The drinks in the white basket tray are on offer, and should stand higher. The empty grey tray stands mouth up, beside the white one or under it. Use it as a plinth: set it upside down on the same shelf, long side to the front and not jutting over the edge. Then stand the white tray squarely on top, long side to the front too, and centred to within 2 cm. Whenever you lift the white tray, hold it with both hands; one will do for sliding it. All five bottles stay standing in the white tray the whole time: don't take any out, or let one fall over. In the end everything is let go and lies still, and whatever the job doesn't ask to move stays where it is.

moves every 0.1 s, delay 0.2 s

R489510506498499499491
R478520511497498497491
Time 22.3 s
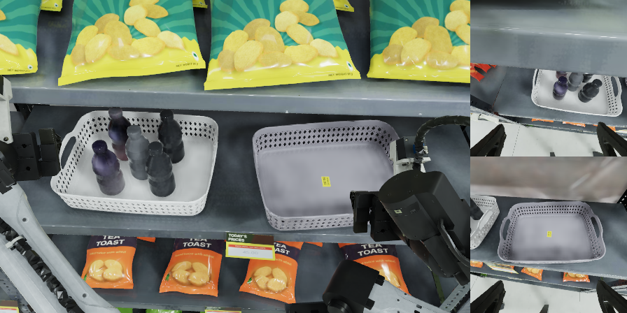C548 R559639355492553585600502508093 L422622367495555583600498507093

R461531521494498495482
R449532529494497496487
R445527534493497496480
R444522535494496498486
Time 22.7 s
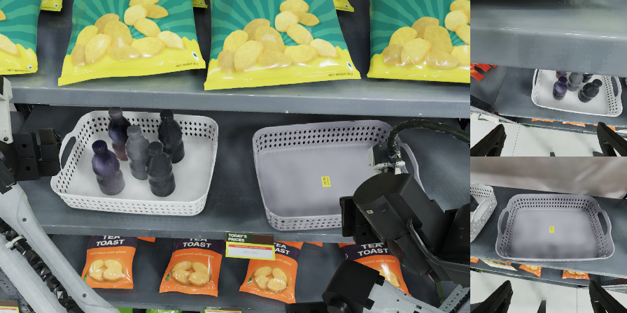C548 R553648358495558581600496509075 L422622367495555583600498507093

R441515539496496501480
R438512543497496503487
R438514545497495503489
R440517546497495504500
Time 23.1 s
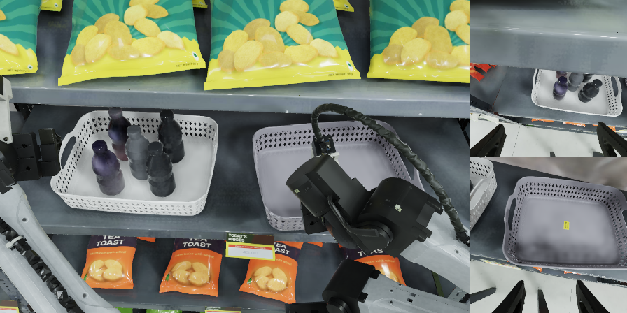C548 R537657367499567574598487512049 L422622367495555583600498507093

R451522539497496503500
R461525533497497501500
R473523525498498501500
R481522520498499500500
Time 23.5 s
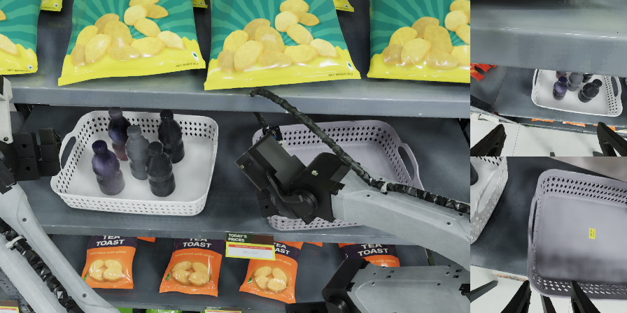C548 R521667378501575567597483517042 L422622367495555583600498507093

R489519513498499500500
R495519508497500498500
R499512504
R500507503
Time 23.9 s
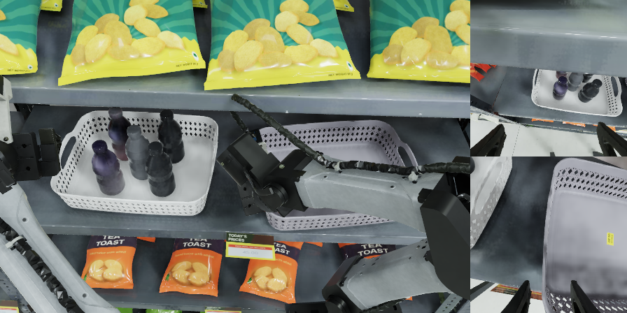C548 R516675383503578563597482518042 L422622367495555583600498507093

R500503501
R501503501
R501503500
R501503500
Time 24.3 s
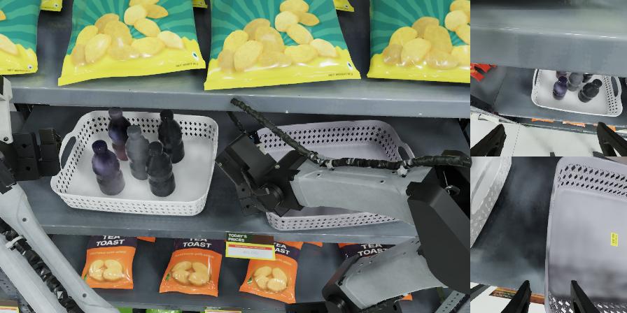C548 R515677384503578563597482518042 L422622367495555583600498507093

R501503500
R501502500
hold
hold
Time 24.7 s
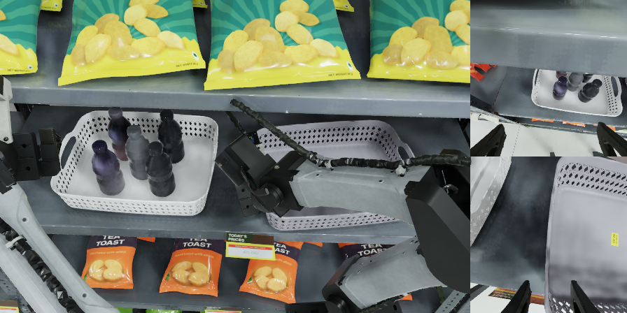C548 R515677384503578562597481519042 L422622367495555583600498507093

hold
R496507509502499501500
R492513517504498503500
R494519520503498503500
R495519519502498502500
R495513517502498502500
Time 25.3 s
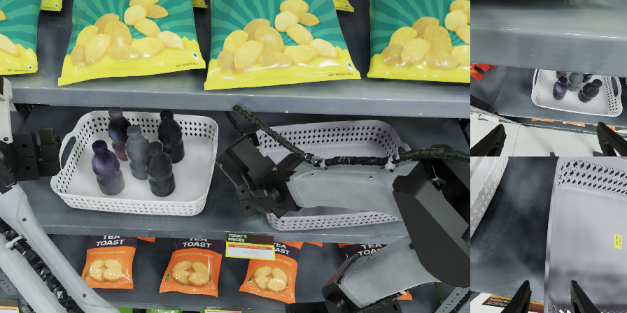C548 R516681386504578562596481518042 L422622367495555583600498507093

R495510513502499502500
R496507510502499502500
R497507507
R498506505501500501494
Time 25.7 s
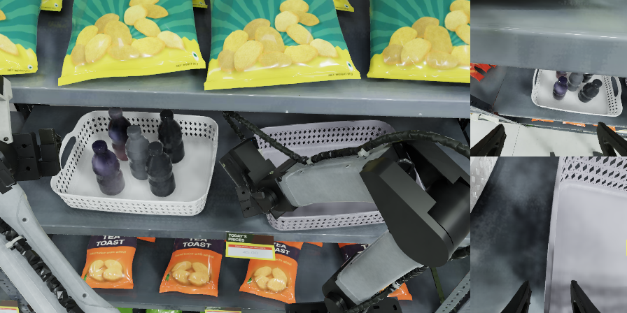C548 R516687390504578562596481519042 L422622367495555583600498507093

R499505503500500501494
R499500502500500501484
R499497501500500500487
R499498500500499500470
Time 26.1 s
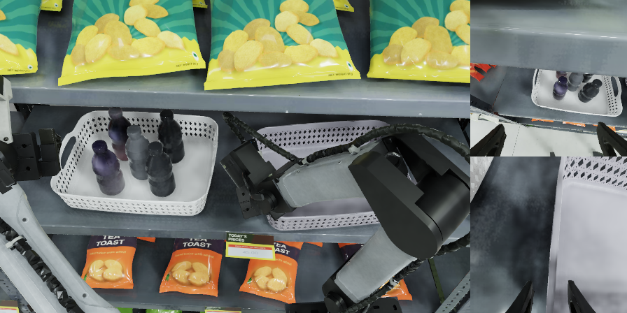C548 R516689391504578562596481519033 L422622367495555583600498507093

R499498499500499500476
R498494498499499500491
R499490498499498499500
R499490494499492499500
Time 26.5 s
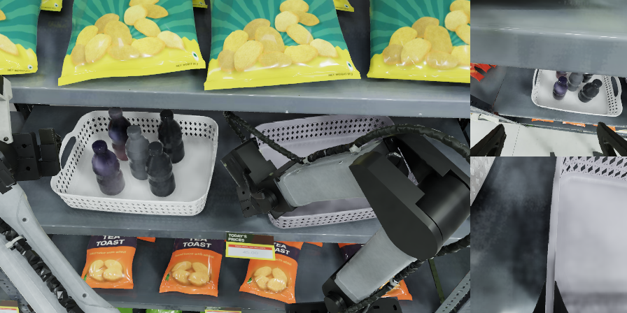C548 R516689392503578562596481519003 L422622367495555583600498507093

R499490491499487499500
R502490486501480499498
R507493481501476498498
R510494479502473498498
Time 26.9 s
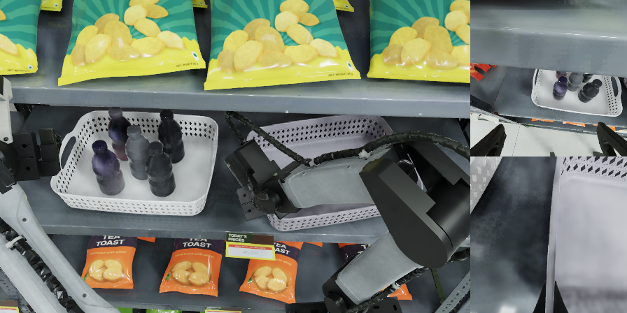C548 R516689389497580560595483527003 L422622367495555583600498507093

R509493479502471498498
R509493480502469498498
R508493480502468499498
R508493480503467500498
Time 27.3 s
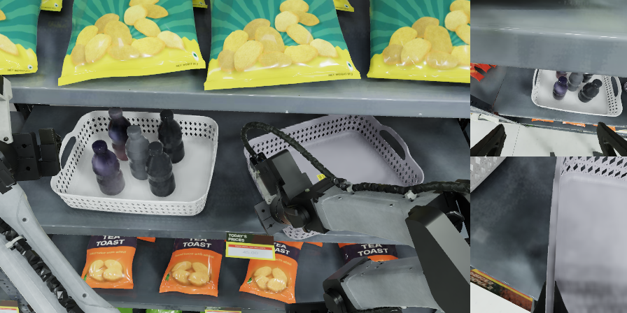C548 R521689381484581557587484547003 L422622367495555583600498507093

R507493480504465501498
R508492482505465502498
R508490484506465502498
R508490488507466502498
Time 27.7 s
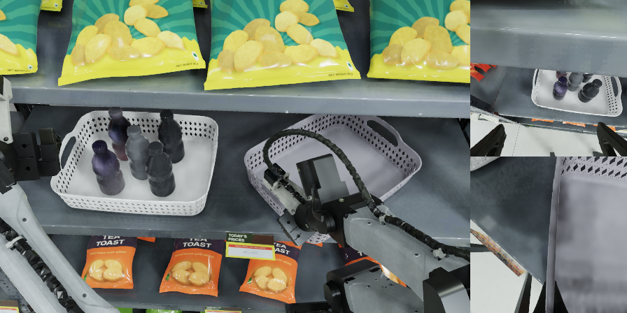C548 R529688376472581552575485565003 L422622367495555583600498507093

R508489490509466502498
R507487496509469503498
R507488499508473502498
R505489501507478502498
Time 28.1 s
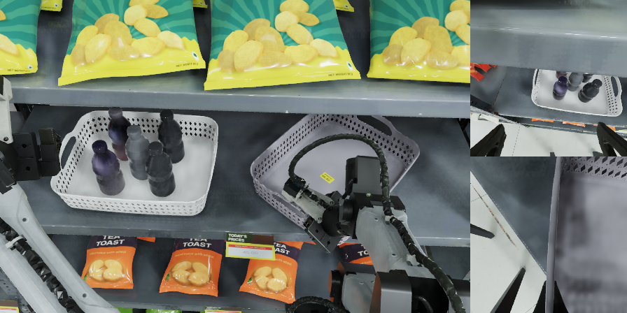C548 R538689373462581546560484578003 L422622367495555583600498507093

R504490503507483502498
R500493503505489503498
R497496503504494503498
R495497502503496503516
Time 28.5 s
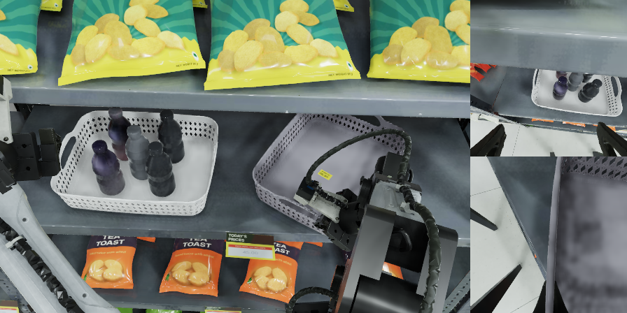C548 R543689373455580540548483586003 L422622367495555583600498507093

R494497502503497503516
R494497501502498503536
R493497499501498504524
R493496498500499504512
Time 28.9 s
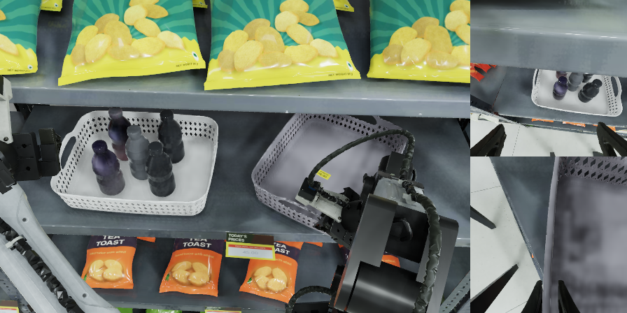C548 R544689374455579541545481587023 L422622367495555583600498507093

R493497497500499504500
R493497497500499504500
R495498497500499503500
R496498498
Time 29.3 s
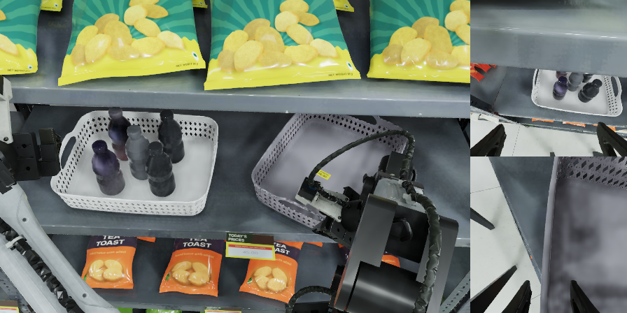C548 R543689374454579542545480587041 L422622367495555583600498507093

R497499498
hold
hold
hold
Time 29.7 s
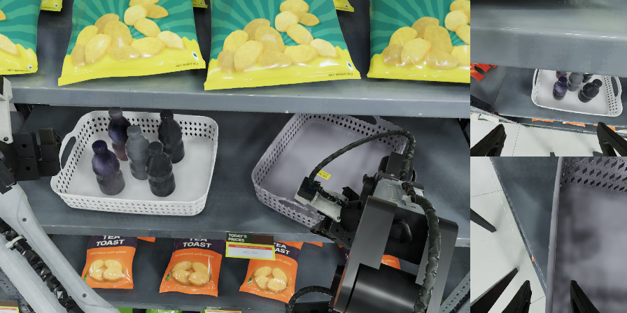C548 R542688374452577541545481587041 L422622367495555583600498507093

hold
R499495493497500501500 L510509502503507500494
R497489485495499502500 L520517504507514501494
R497478482494500503500 L531528504509521501489
R499468484495501503500 L538530504512525502492
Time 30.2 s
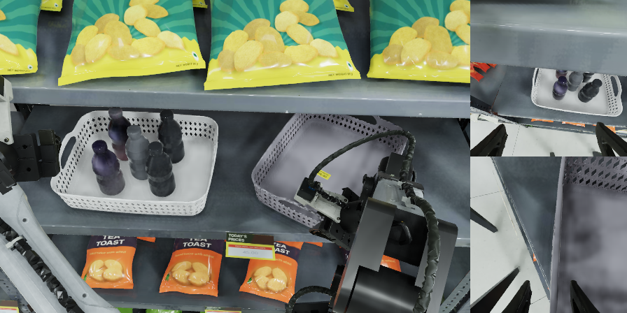C548 R542688372451578540545483588041 L423624367496555583600497506089

R499456485495505504500 L541529506512528502490
R497450484494508505500 L542527507512528502494
R499450487496512505500 L539522509512528502491
R501453491497516506500 L537519509512528502494
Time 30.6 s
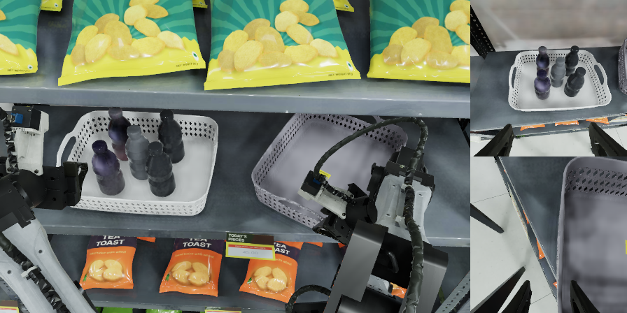C548 R542678369452578539547486587041 L433638368516551585599496484076

R506466497499519507500 L534514512511527501491
R510474503501520506500 L535510514511528501494
R513483505502520506500 L536507517510528501491
R514485506504520505500 L536507519509527500494
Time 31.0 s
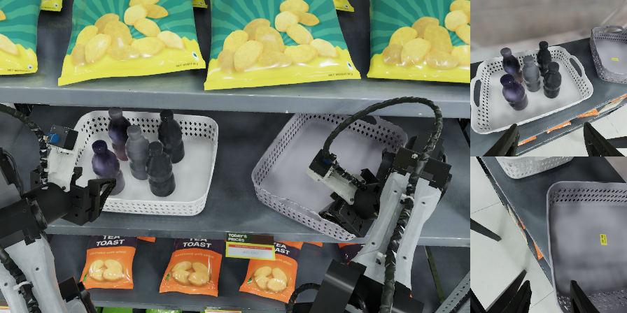C548 R544665367456576548560485578041 L444647370539545580591497458065

R516486506505520505500 L540505521508525499491
R516487506506520505500 L543504522508524499494
R516490505505520506500 L552503523506522498490
R517492505506520505500 L556504525504518498493
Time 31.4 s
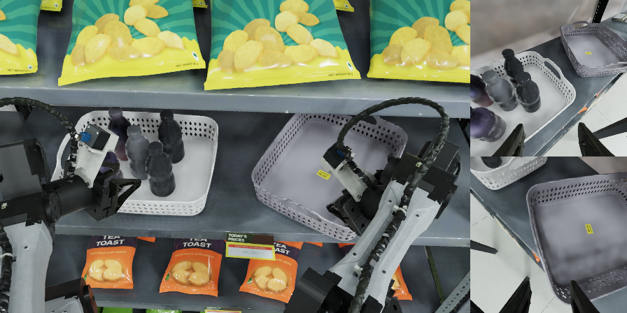C548 R548662368463572559576487564041 L457652376561543567574498433054

R518494506505520505500 L560506527501511498492
R519494506506520505500 L559506529499505499500
R520493506506520505500 L557506532495495501500
R521492506507520505500 L555504536493488502500
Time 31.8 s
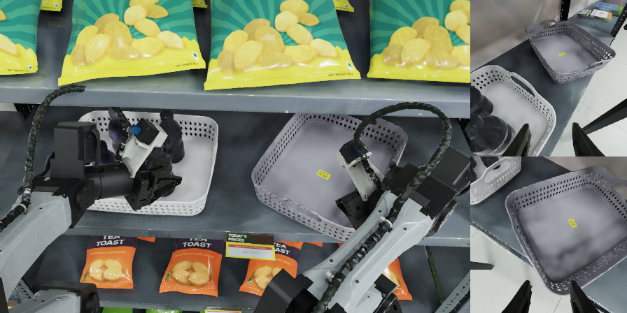C548 R552660368473568568588489546041 L477659381576544547555494417043

R521492505507520505500 L549499540493481502500
R521492504507519504500 L540503541492475503500
R522492503507519504500 L529508537490472504500
R522492503507519504500 L522511533490472505500
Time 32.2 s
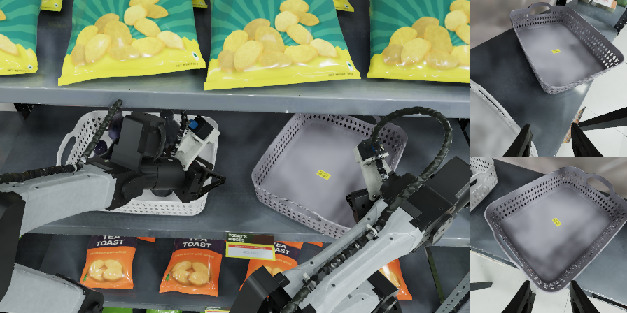C548 R557659369484563576596492526041 L495666387572555543558487420042

R522492503506518504500 L517511530491472504500
R521492502506517503500 L514513527490473505500
R520492502506515502500 L512514522491475505500
R519492501506514501500 L511513520491478505500
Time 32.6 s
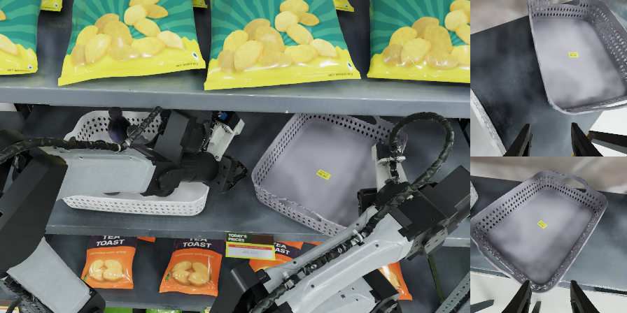C548 R562658369496559581600497508041 L505672395558564550575482436042

R517493501505512501500 L509510516493481504500
R516493501505511500500 L508509513494484503500
R514494501504508499500 L508506510495488502500
R512494501503507499500 L509505508496491502500
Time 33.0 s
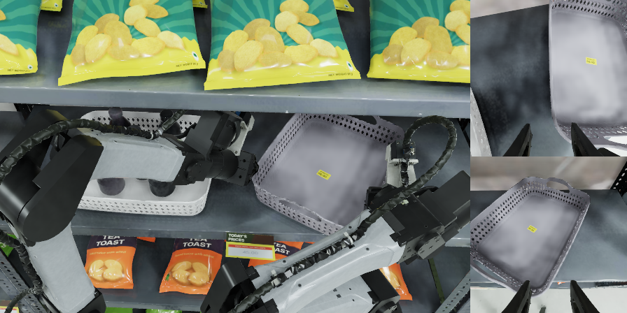C548 R566657368504556583600501494041 L509676401545571554586481453042

R510494502503505498500 L506501506498494502500
R508494502502503497500 L503500503499496501500
R508495502502502497500 L501499501500497501500
R508495501501502497500 L501499502
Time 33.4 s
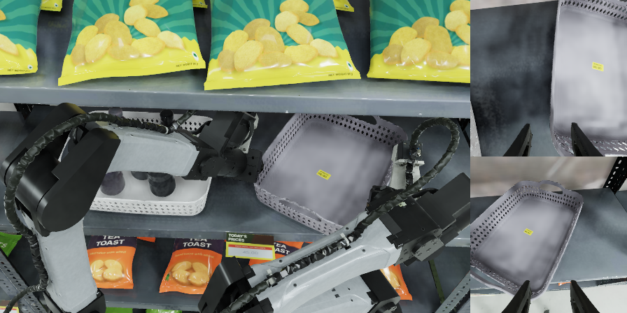C548 R568657368508555583599503489041 L511678403541573554589481460042

R508495501501502497500 L501499502
R506496501501501497500 L501499501
R505497501 L502498501
R503498501 L502499501
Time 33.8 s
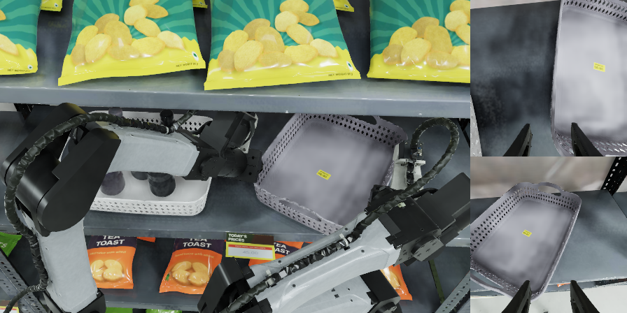C548 R569656369509554584599502488041 L511678403539574555590481461042

R502499500
hold
hold
hold
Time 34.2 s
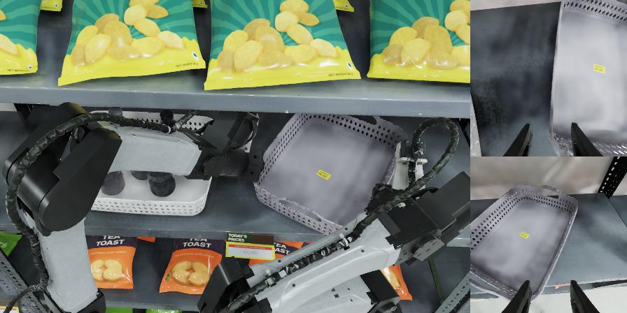C548 R569656369510553584599500488041 L512678403539574555591481462042

hold
hold
L506506506501500499500
L512512512502499498500
L514518514
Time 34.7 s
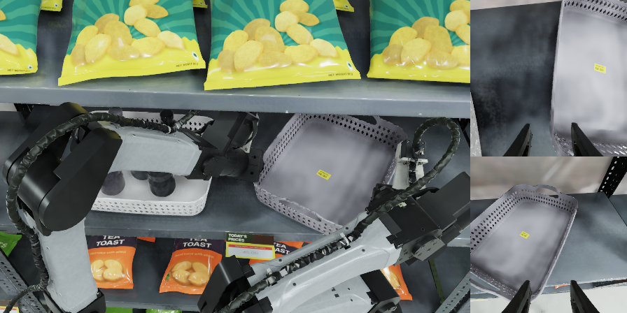C548 R570656369510553584599501487041 L512678403538574555591482462042

L514518514502499498500
L512512512
L511506512502500498500
L509503510502500497500
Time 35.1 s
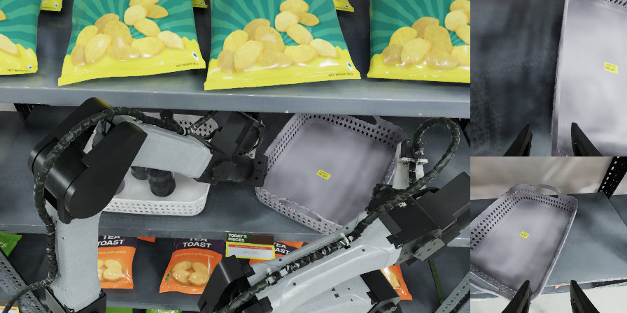C548 R570656369510553584599500488041 L514686406537575554591482463042

L507503508
L504504505502500498494
L503504504501500499494
L501502502500500500484
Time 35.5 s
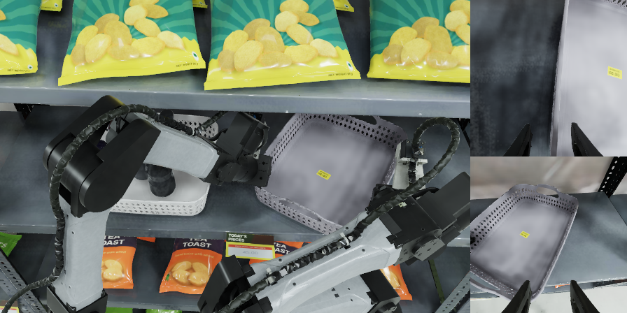C548 R569656369510553584599501488041 L517689409537574555591482463040

L500501501500500500486
L498501500500500501470
L497502500500500502476
L495491495504502504490
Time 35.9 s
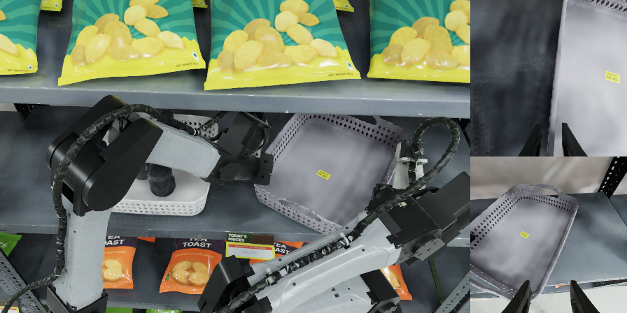C548 R569656369510553584599501488041 L517688410538573557591481464017

L493477492509503504492
L490460486517506507492
L487444481523509508492
L487438482528510508492
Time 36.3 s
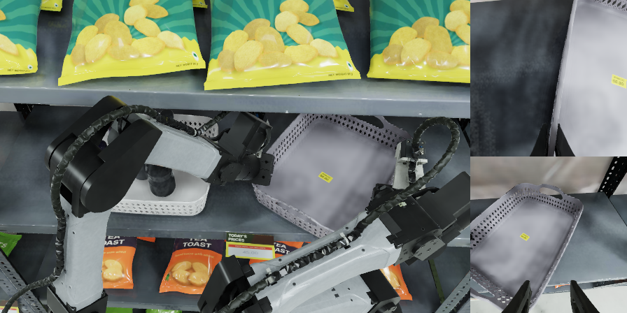C548 R569656369510553584599501488041 L517687408536573558591485462009

L488438486529510508492
L487443490530509507492
L489444492530508506492
L489445490530508506492
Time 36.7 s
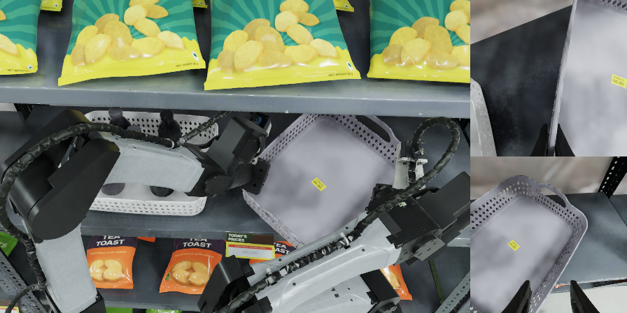C548 R569656369510553584599501488041 L512675400534566567587506450009

L489447488530508507492
L489449485529508508492
L488451483529507509492
L489451482528506510492
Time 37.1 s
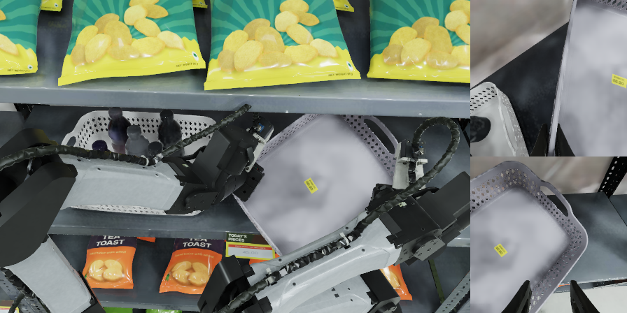C548 R569656369510553584599501488041 L509665394535554577578528445009

L490452481528506511492
L493451484527505511492
L495450485527504511492
L499448489528504511492
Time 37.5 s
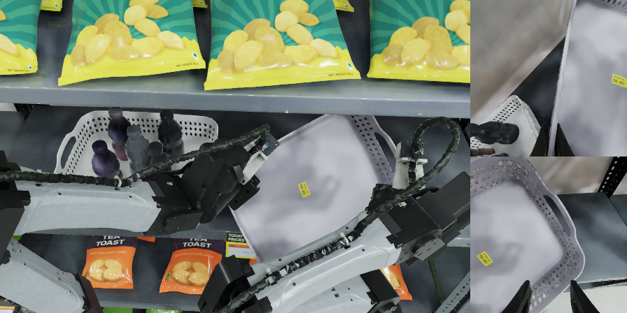C548 R570656369510553584599501488041 L507655386537541584566552446009

L501446492528505510492
L504445498529505508492
L506443503529505506492
L510444509530505504492
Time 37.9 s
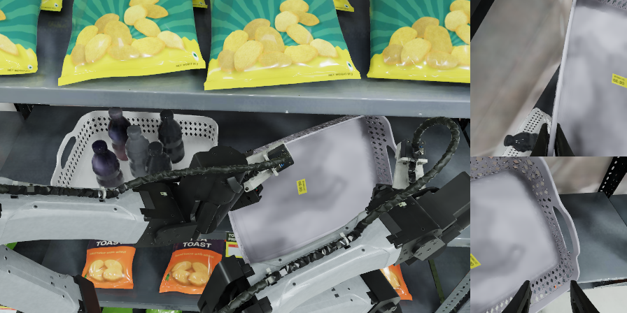C548 R570656369510553584599500488041 L509645381540528587550573454009

L513444512531505502492
L516449517532505500492
L516451520533506499492
L514454522533506498492
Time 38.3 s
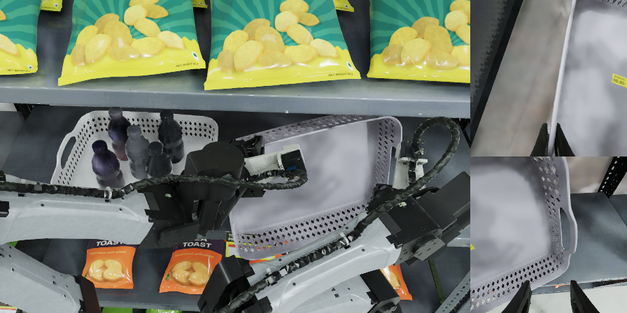C548 R570656369510553584599500488041 L513637384543514589534589469009

L513456522534507498492
L513461524534507499492
L514466525534507502492
L515471529532507504492
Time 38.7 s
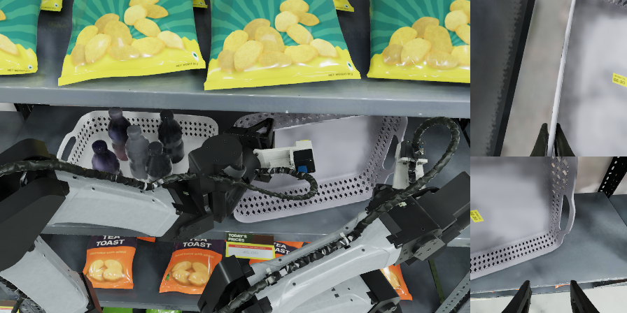C548 R570656369510553584599500488041 L518635393546498589524596490009

L516478532530507507492
L514487532525507508492
L512496531521506508492
L508502524516504507492
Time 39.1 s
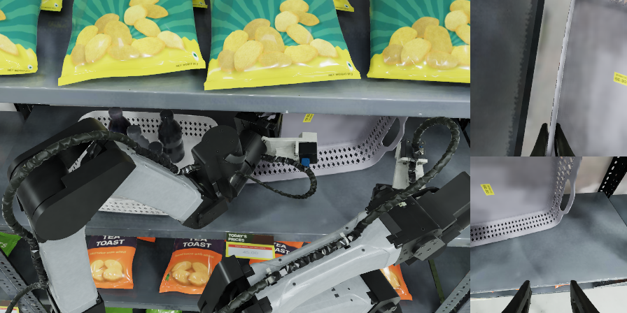C548 R570656369510553584599500488041 L523634406551482584517598511009

L505506519512502506492
L501508505508501505492
L499511495506500504492
L498515487504499504504
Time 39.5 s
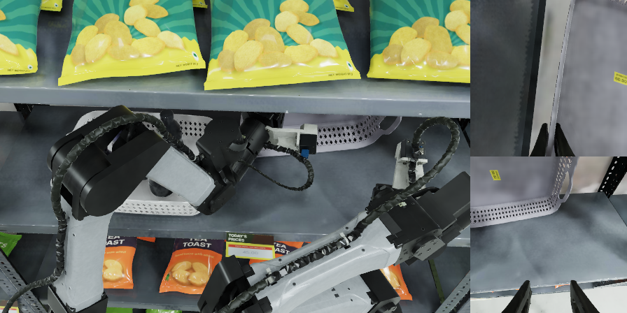C548 R570656369510553584599500488041 L526635414554473580515596522009

L497520481502498504500
L498532477497497505514
L499544476492496506507
L498555473482494508520
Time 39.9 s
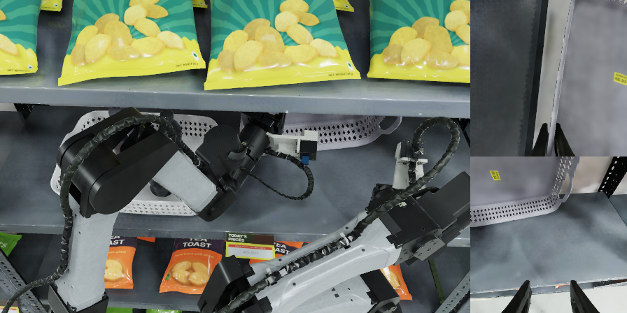C548 R570656369510553584599500488041 L526636411554470579515595526010

L494556471476491508514
L491552470471490509527
L488539470471490508518
L486520473473489503526
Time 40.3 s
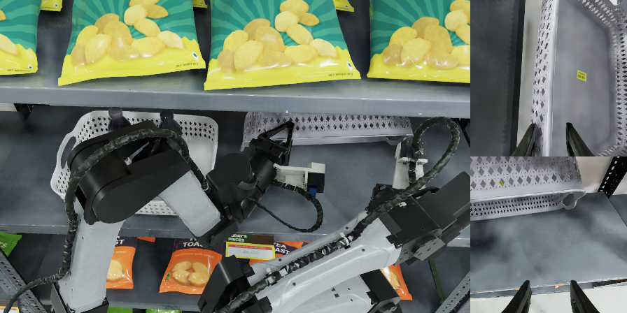C548 R570656369510553584599500488041 L529652401553488584506599510036

L485511475474489500518
L487517480475490499527
L491518485477490497518
L496517487486492493517
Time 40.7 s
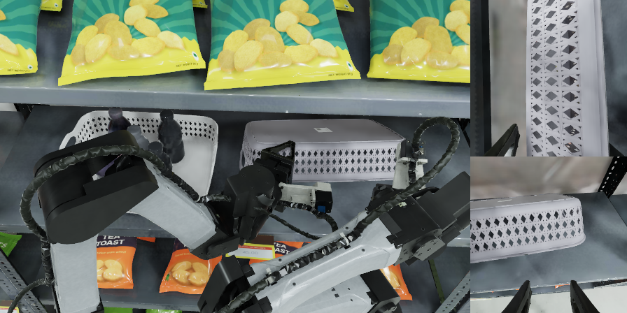C548 R570656369510553584599500488041 L528659391547514587501599484071

L500515486495493491509
L501521483502495491505
L499532483506497493500
L495534486507497496500
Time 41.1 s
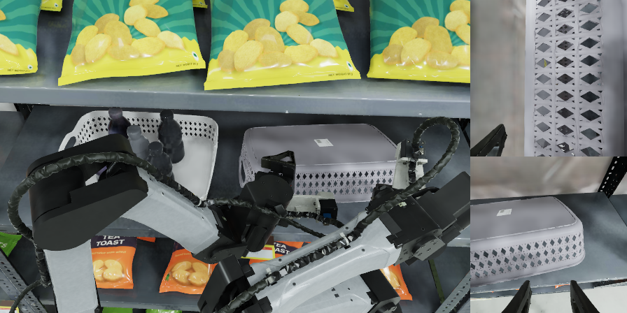C548 R570656369510553584599500488041 L528666385541525588504596471092

L495526490507498496500
L497513494506499495500
L497508496505499496500
L496502498503499496500
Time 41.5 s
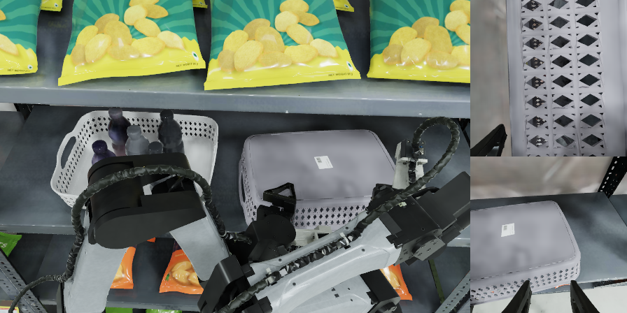C548 R570656369510553584599500488041 L528682380540524589499597474092

L496499499502500497500
L496496500502500497500
L495496499
L495498499
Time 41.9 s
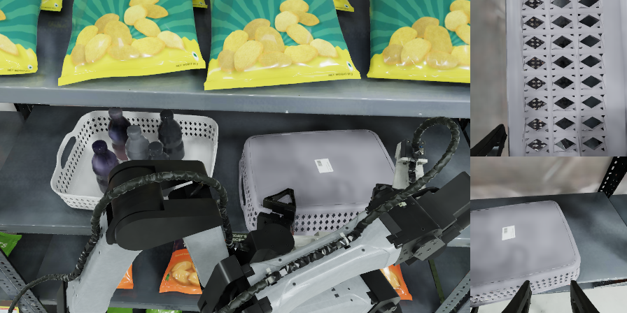C548 R570656369510553584599500488041 L529684380539521589502597476092

L495499499
L496500500
L497500500
hold
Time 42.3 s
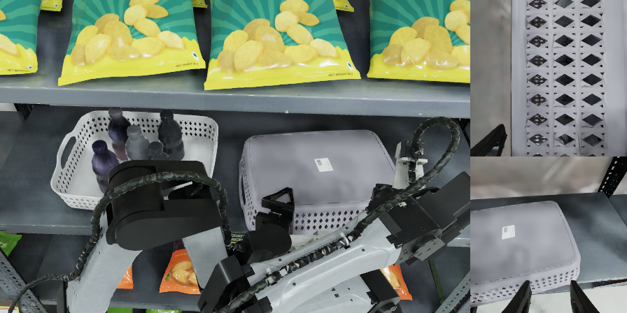C548 R570656369510553584599500488041 L528683379540519590503597477092

hold
hold
hold
L500501500500500501492
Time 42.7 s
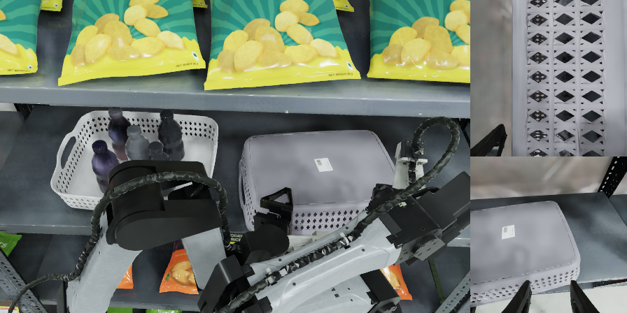C548 R570656369510553584599500488041 L527683379540519590504597478092

L500502500500500501492
L502499501500502501484
L503495502499503501484
L504493509500506500484
L504492515500509499484
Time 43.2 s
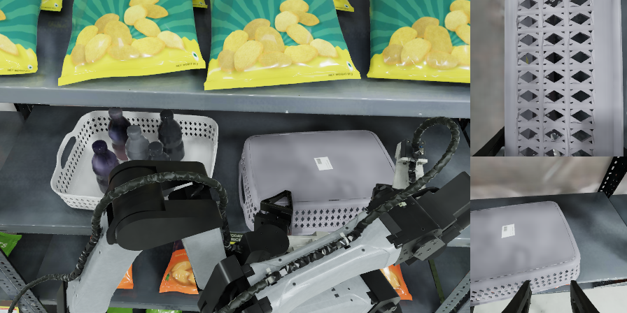C548 R570656369510553584599500488041 L527683379540519590503598478078

L502492522500511499492
L501493524500511499492
L501493522500510499492
L502494519500509499490
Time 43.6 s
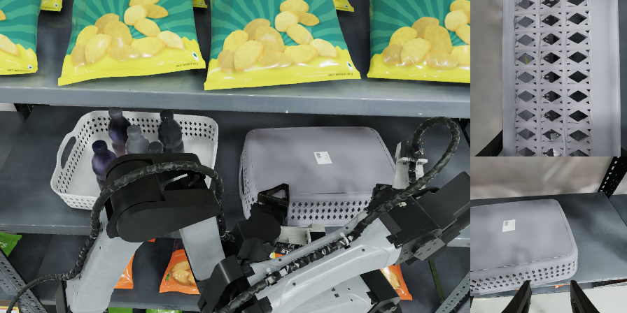C548 R570656369510553584599500488041 L526683385544520588501597478076

L502494514500508499490
L502494512500506498490
L503496507500504498490
L503499503500503498490
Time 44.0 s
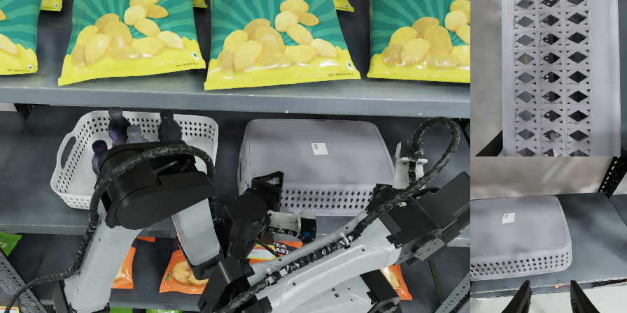C548 R570656369510553584599500488041 L524683392548520585500597477076

L504500501500502498509
L503501501
L503501501500501499517
L503502501499501499517
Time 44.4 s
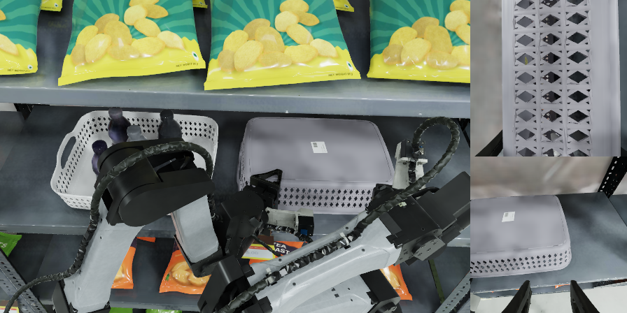C548 R570656369510553584599500488041 L524683393549520585500597478076

L503501501499501499510
L503499501
L503498501
L503498501
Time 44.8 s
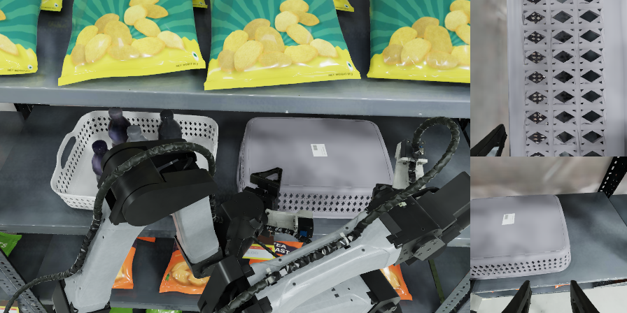C548 R570656369510553584599500488041 L524684393549520585499597477092

L503498501
L503498501
L503498501
L503498501
L503498501
L503498501
L502498501
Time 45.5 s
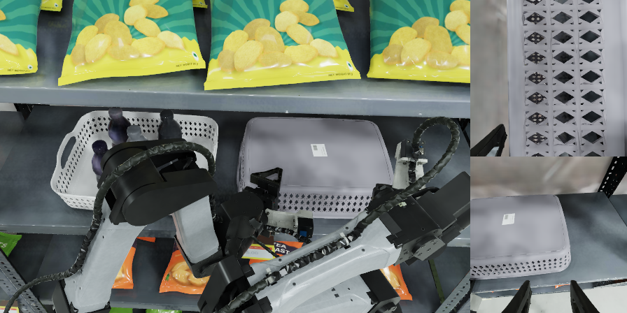C548 R570656369510553584599500488041 L524684393550520584499597477092

L501498501
hold
hold
R501502506500502500500 L496498492501499499500
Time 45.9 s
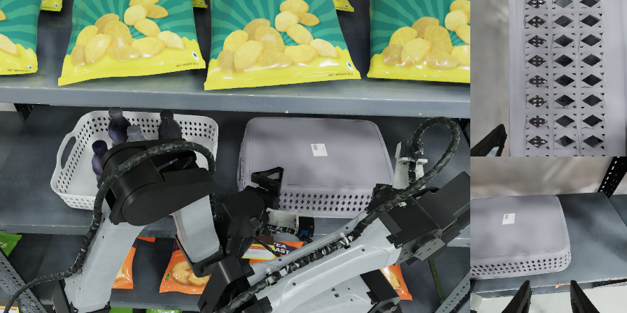C548 R570656369510553584599500488041 L525684393550520584500597477092

R502504511499504500500 L492496484501497498500
R496508521499504500500 L490498472500498498500
R494513526500505501500 L489500462499499498500
R493514529501507501500 L476487466495499493500
R497511530502511501500 L461476473490498489500
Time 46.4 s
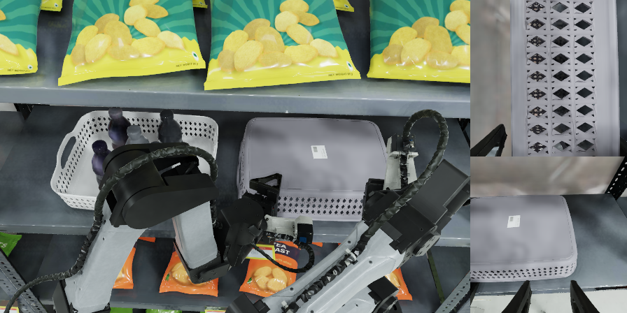C548 R565657373506555584600500493041 L524686389550522584499597475092

R496507531504512500500 L447465484488496484492
R495505532505513500500 L444465490486495482492
R491505531505512500500 L442475496485495483489
R486503530506511500500 L443483498483497484493
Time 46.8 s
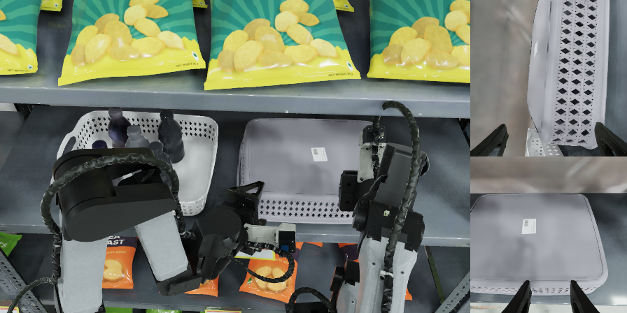C548 R557662382501557582600501498041 L513677380552521583512594469087

R482501528506510500500 L446487501483497483490
R480500527506510500500 L450490503482498483493
R478498526506510501500 L453493504483499482491
R477495525506510502500 L454496505483500482494
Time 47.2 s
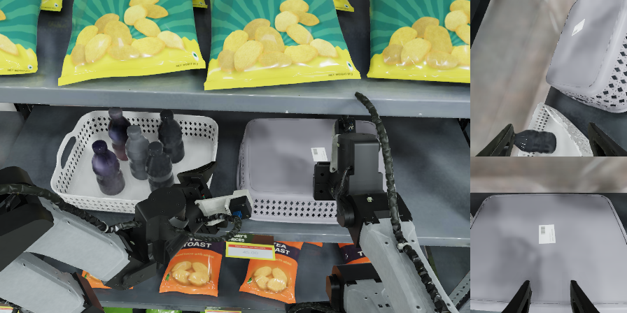C548 R547666389500559581600501498041 L493662382549515586538585463074

R474489526508509503500 L454499504483500481490
R472482527510509504500 L456498504484500480493
R470479527511509505500 L457500504485499479491
R469480525511509506500 L459500506486499478494
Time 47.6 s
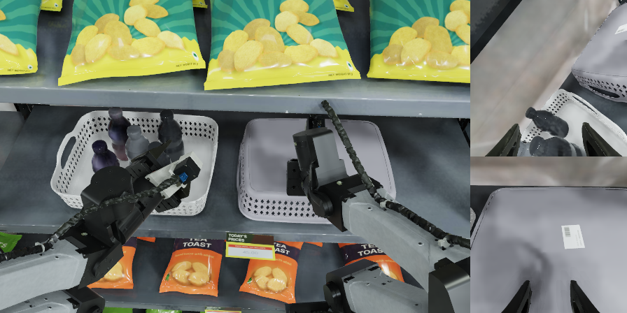C548 R536670395502562578600499497041 L474651388544509590562569463062

R469481524511509506500 L458502509486499478491
R468483521511508506500 L457498510487498478494
R467483519512508507500 L456495512488497479491
R466483517513507507500 L455495514488497480494
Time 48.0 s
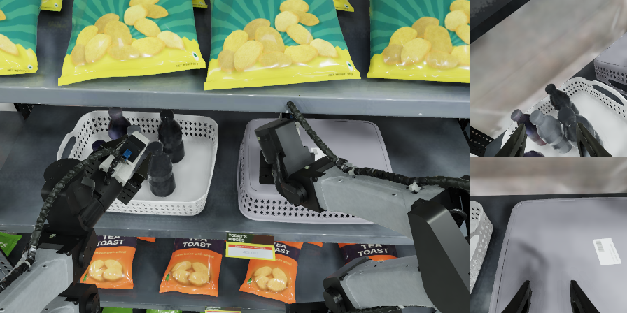C548 R524669400503560580600502495041 L454650392534509594580549466051

R466483515513507508500 L452498516487496480495
R466484514514507508500 L449500517487495480500
R468484513514507508500 L450502518487494481500
R470486511513506507500 L451505519488493481500
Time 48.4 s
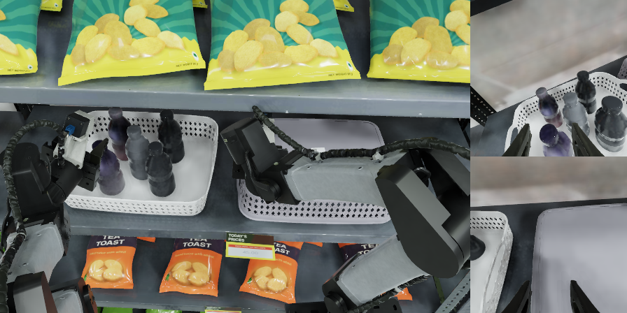C548 R511668404501555584600506494041 L433649398524515596593526473042

R474487510513506507500 L458515522487493482500
R475488509513506507500 L464521525488492483500
R478491509512505507500 L475529526488493485500
R480493508511505507500 L481531525489493487500
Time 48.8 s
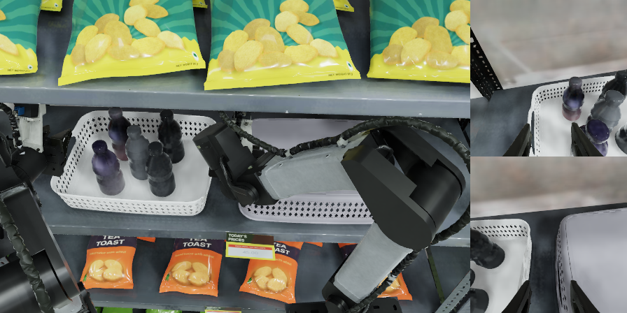C548 R500668406500548587599511494041 L414653405516525596598503483042

R485495507510504507500 L485528522491494490500
R487496506509504506500 L489524520493494493500
R491498504508504504500 L494518516495496496500
R494501502506503503500 L499515513497498497500
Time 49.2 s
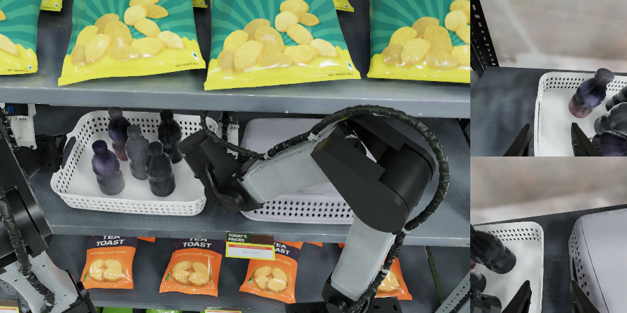C548 R494670407499543590599515494041 L408665412515536592598484491042

R497498502505503502500 L500507509
R499495501504503502500 L501502506
R501495500504503502500 L501497505
R501495500504503502500 L502496504502501503500
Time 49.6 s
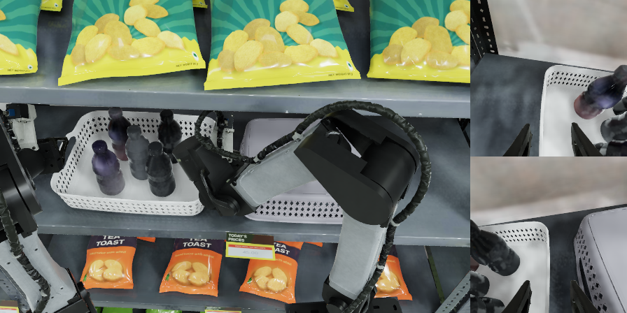C548 R492671408499541591598517494041 L406670415514540591597477495042

R501496500503503501500 L502497504501501503500
R501497500503502501500 L502498503501501503500
R501498499 L502498503
R501498500
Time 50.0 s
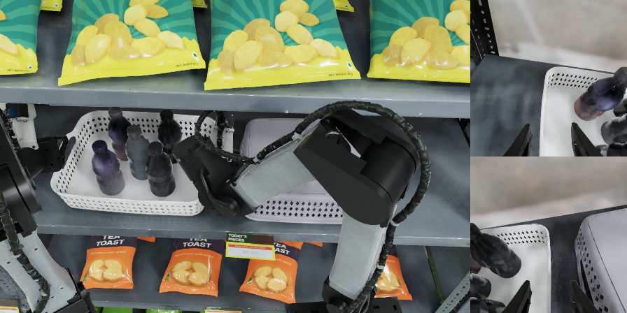C548 R491670408499539592598518493041 L406670415514539591597478495042

R502500499
R502502499
R502503499
R501503499
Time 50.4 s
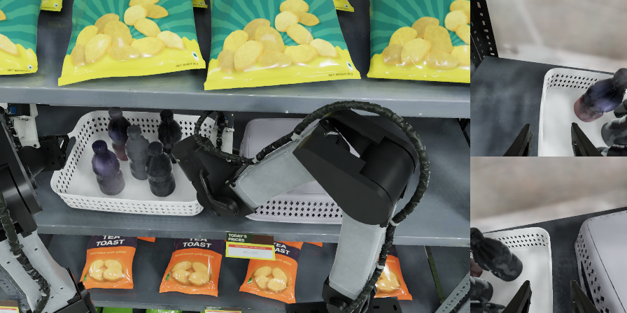C548 R491669408500537593598520492041 L406669416514539591598479494042

R501503499
R501502499
R501502499
R501502499
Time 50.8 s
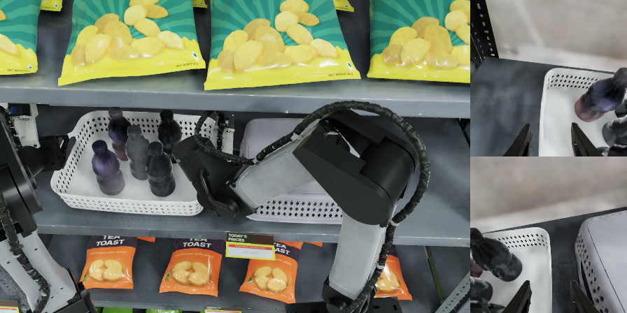C548 R491669408500537593598520492041 L406669416514539591598480494042

hold
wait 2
R498505506501500501500 L497506506501500500500
R496511512502499502500 L493511513503499501500
R496517515 L495518515
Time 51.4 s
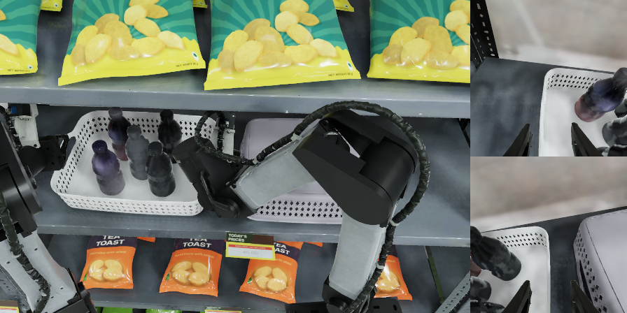C548 R492670408500537593598519492041 L406670416514539591598480494042

R497518515501499501500 L498518513501499500500
R497512513 L501512510
R496507511501499502500 L501507508
R496505510 L500506506
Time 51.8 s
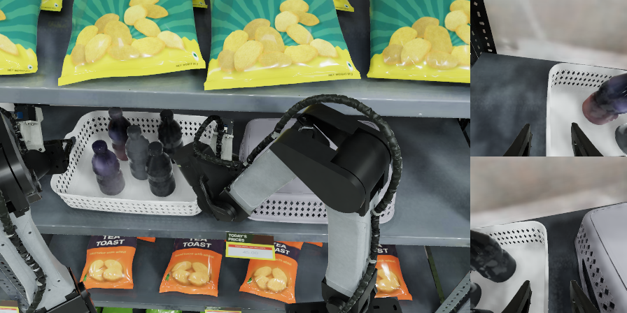C548 R491677411501538593598518491041 L406677420514540591598480494042

R496504509 L500507505500499499500
R496503508500499501494 L500507503499499498493
R496502506500499501494 L501507501499499498493
R496499505500499500484 L501504500499499498484
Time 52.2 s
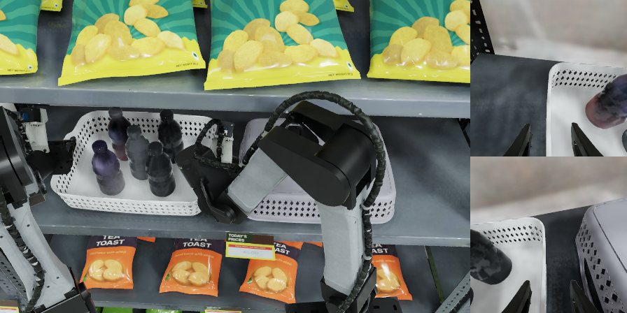C548 R491680413501538593598518491040 L406679422514539591598482493040

R496498505500498500487 L500502499499499498487
R496498505500498500470 L500501498499499498470
R496498505500498501477 L500501498499499498476
R500499504499500500492 L500502498498499497493
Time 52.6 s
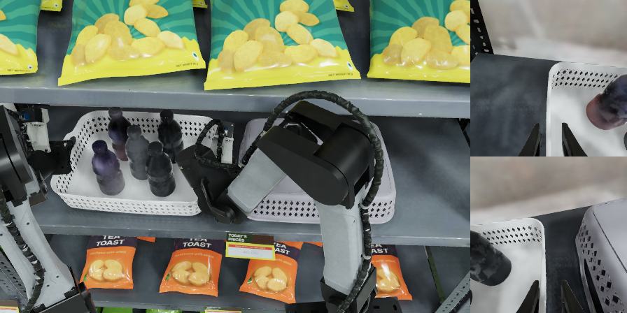C548 R491680413501537593598519492015 L406679422514539591598482493015

R502500504 L500503497498499498500
R502500504 L500503497498499498500
R502500503 L500503497
R502500503 L500503497
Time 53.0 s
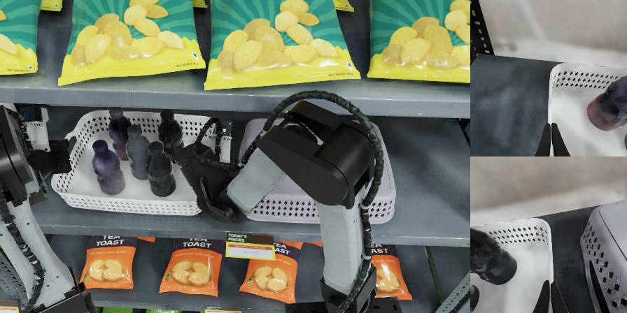C548 R490680413499537593598520493003 L406679423514538591598482493003

R501500502 L500503497
R501500502 L500503497
L500502498
L500502497
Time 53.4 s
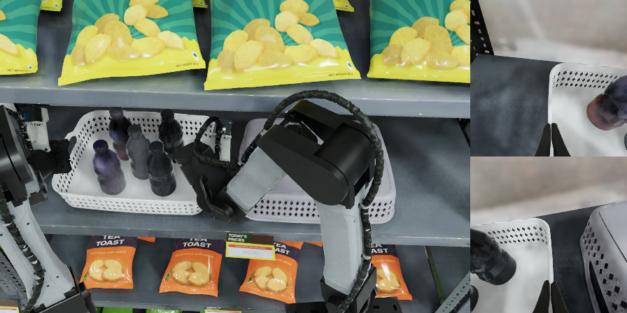C548 R490680414500538593598519493003 L406679423514538591598482493003

L500503497
L500503498
L501502498
L501503498
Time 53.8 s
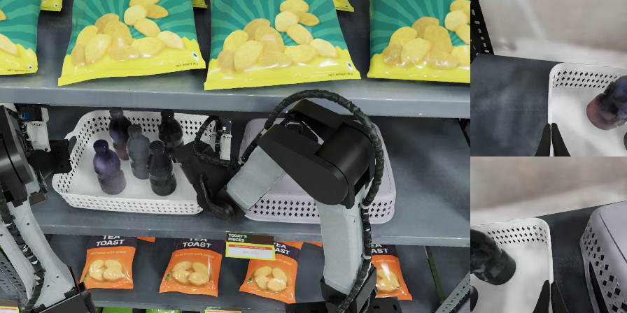C548 R490680414500538592598519493003 L406679423513539591598482493003

R500496501501500500497 L501497500501500499497
R500492501502500500497 L500491501503500500497
R500489502504500500498 L500488502504500500497
R500486502505500499498 L500485503505500499497
R500483502505500500498 L500483503505500499497
R500481502506500500497 L500480504506501499497
R500478502506501500497 L500477504506501500497
R500475502506501500497 L500474505507501500497
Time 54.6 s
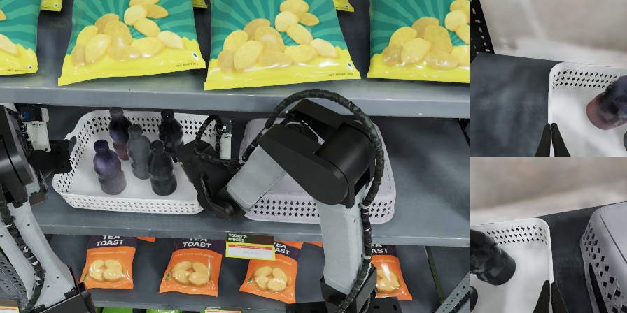C548 R490680414499538592598519493003 L406679422513539591598481494003

R500470501506501500497 L500470505507501500497
R500466501507501500497 L500465505508501500497
R500461500507501500497 L500460504509501500497
R499456499508502501497 L499455504510501501497
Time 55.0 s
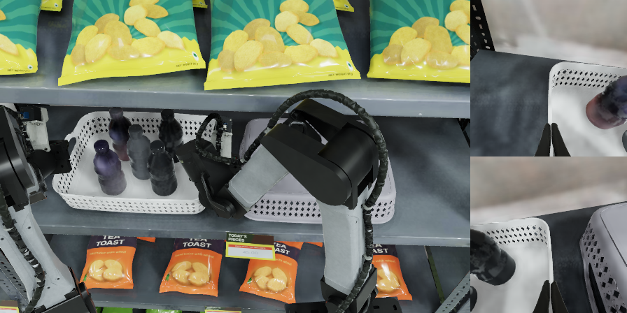C548 R491679414499540592598518494003 L407679421513542590598480495003

R498452496508502501497 L498449501511502501497
R496448493509502502497 L496444500513502502497
R495445490510502502498 L495440497514502503497
R495443489512503503498 L494436495516502504497
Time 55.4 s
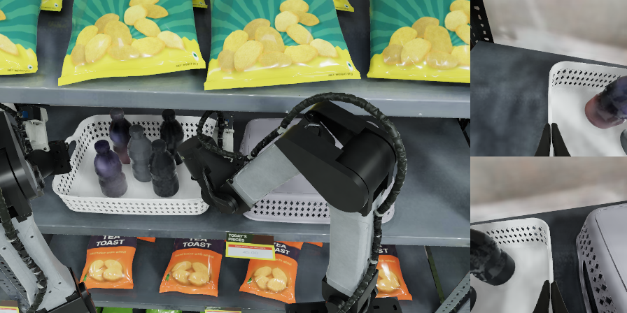C548 R492677412498544590599516495003 L408678418513547587597477498003

R495443486512503503498 L493435494517502505497
R495444485513504503498 L493436493518503505497
R496445483513504503498 L494437493518503504497
R496445483513504503498 L494438493517503505497
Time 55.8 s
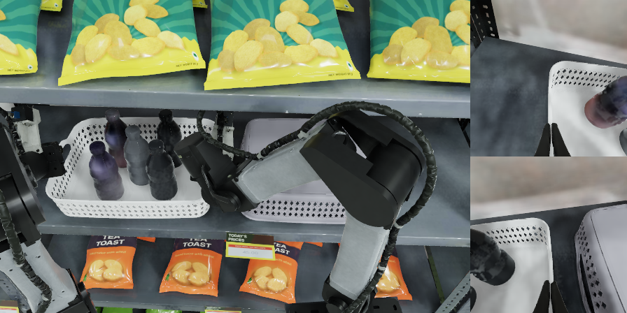C548 R491672407496546589599515496003 L407673411512549586597477500004

R497445483512504503498 L495438493517503505497
R497446483512505503498 L495438493517503505497
R497448484512505503498 L495441495517503505497
R498450485512505503498 L496442496517504505497
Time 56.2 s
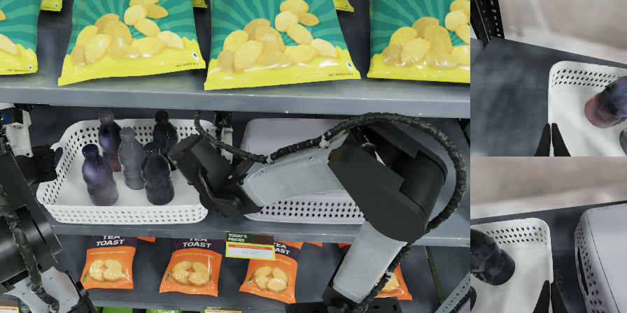C548 R491666400495546588599515497003 L407667403511550586597477502004

R499453488512505503498 L497445500517504505497
R499454490512505504498 L497445502517504505497
R499456494513505504498 L497446506518505505497
R499457496513505504498 L497447509518505506497
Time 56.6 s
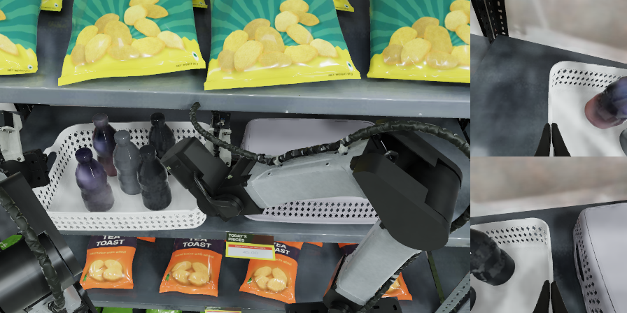C548 R490662394495548588599515498003 L406664397510551585597476503004

R499458500514505504498 L497447513519505506497
R499459502514505504498 L497448515519505506497
R498459503514505505497 L497447517520505506497
R498459503515505505497 L496447517520505506497
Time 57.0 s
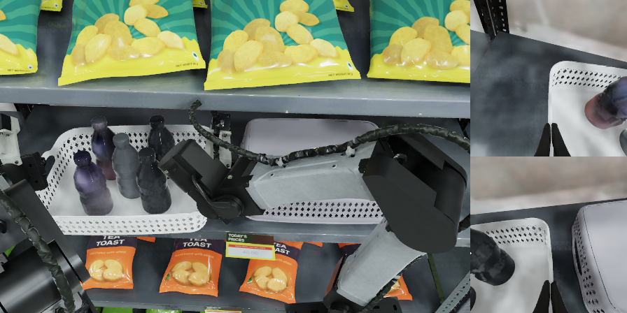C548 R490662392495549587599514498003 L406664395510552585597476504004

R498458504515505505497 L496447517520505506497
R498460504514505505497 L496448517519505506497
R499464505513505505497 L496452517518504506497
R499472505510504505498 L496459516515504507497
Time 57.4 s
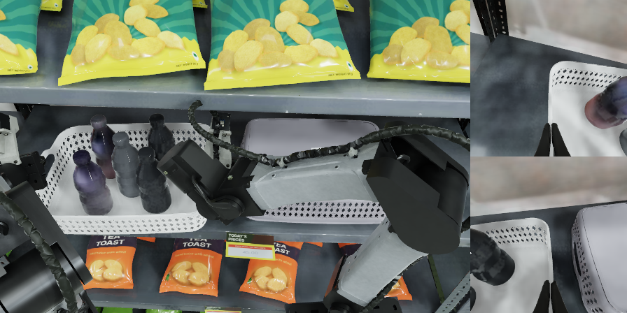C548 R491659392496547588599514497003 L406662395510550586597475503004

R499483504507503505497 L496471512512503506497
R499492503504502504497 L496481509509502506497
R499497503502502504497 L496487506507501506497
R499500502500501504498 L496490505505501506497
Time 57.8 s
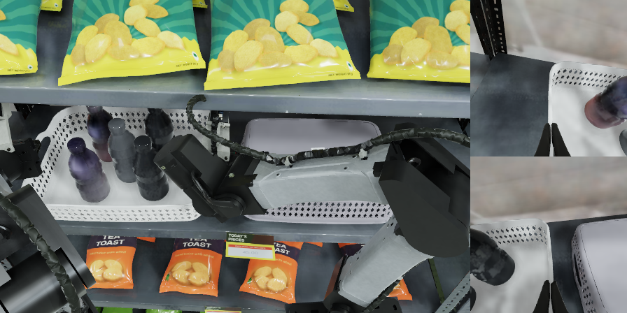C548 R490652393497538592599515497003 L406653397512542590597476498004

R499501502500501504498 L496492504505501506497
R499502501499501503497 L497494504504500505497
R500502501499501503497 L497494503503500505497
R500503501 L497496502502500504497
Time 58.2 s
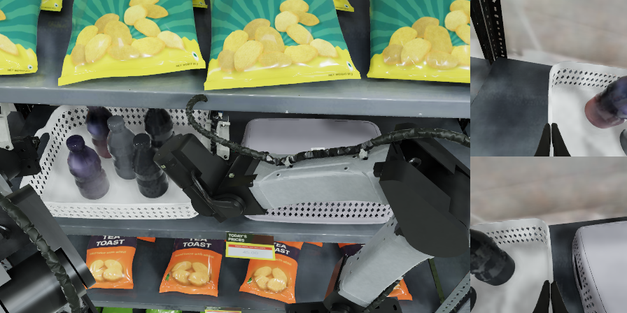C548 R490651393498536593599516496003 L406652398512539591597477497003

R500504500 L497498501502500504497
R500504500 L498499501501500503497
R500504500 L498499501
R500504500 L498500501
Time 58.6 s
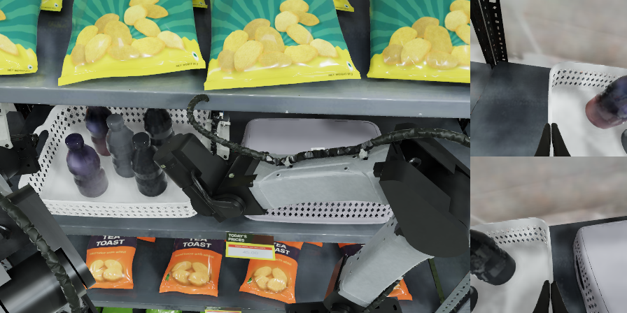C548 R490650393497536593598518496003 L406651399512538592598479496003

R500504500 L498501500
R499503500 L498501500
R500503500 L498501500
R500502500
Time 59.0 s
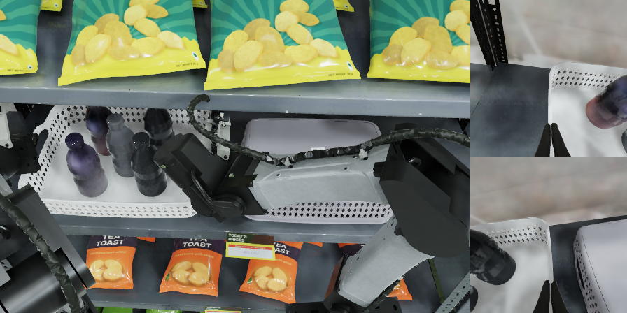C548 R490651393497536593598518496003 L406650399512538592598480496003

hold
hold
hold
R503500500 L501501500
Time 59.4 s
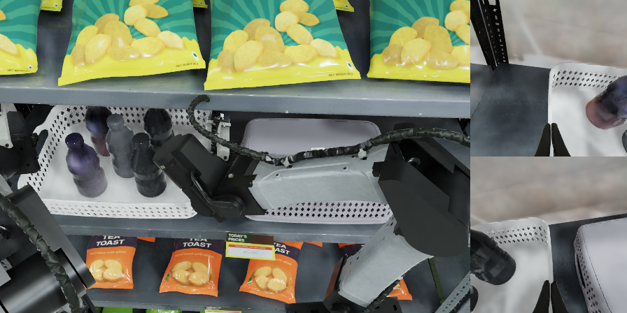C548 R490651393497537593598519496003 L406651399512538592598480496003

R505500500500500500497 L504501500499498499497
R512500499500499500497 L510501499
R519500499 L516501498499496499497
R530499497501497498497 L525501496499495498497
R537500495501497497497 L530504494499494496497
R542501495501496497497 L535506493499493496497
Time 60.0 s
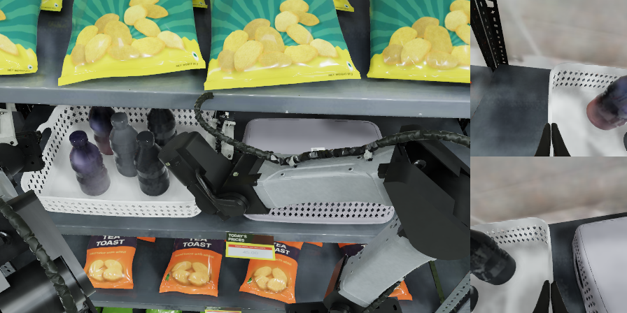C548 R492651393497538593598520495003 L409650400510538592598483496003

R544503495500495496497 L537507493499492496497
R544504495500495496497 L537506494499491497497
R542504495500494497497 L534505495499491497497
R538505495500494497497 L531504495500491498497
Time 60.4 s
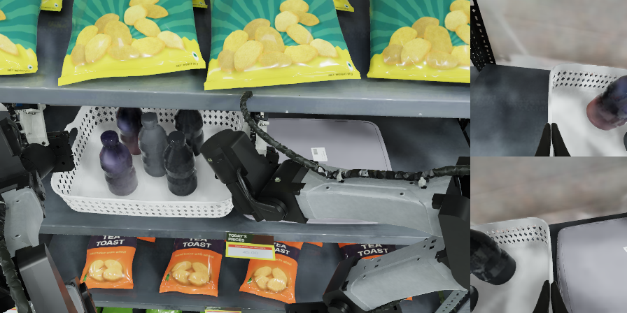C548 R507650393497538593598520495003 L423649399511537592598482496003

R534506495500493497497 L528505494500491498497
R530507495500492497497 L525506494500491498497
R528507496500491498497 L524504495500491499497
R525506497500491498497 L523503496501491499497
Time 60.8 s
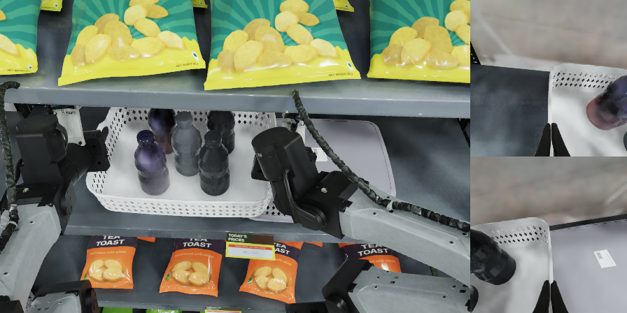C548 R522650392497537593598520495003 L438649399511536592598482495003

R523504497501491498497 L523502496501491499497
R520502498501491498497 L521501497502492499497
R518502499502491499497 L520501498502492499497
R516500501503491500497 L519498499503493499497
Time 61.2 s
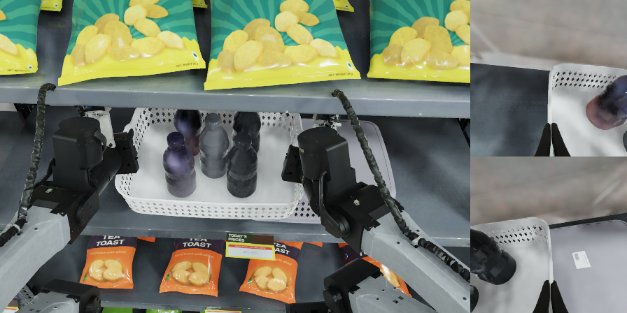C548 R535650391497538592598520495003 L451649397512537592598482495003

R514497502505491501497 L518495500504493500497
R513494503506491501497 L517492501505493500497
R512491504507491501497 L517489501505494500497
R511490505508491501497 L517487502505494500497
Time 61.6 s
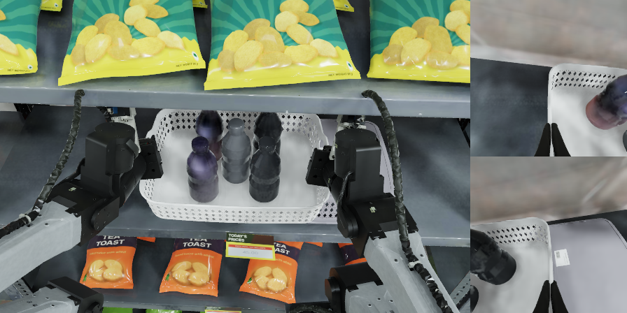C548 R545652390497540591598519495003 L461652396512539591598481495003

R511489505508491501497 L517486502505494501497
R512488506509491501497 L518488501505493500497
R513487506509490500497 L518489500505493500497
R514486507509490499497 L520491500504493500497
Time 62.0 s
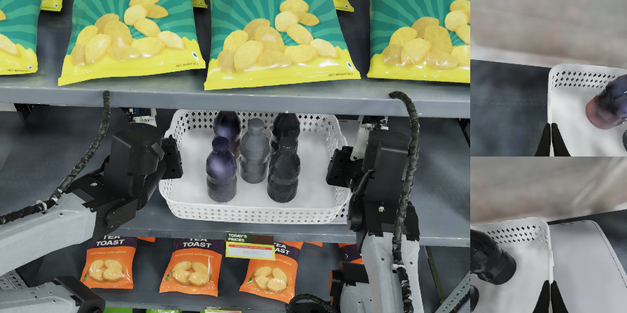C548 R554652390497540592598520494003 L470651396513538592598481494003

R516484508510490499497 L521491499504493500497
R520482508510490498497 L524490499504493500497
R524479507511491497497 L527489498504493499497
R526477507510491496497 L528489498504494499497
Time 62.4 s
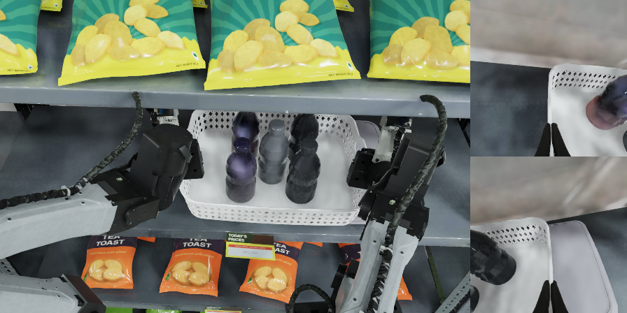C548 R563653390497540592597522494003 L479651396512538592598483494003

R527477508510492496497 L528490498504494498497
R526478509510493496497 L527492498504494498497
R527481508509494496497 L526494498503495499497
R526484510507496497497 L525495500502496499497
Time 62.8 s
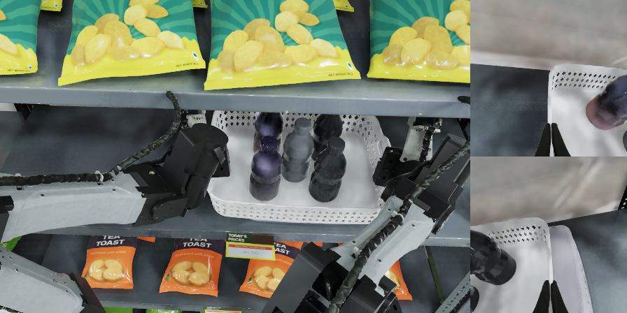C548 R575652391497538592597522494003 L491650397512536592598483494003

R526485513507497497497 L524495502502497499497
R520486517507497497497 L517497506502497499497
R516489520507498497497 L513499508502497499497
R510490521506498498497 L507500509502497499497
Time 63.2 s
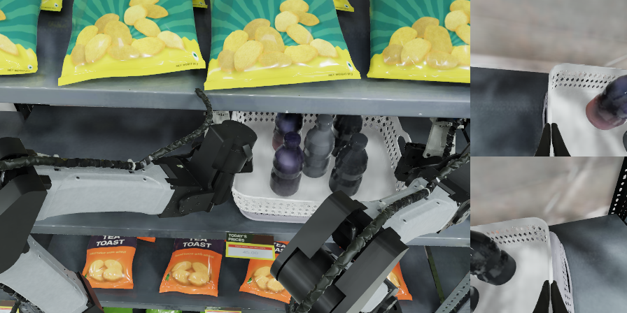C548 R584652393497537593597522494003 L500650400512535593598483494003

R507490522506498498497 L504499511
R504489522506498498497 L501499512
R503491521506499499497 L500499512
R502492520505499499497 L500499512501498500497
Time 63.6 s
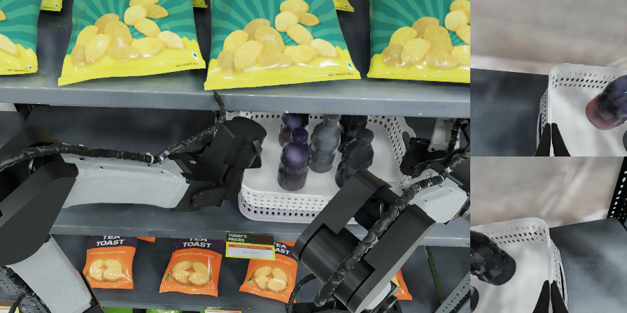C548 R587653398497537593598522495003 L503651404511535593598483494003

R502492520505499499497 L500499511
R502491520505499499497 L500499511500498501497
R502490521505498499497 L500498511
R501489521505498499497 L499498512
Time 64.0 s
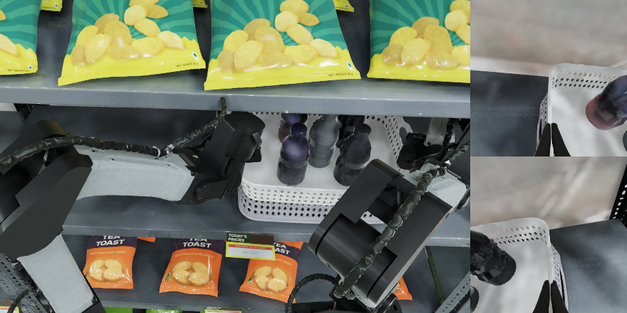C548 R587655402497538593597522494003 L503653408511536593598483494003

R501489521505498499497 L499498512
R500489520505498499497 L499498511500498500497
R500490520505498500497 L499498511
R499490517505497500497 L498497509
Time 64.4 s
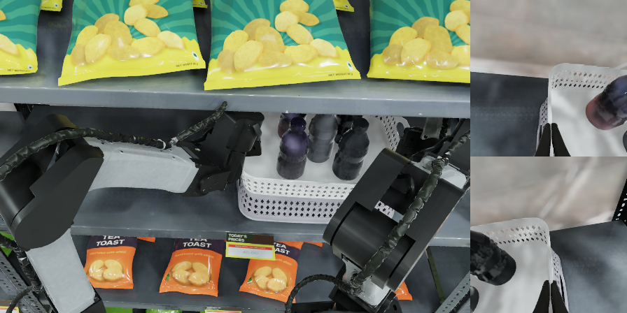C548 R587656407497539592597522494003 L504654413511537592598483495003

R498489515505497500497 L497496507501497501497
R498488511505497500497 L497496503501497501497
R498487509505497500497 L497494501501497501497
R498488508505497500497 L497494499502497501497
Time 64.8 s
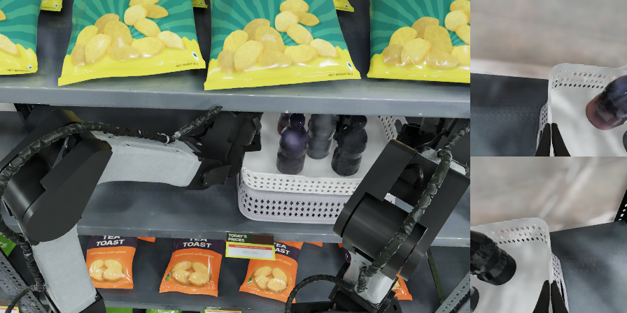C548 R588657410497540592597522494003 L504655416511538592598483495003

R497489508505497500497 L496496499501497501497
R497490507505497500497 L496496498501497501497
R497489507505497500497 L496497498501497501497
R498490506505498500497 L496497498501497501497
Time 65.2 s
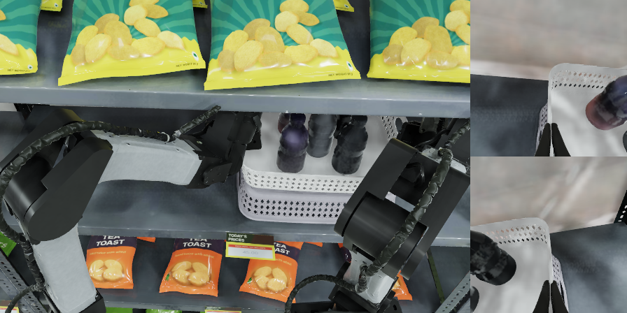C548 R588656411497539592597522494003 L504655417511537592598482495003

R498490505505498499497 L497497498
R499490504504498499497 L497497498
R499491503504498499497 L498499498
R499492502503499499497 L498500498
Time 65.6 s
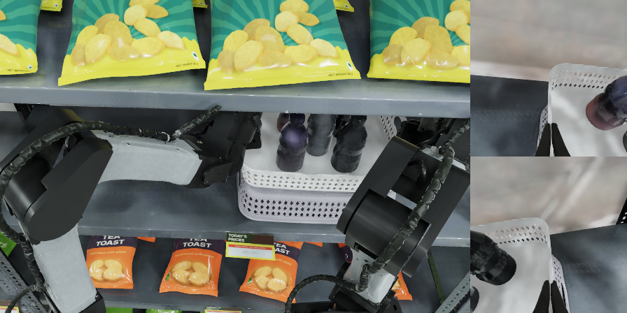C548 R587656412496538592597522495003 L503654417510536593598483496003

R499494501 L498502498
R499495501 L498503498
R499496501 L498502498
R499496501 L498503498
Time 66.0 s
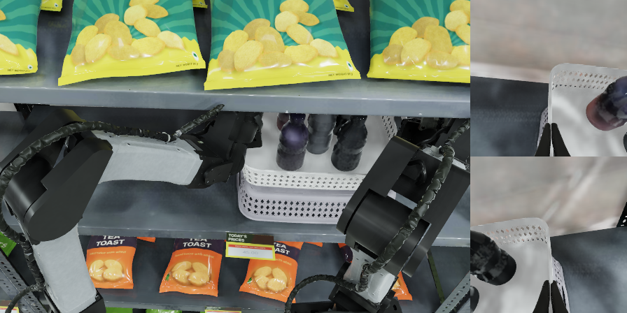C548 R587655412495537593597522496003 L503653417509535593598483497003

R499496501 L498503498
R499496501 L498503498
R499496501 L498503498
R500497500 L498503498
R500497500 L499504498
R500497500 L499504499
R501497500 L500505499
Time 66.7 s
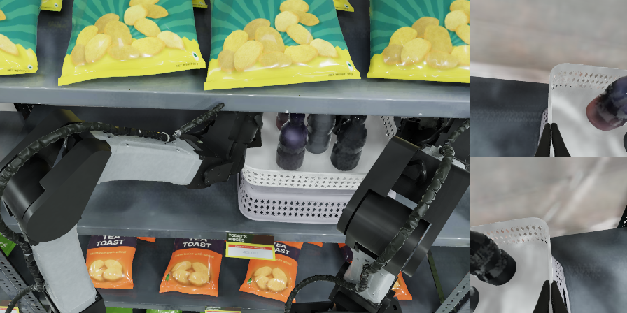C548 R587655412495537593597522496003 L503653417508535593599483498003

R501498500 L500505499
R501498500 L500504499
R501498500 L500504499
R501498500 L500504499
R501498500 L500504499
R501498500 L500503499
R503500496500500498497 L502505496499500499497
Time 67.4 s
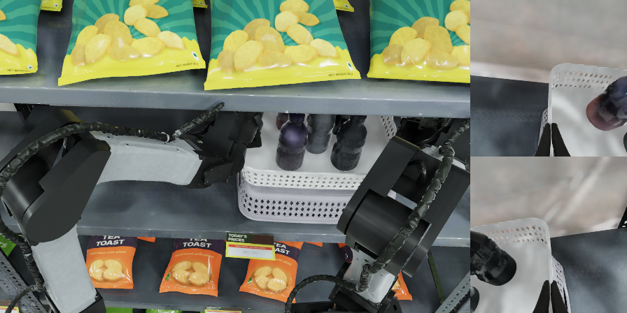C548 R587655412495536593597522497003 L503653417508535593598483498003

R505502492499500498497 L504507493500500497497
R505506492 L504510493499500497497
R503510493497500498497 L503513494
R501517494495500499497 L501517496498500499497
R501522494493501500497 L500521496496500500497
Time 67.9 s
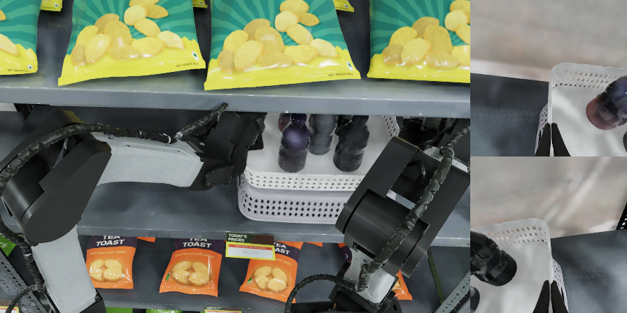C548 R588654412495535593598521498003 L504654415509536593598481498003

R501527492491501500497 L501524495494500500497
R501532491488501501497 L501528495492500501497
R501532491488502501497 L501526495493500501497
R501529491489502502497 L501522497494500502497
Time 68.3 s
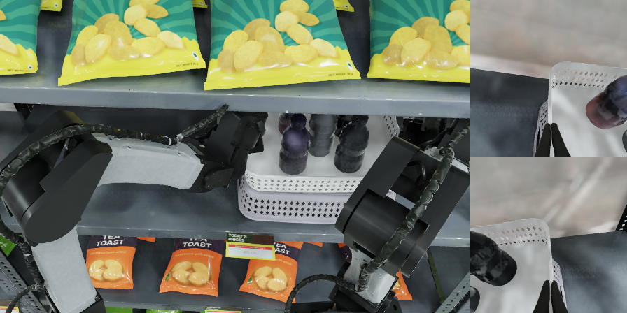C548 R588654411494536593598519498003 L504655414509538592598479499003

R502525493491502501497 L501519498496500501497
R502523494492502501497 L502517499497500501497
R502523494492502501497 L502516499497500501497
R502523494492502501497 L502516499497500501497
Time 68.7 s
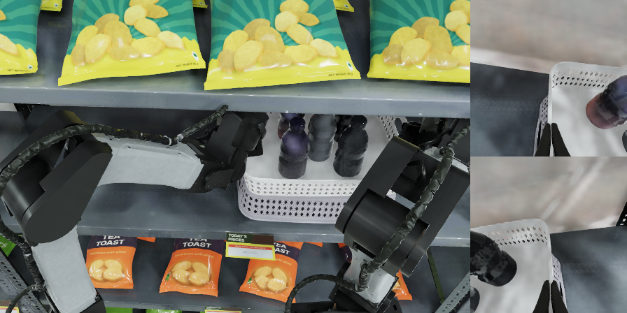C548 R588656411494539592598519498003 L504657414509541591598479500003

R502522494492502501497 L502516499497500501497
R501522494493501502497 L502515499
R501521494493501502497 L501515500
R500520493493502502497 L500514500
R499515494495502502514 L500511501499501501514
R499512495497502502509 L499508502501501501508
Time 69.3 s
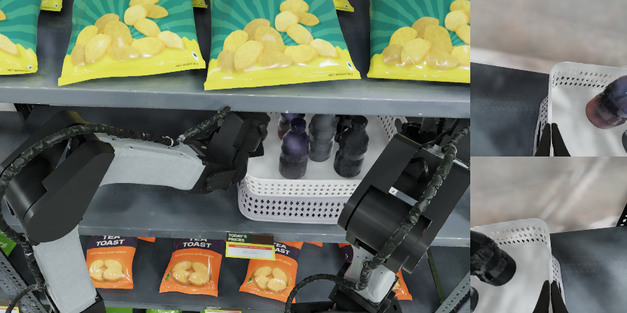C548 R588657411494539592598518498003 L504658414508540591598479500003

R497507497500500502519 L497505503503501504519
R492504499503498503511 L493500502505500508511
R490503500504497503519 L492498503506500510519
R486504500504495504513 L490499502507500512513
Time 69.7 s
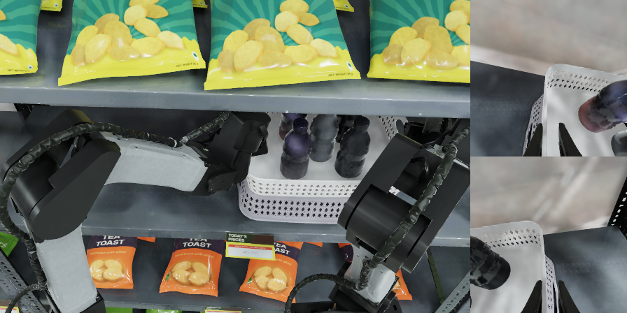C548 R591656411500538593598516493021 L507657415512537592595470499021

R485504491507496505512 L486498493509498515512
R483505481509496507505 L483497484510496517505
R480509482506495507500 L483499485507496518500
R477507490503492506500 L483496492505496516500
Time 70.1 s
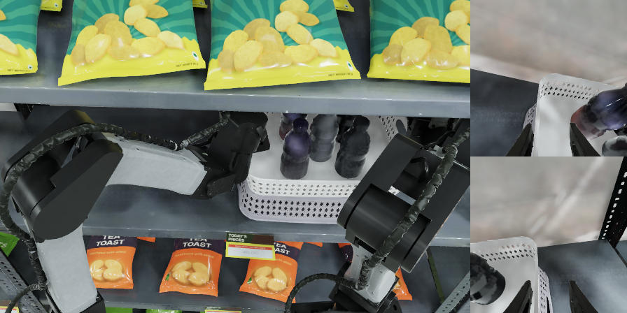C548 R594652412505528596598515490040 L507654415513530595594467497040

R476509497500490505500 L482494498504496514500
R476516497498490506500 L482497499503497514500
R476519497496490507500 L483499498502498514500
R475520497496490507500 L483500498501498514500
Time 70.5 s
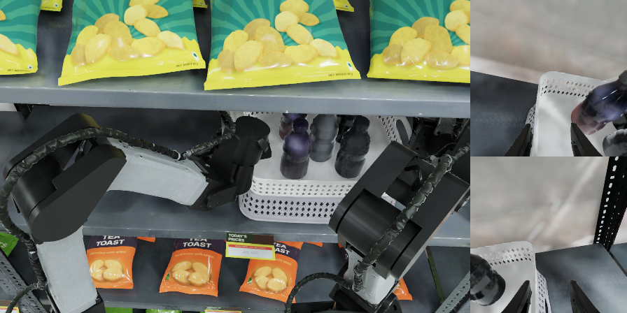C548 R595649409507521597598515489041 L508654412512526596595469497041

R479519496496492506500 L486499499501498513500
R484515497496494505500 L491501500500499511500
R489509499497496503500 L494505500499500510500
R494503500 L496506500499500507500
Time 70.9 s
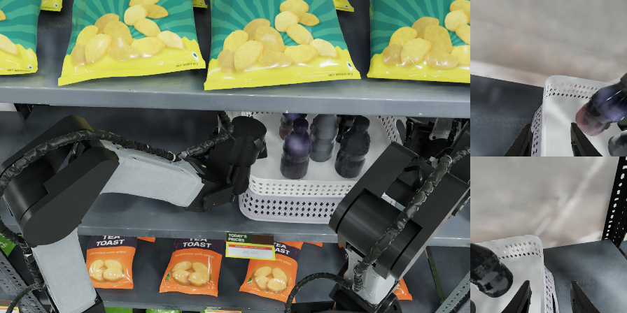C548 R592652408502523597598519494041 L505652411509524597597474498041

R498501500 L498505500499500504500
L499502500
hold
hold
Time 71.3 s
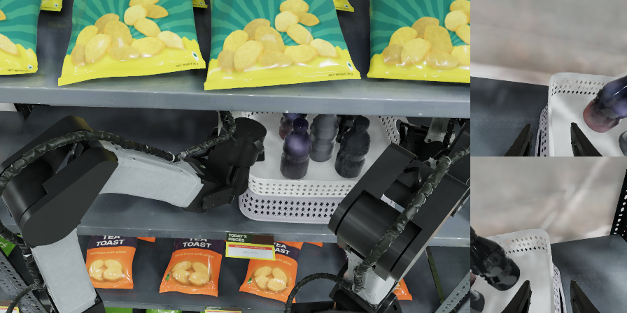C548 R589654408498525597598522497041 L504654411507526596598482498041

hold
hold
R497501495500498501500 L497500491500498500500
R494503489499495501500 L493501482499495500500
R491504475497495503500 L494500467498497501500
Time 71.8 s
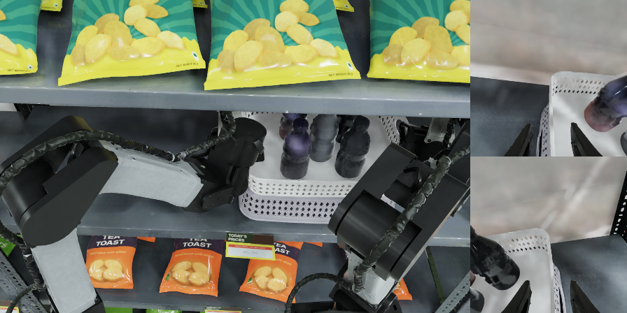C548 R589654407498525597598521497041 L503654411506526596598482498041

R491507462496496504500 L500498455498501500500
R487510450494499506500 L494502447496511503500
R482515444492501507500 L484508443494518505500
R476517442491503503500 L475511446494522510500
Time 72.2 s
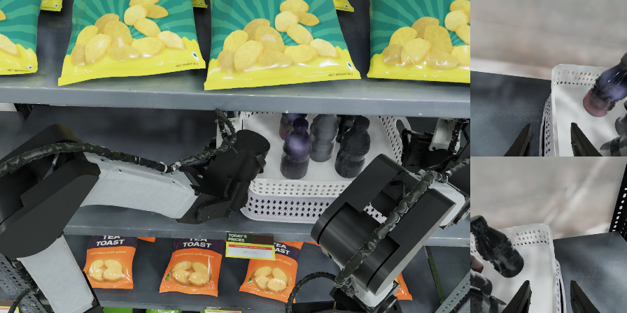C548 R589653400496526596598521498041 L503653401507528596599484498041

R472518442491505499500 L478510449495525513500
R471517449493506497500 L485508456496525515500
R472516456494506497500 L488509460496524515500
R477511467494506498500 L492507467497520514500
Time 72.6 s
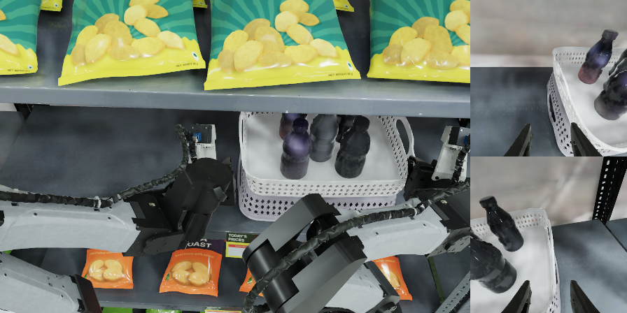C548 R586652381508530595598513488041 L493653384522531593598489481041

R482506475495505499500 L493506472497518512500
R486497485496504499500 L498503478498514509500
R491487490498503497500 L500501482499511506500
R494486496 L504503487499508505500
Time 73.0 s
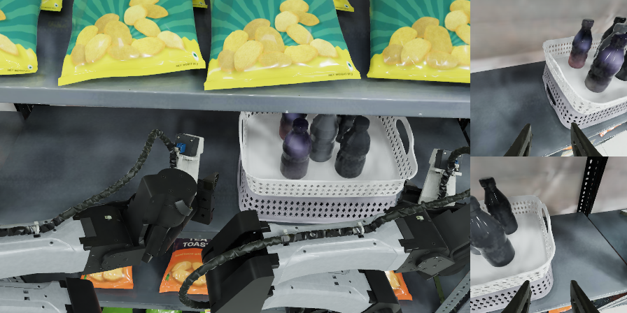C548 R582654370521534592597503477041 L488651375534533588594496465041

R497492498 L505505492498506504500
R498497499 L506506495498504503500
R499497499 L506504496498504502500
R500497499 L506503496499503501500
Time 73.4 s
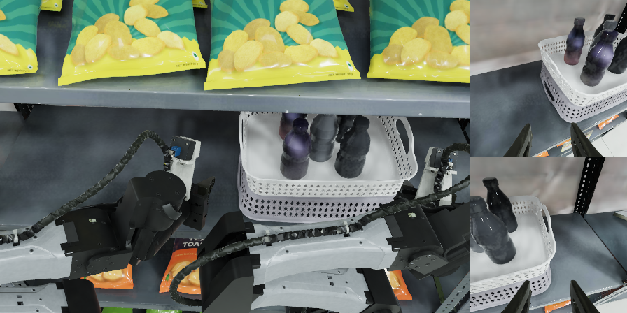C548 R581651368523534591597499476041 L487650372538534586592499460041

R500496499 L506502496499503501500
R500496500 L506501497499503501500
R500497500 L504500498
L503498499
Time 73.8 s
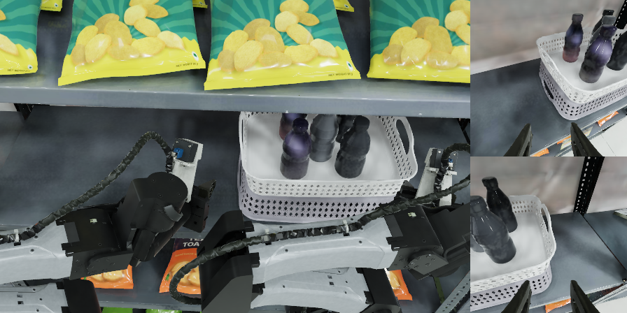C548 R581651368524535591597500475041 L488651372539536585591500459041

L502496500
L501496500
L501496500
L501496501
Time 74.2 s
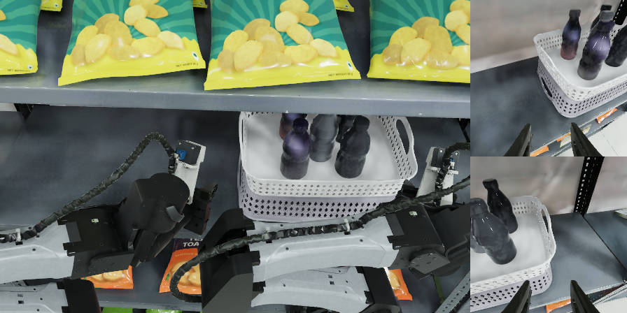C548 R581651368523534591597501475041 L489652371539537584590500457041

L501496501
L500497501
hold
hold
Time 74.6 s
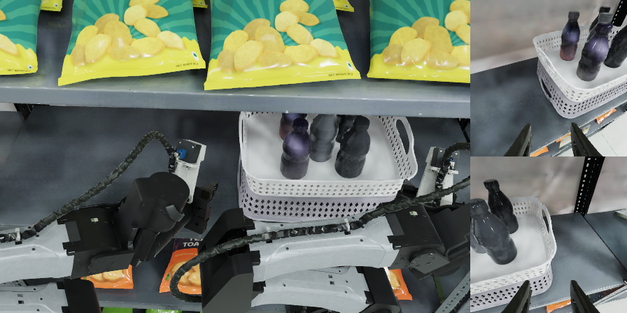C548 R581651368523534591597501475041 L489651371540536584590500457041

hold
hold
hold
hold
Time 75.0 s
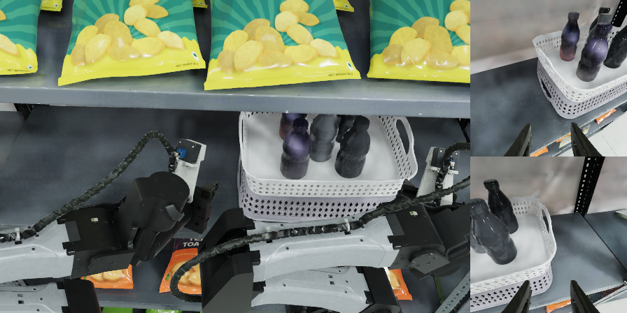C548 R581651368523534591597501475041 L489651371540536584590500457041

hold
hold
hold
hold
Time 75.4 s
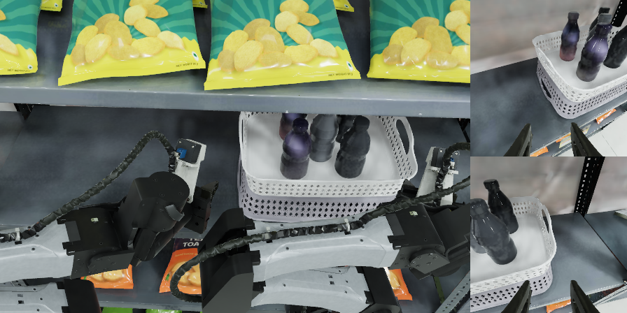C548 R581651368523534591597501475041 L489651371540536584590500457041

hold
hold
hold
hold
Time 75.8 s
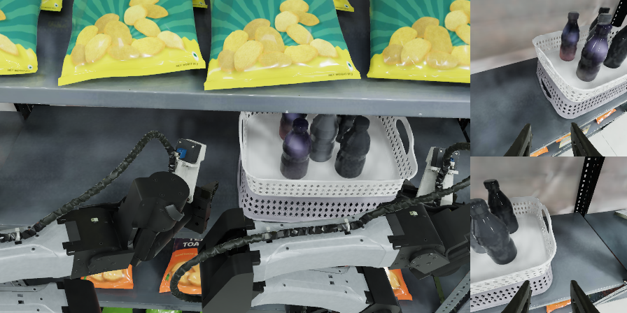C548 R581651368523534591597501475041 L489651371540536584590500457041

done
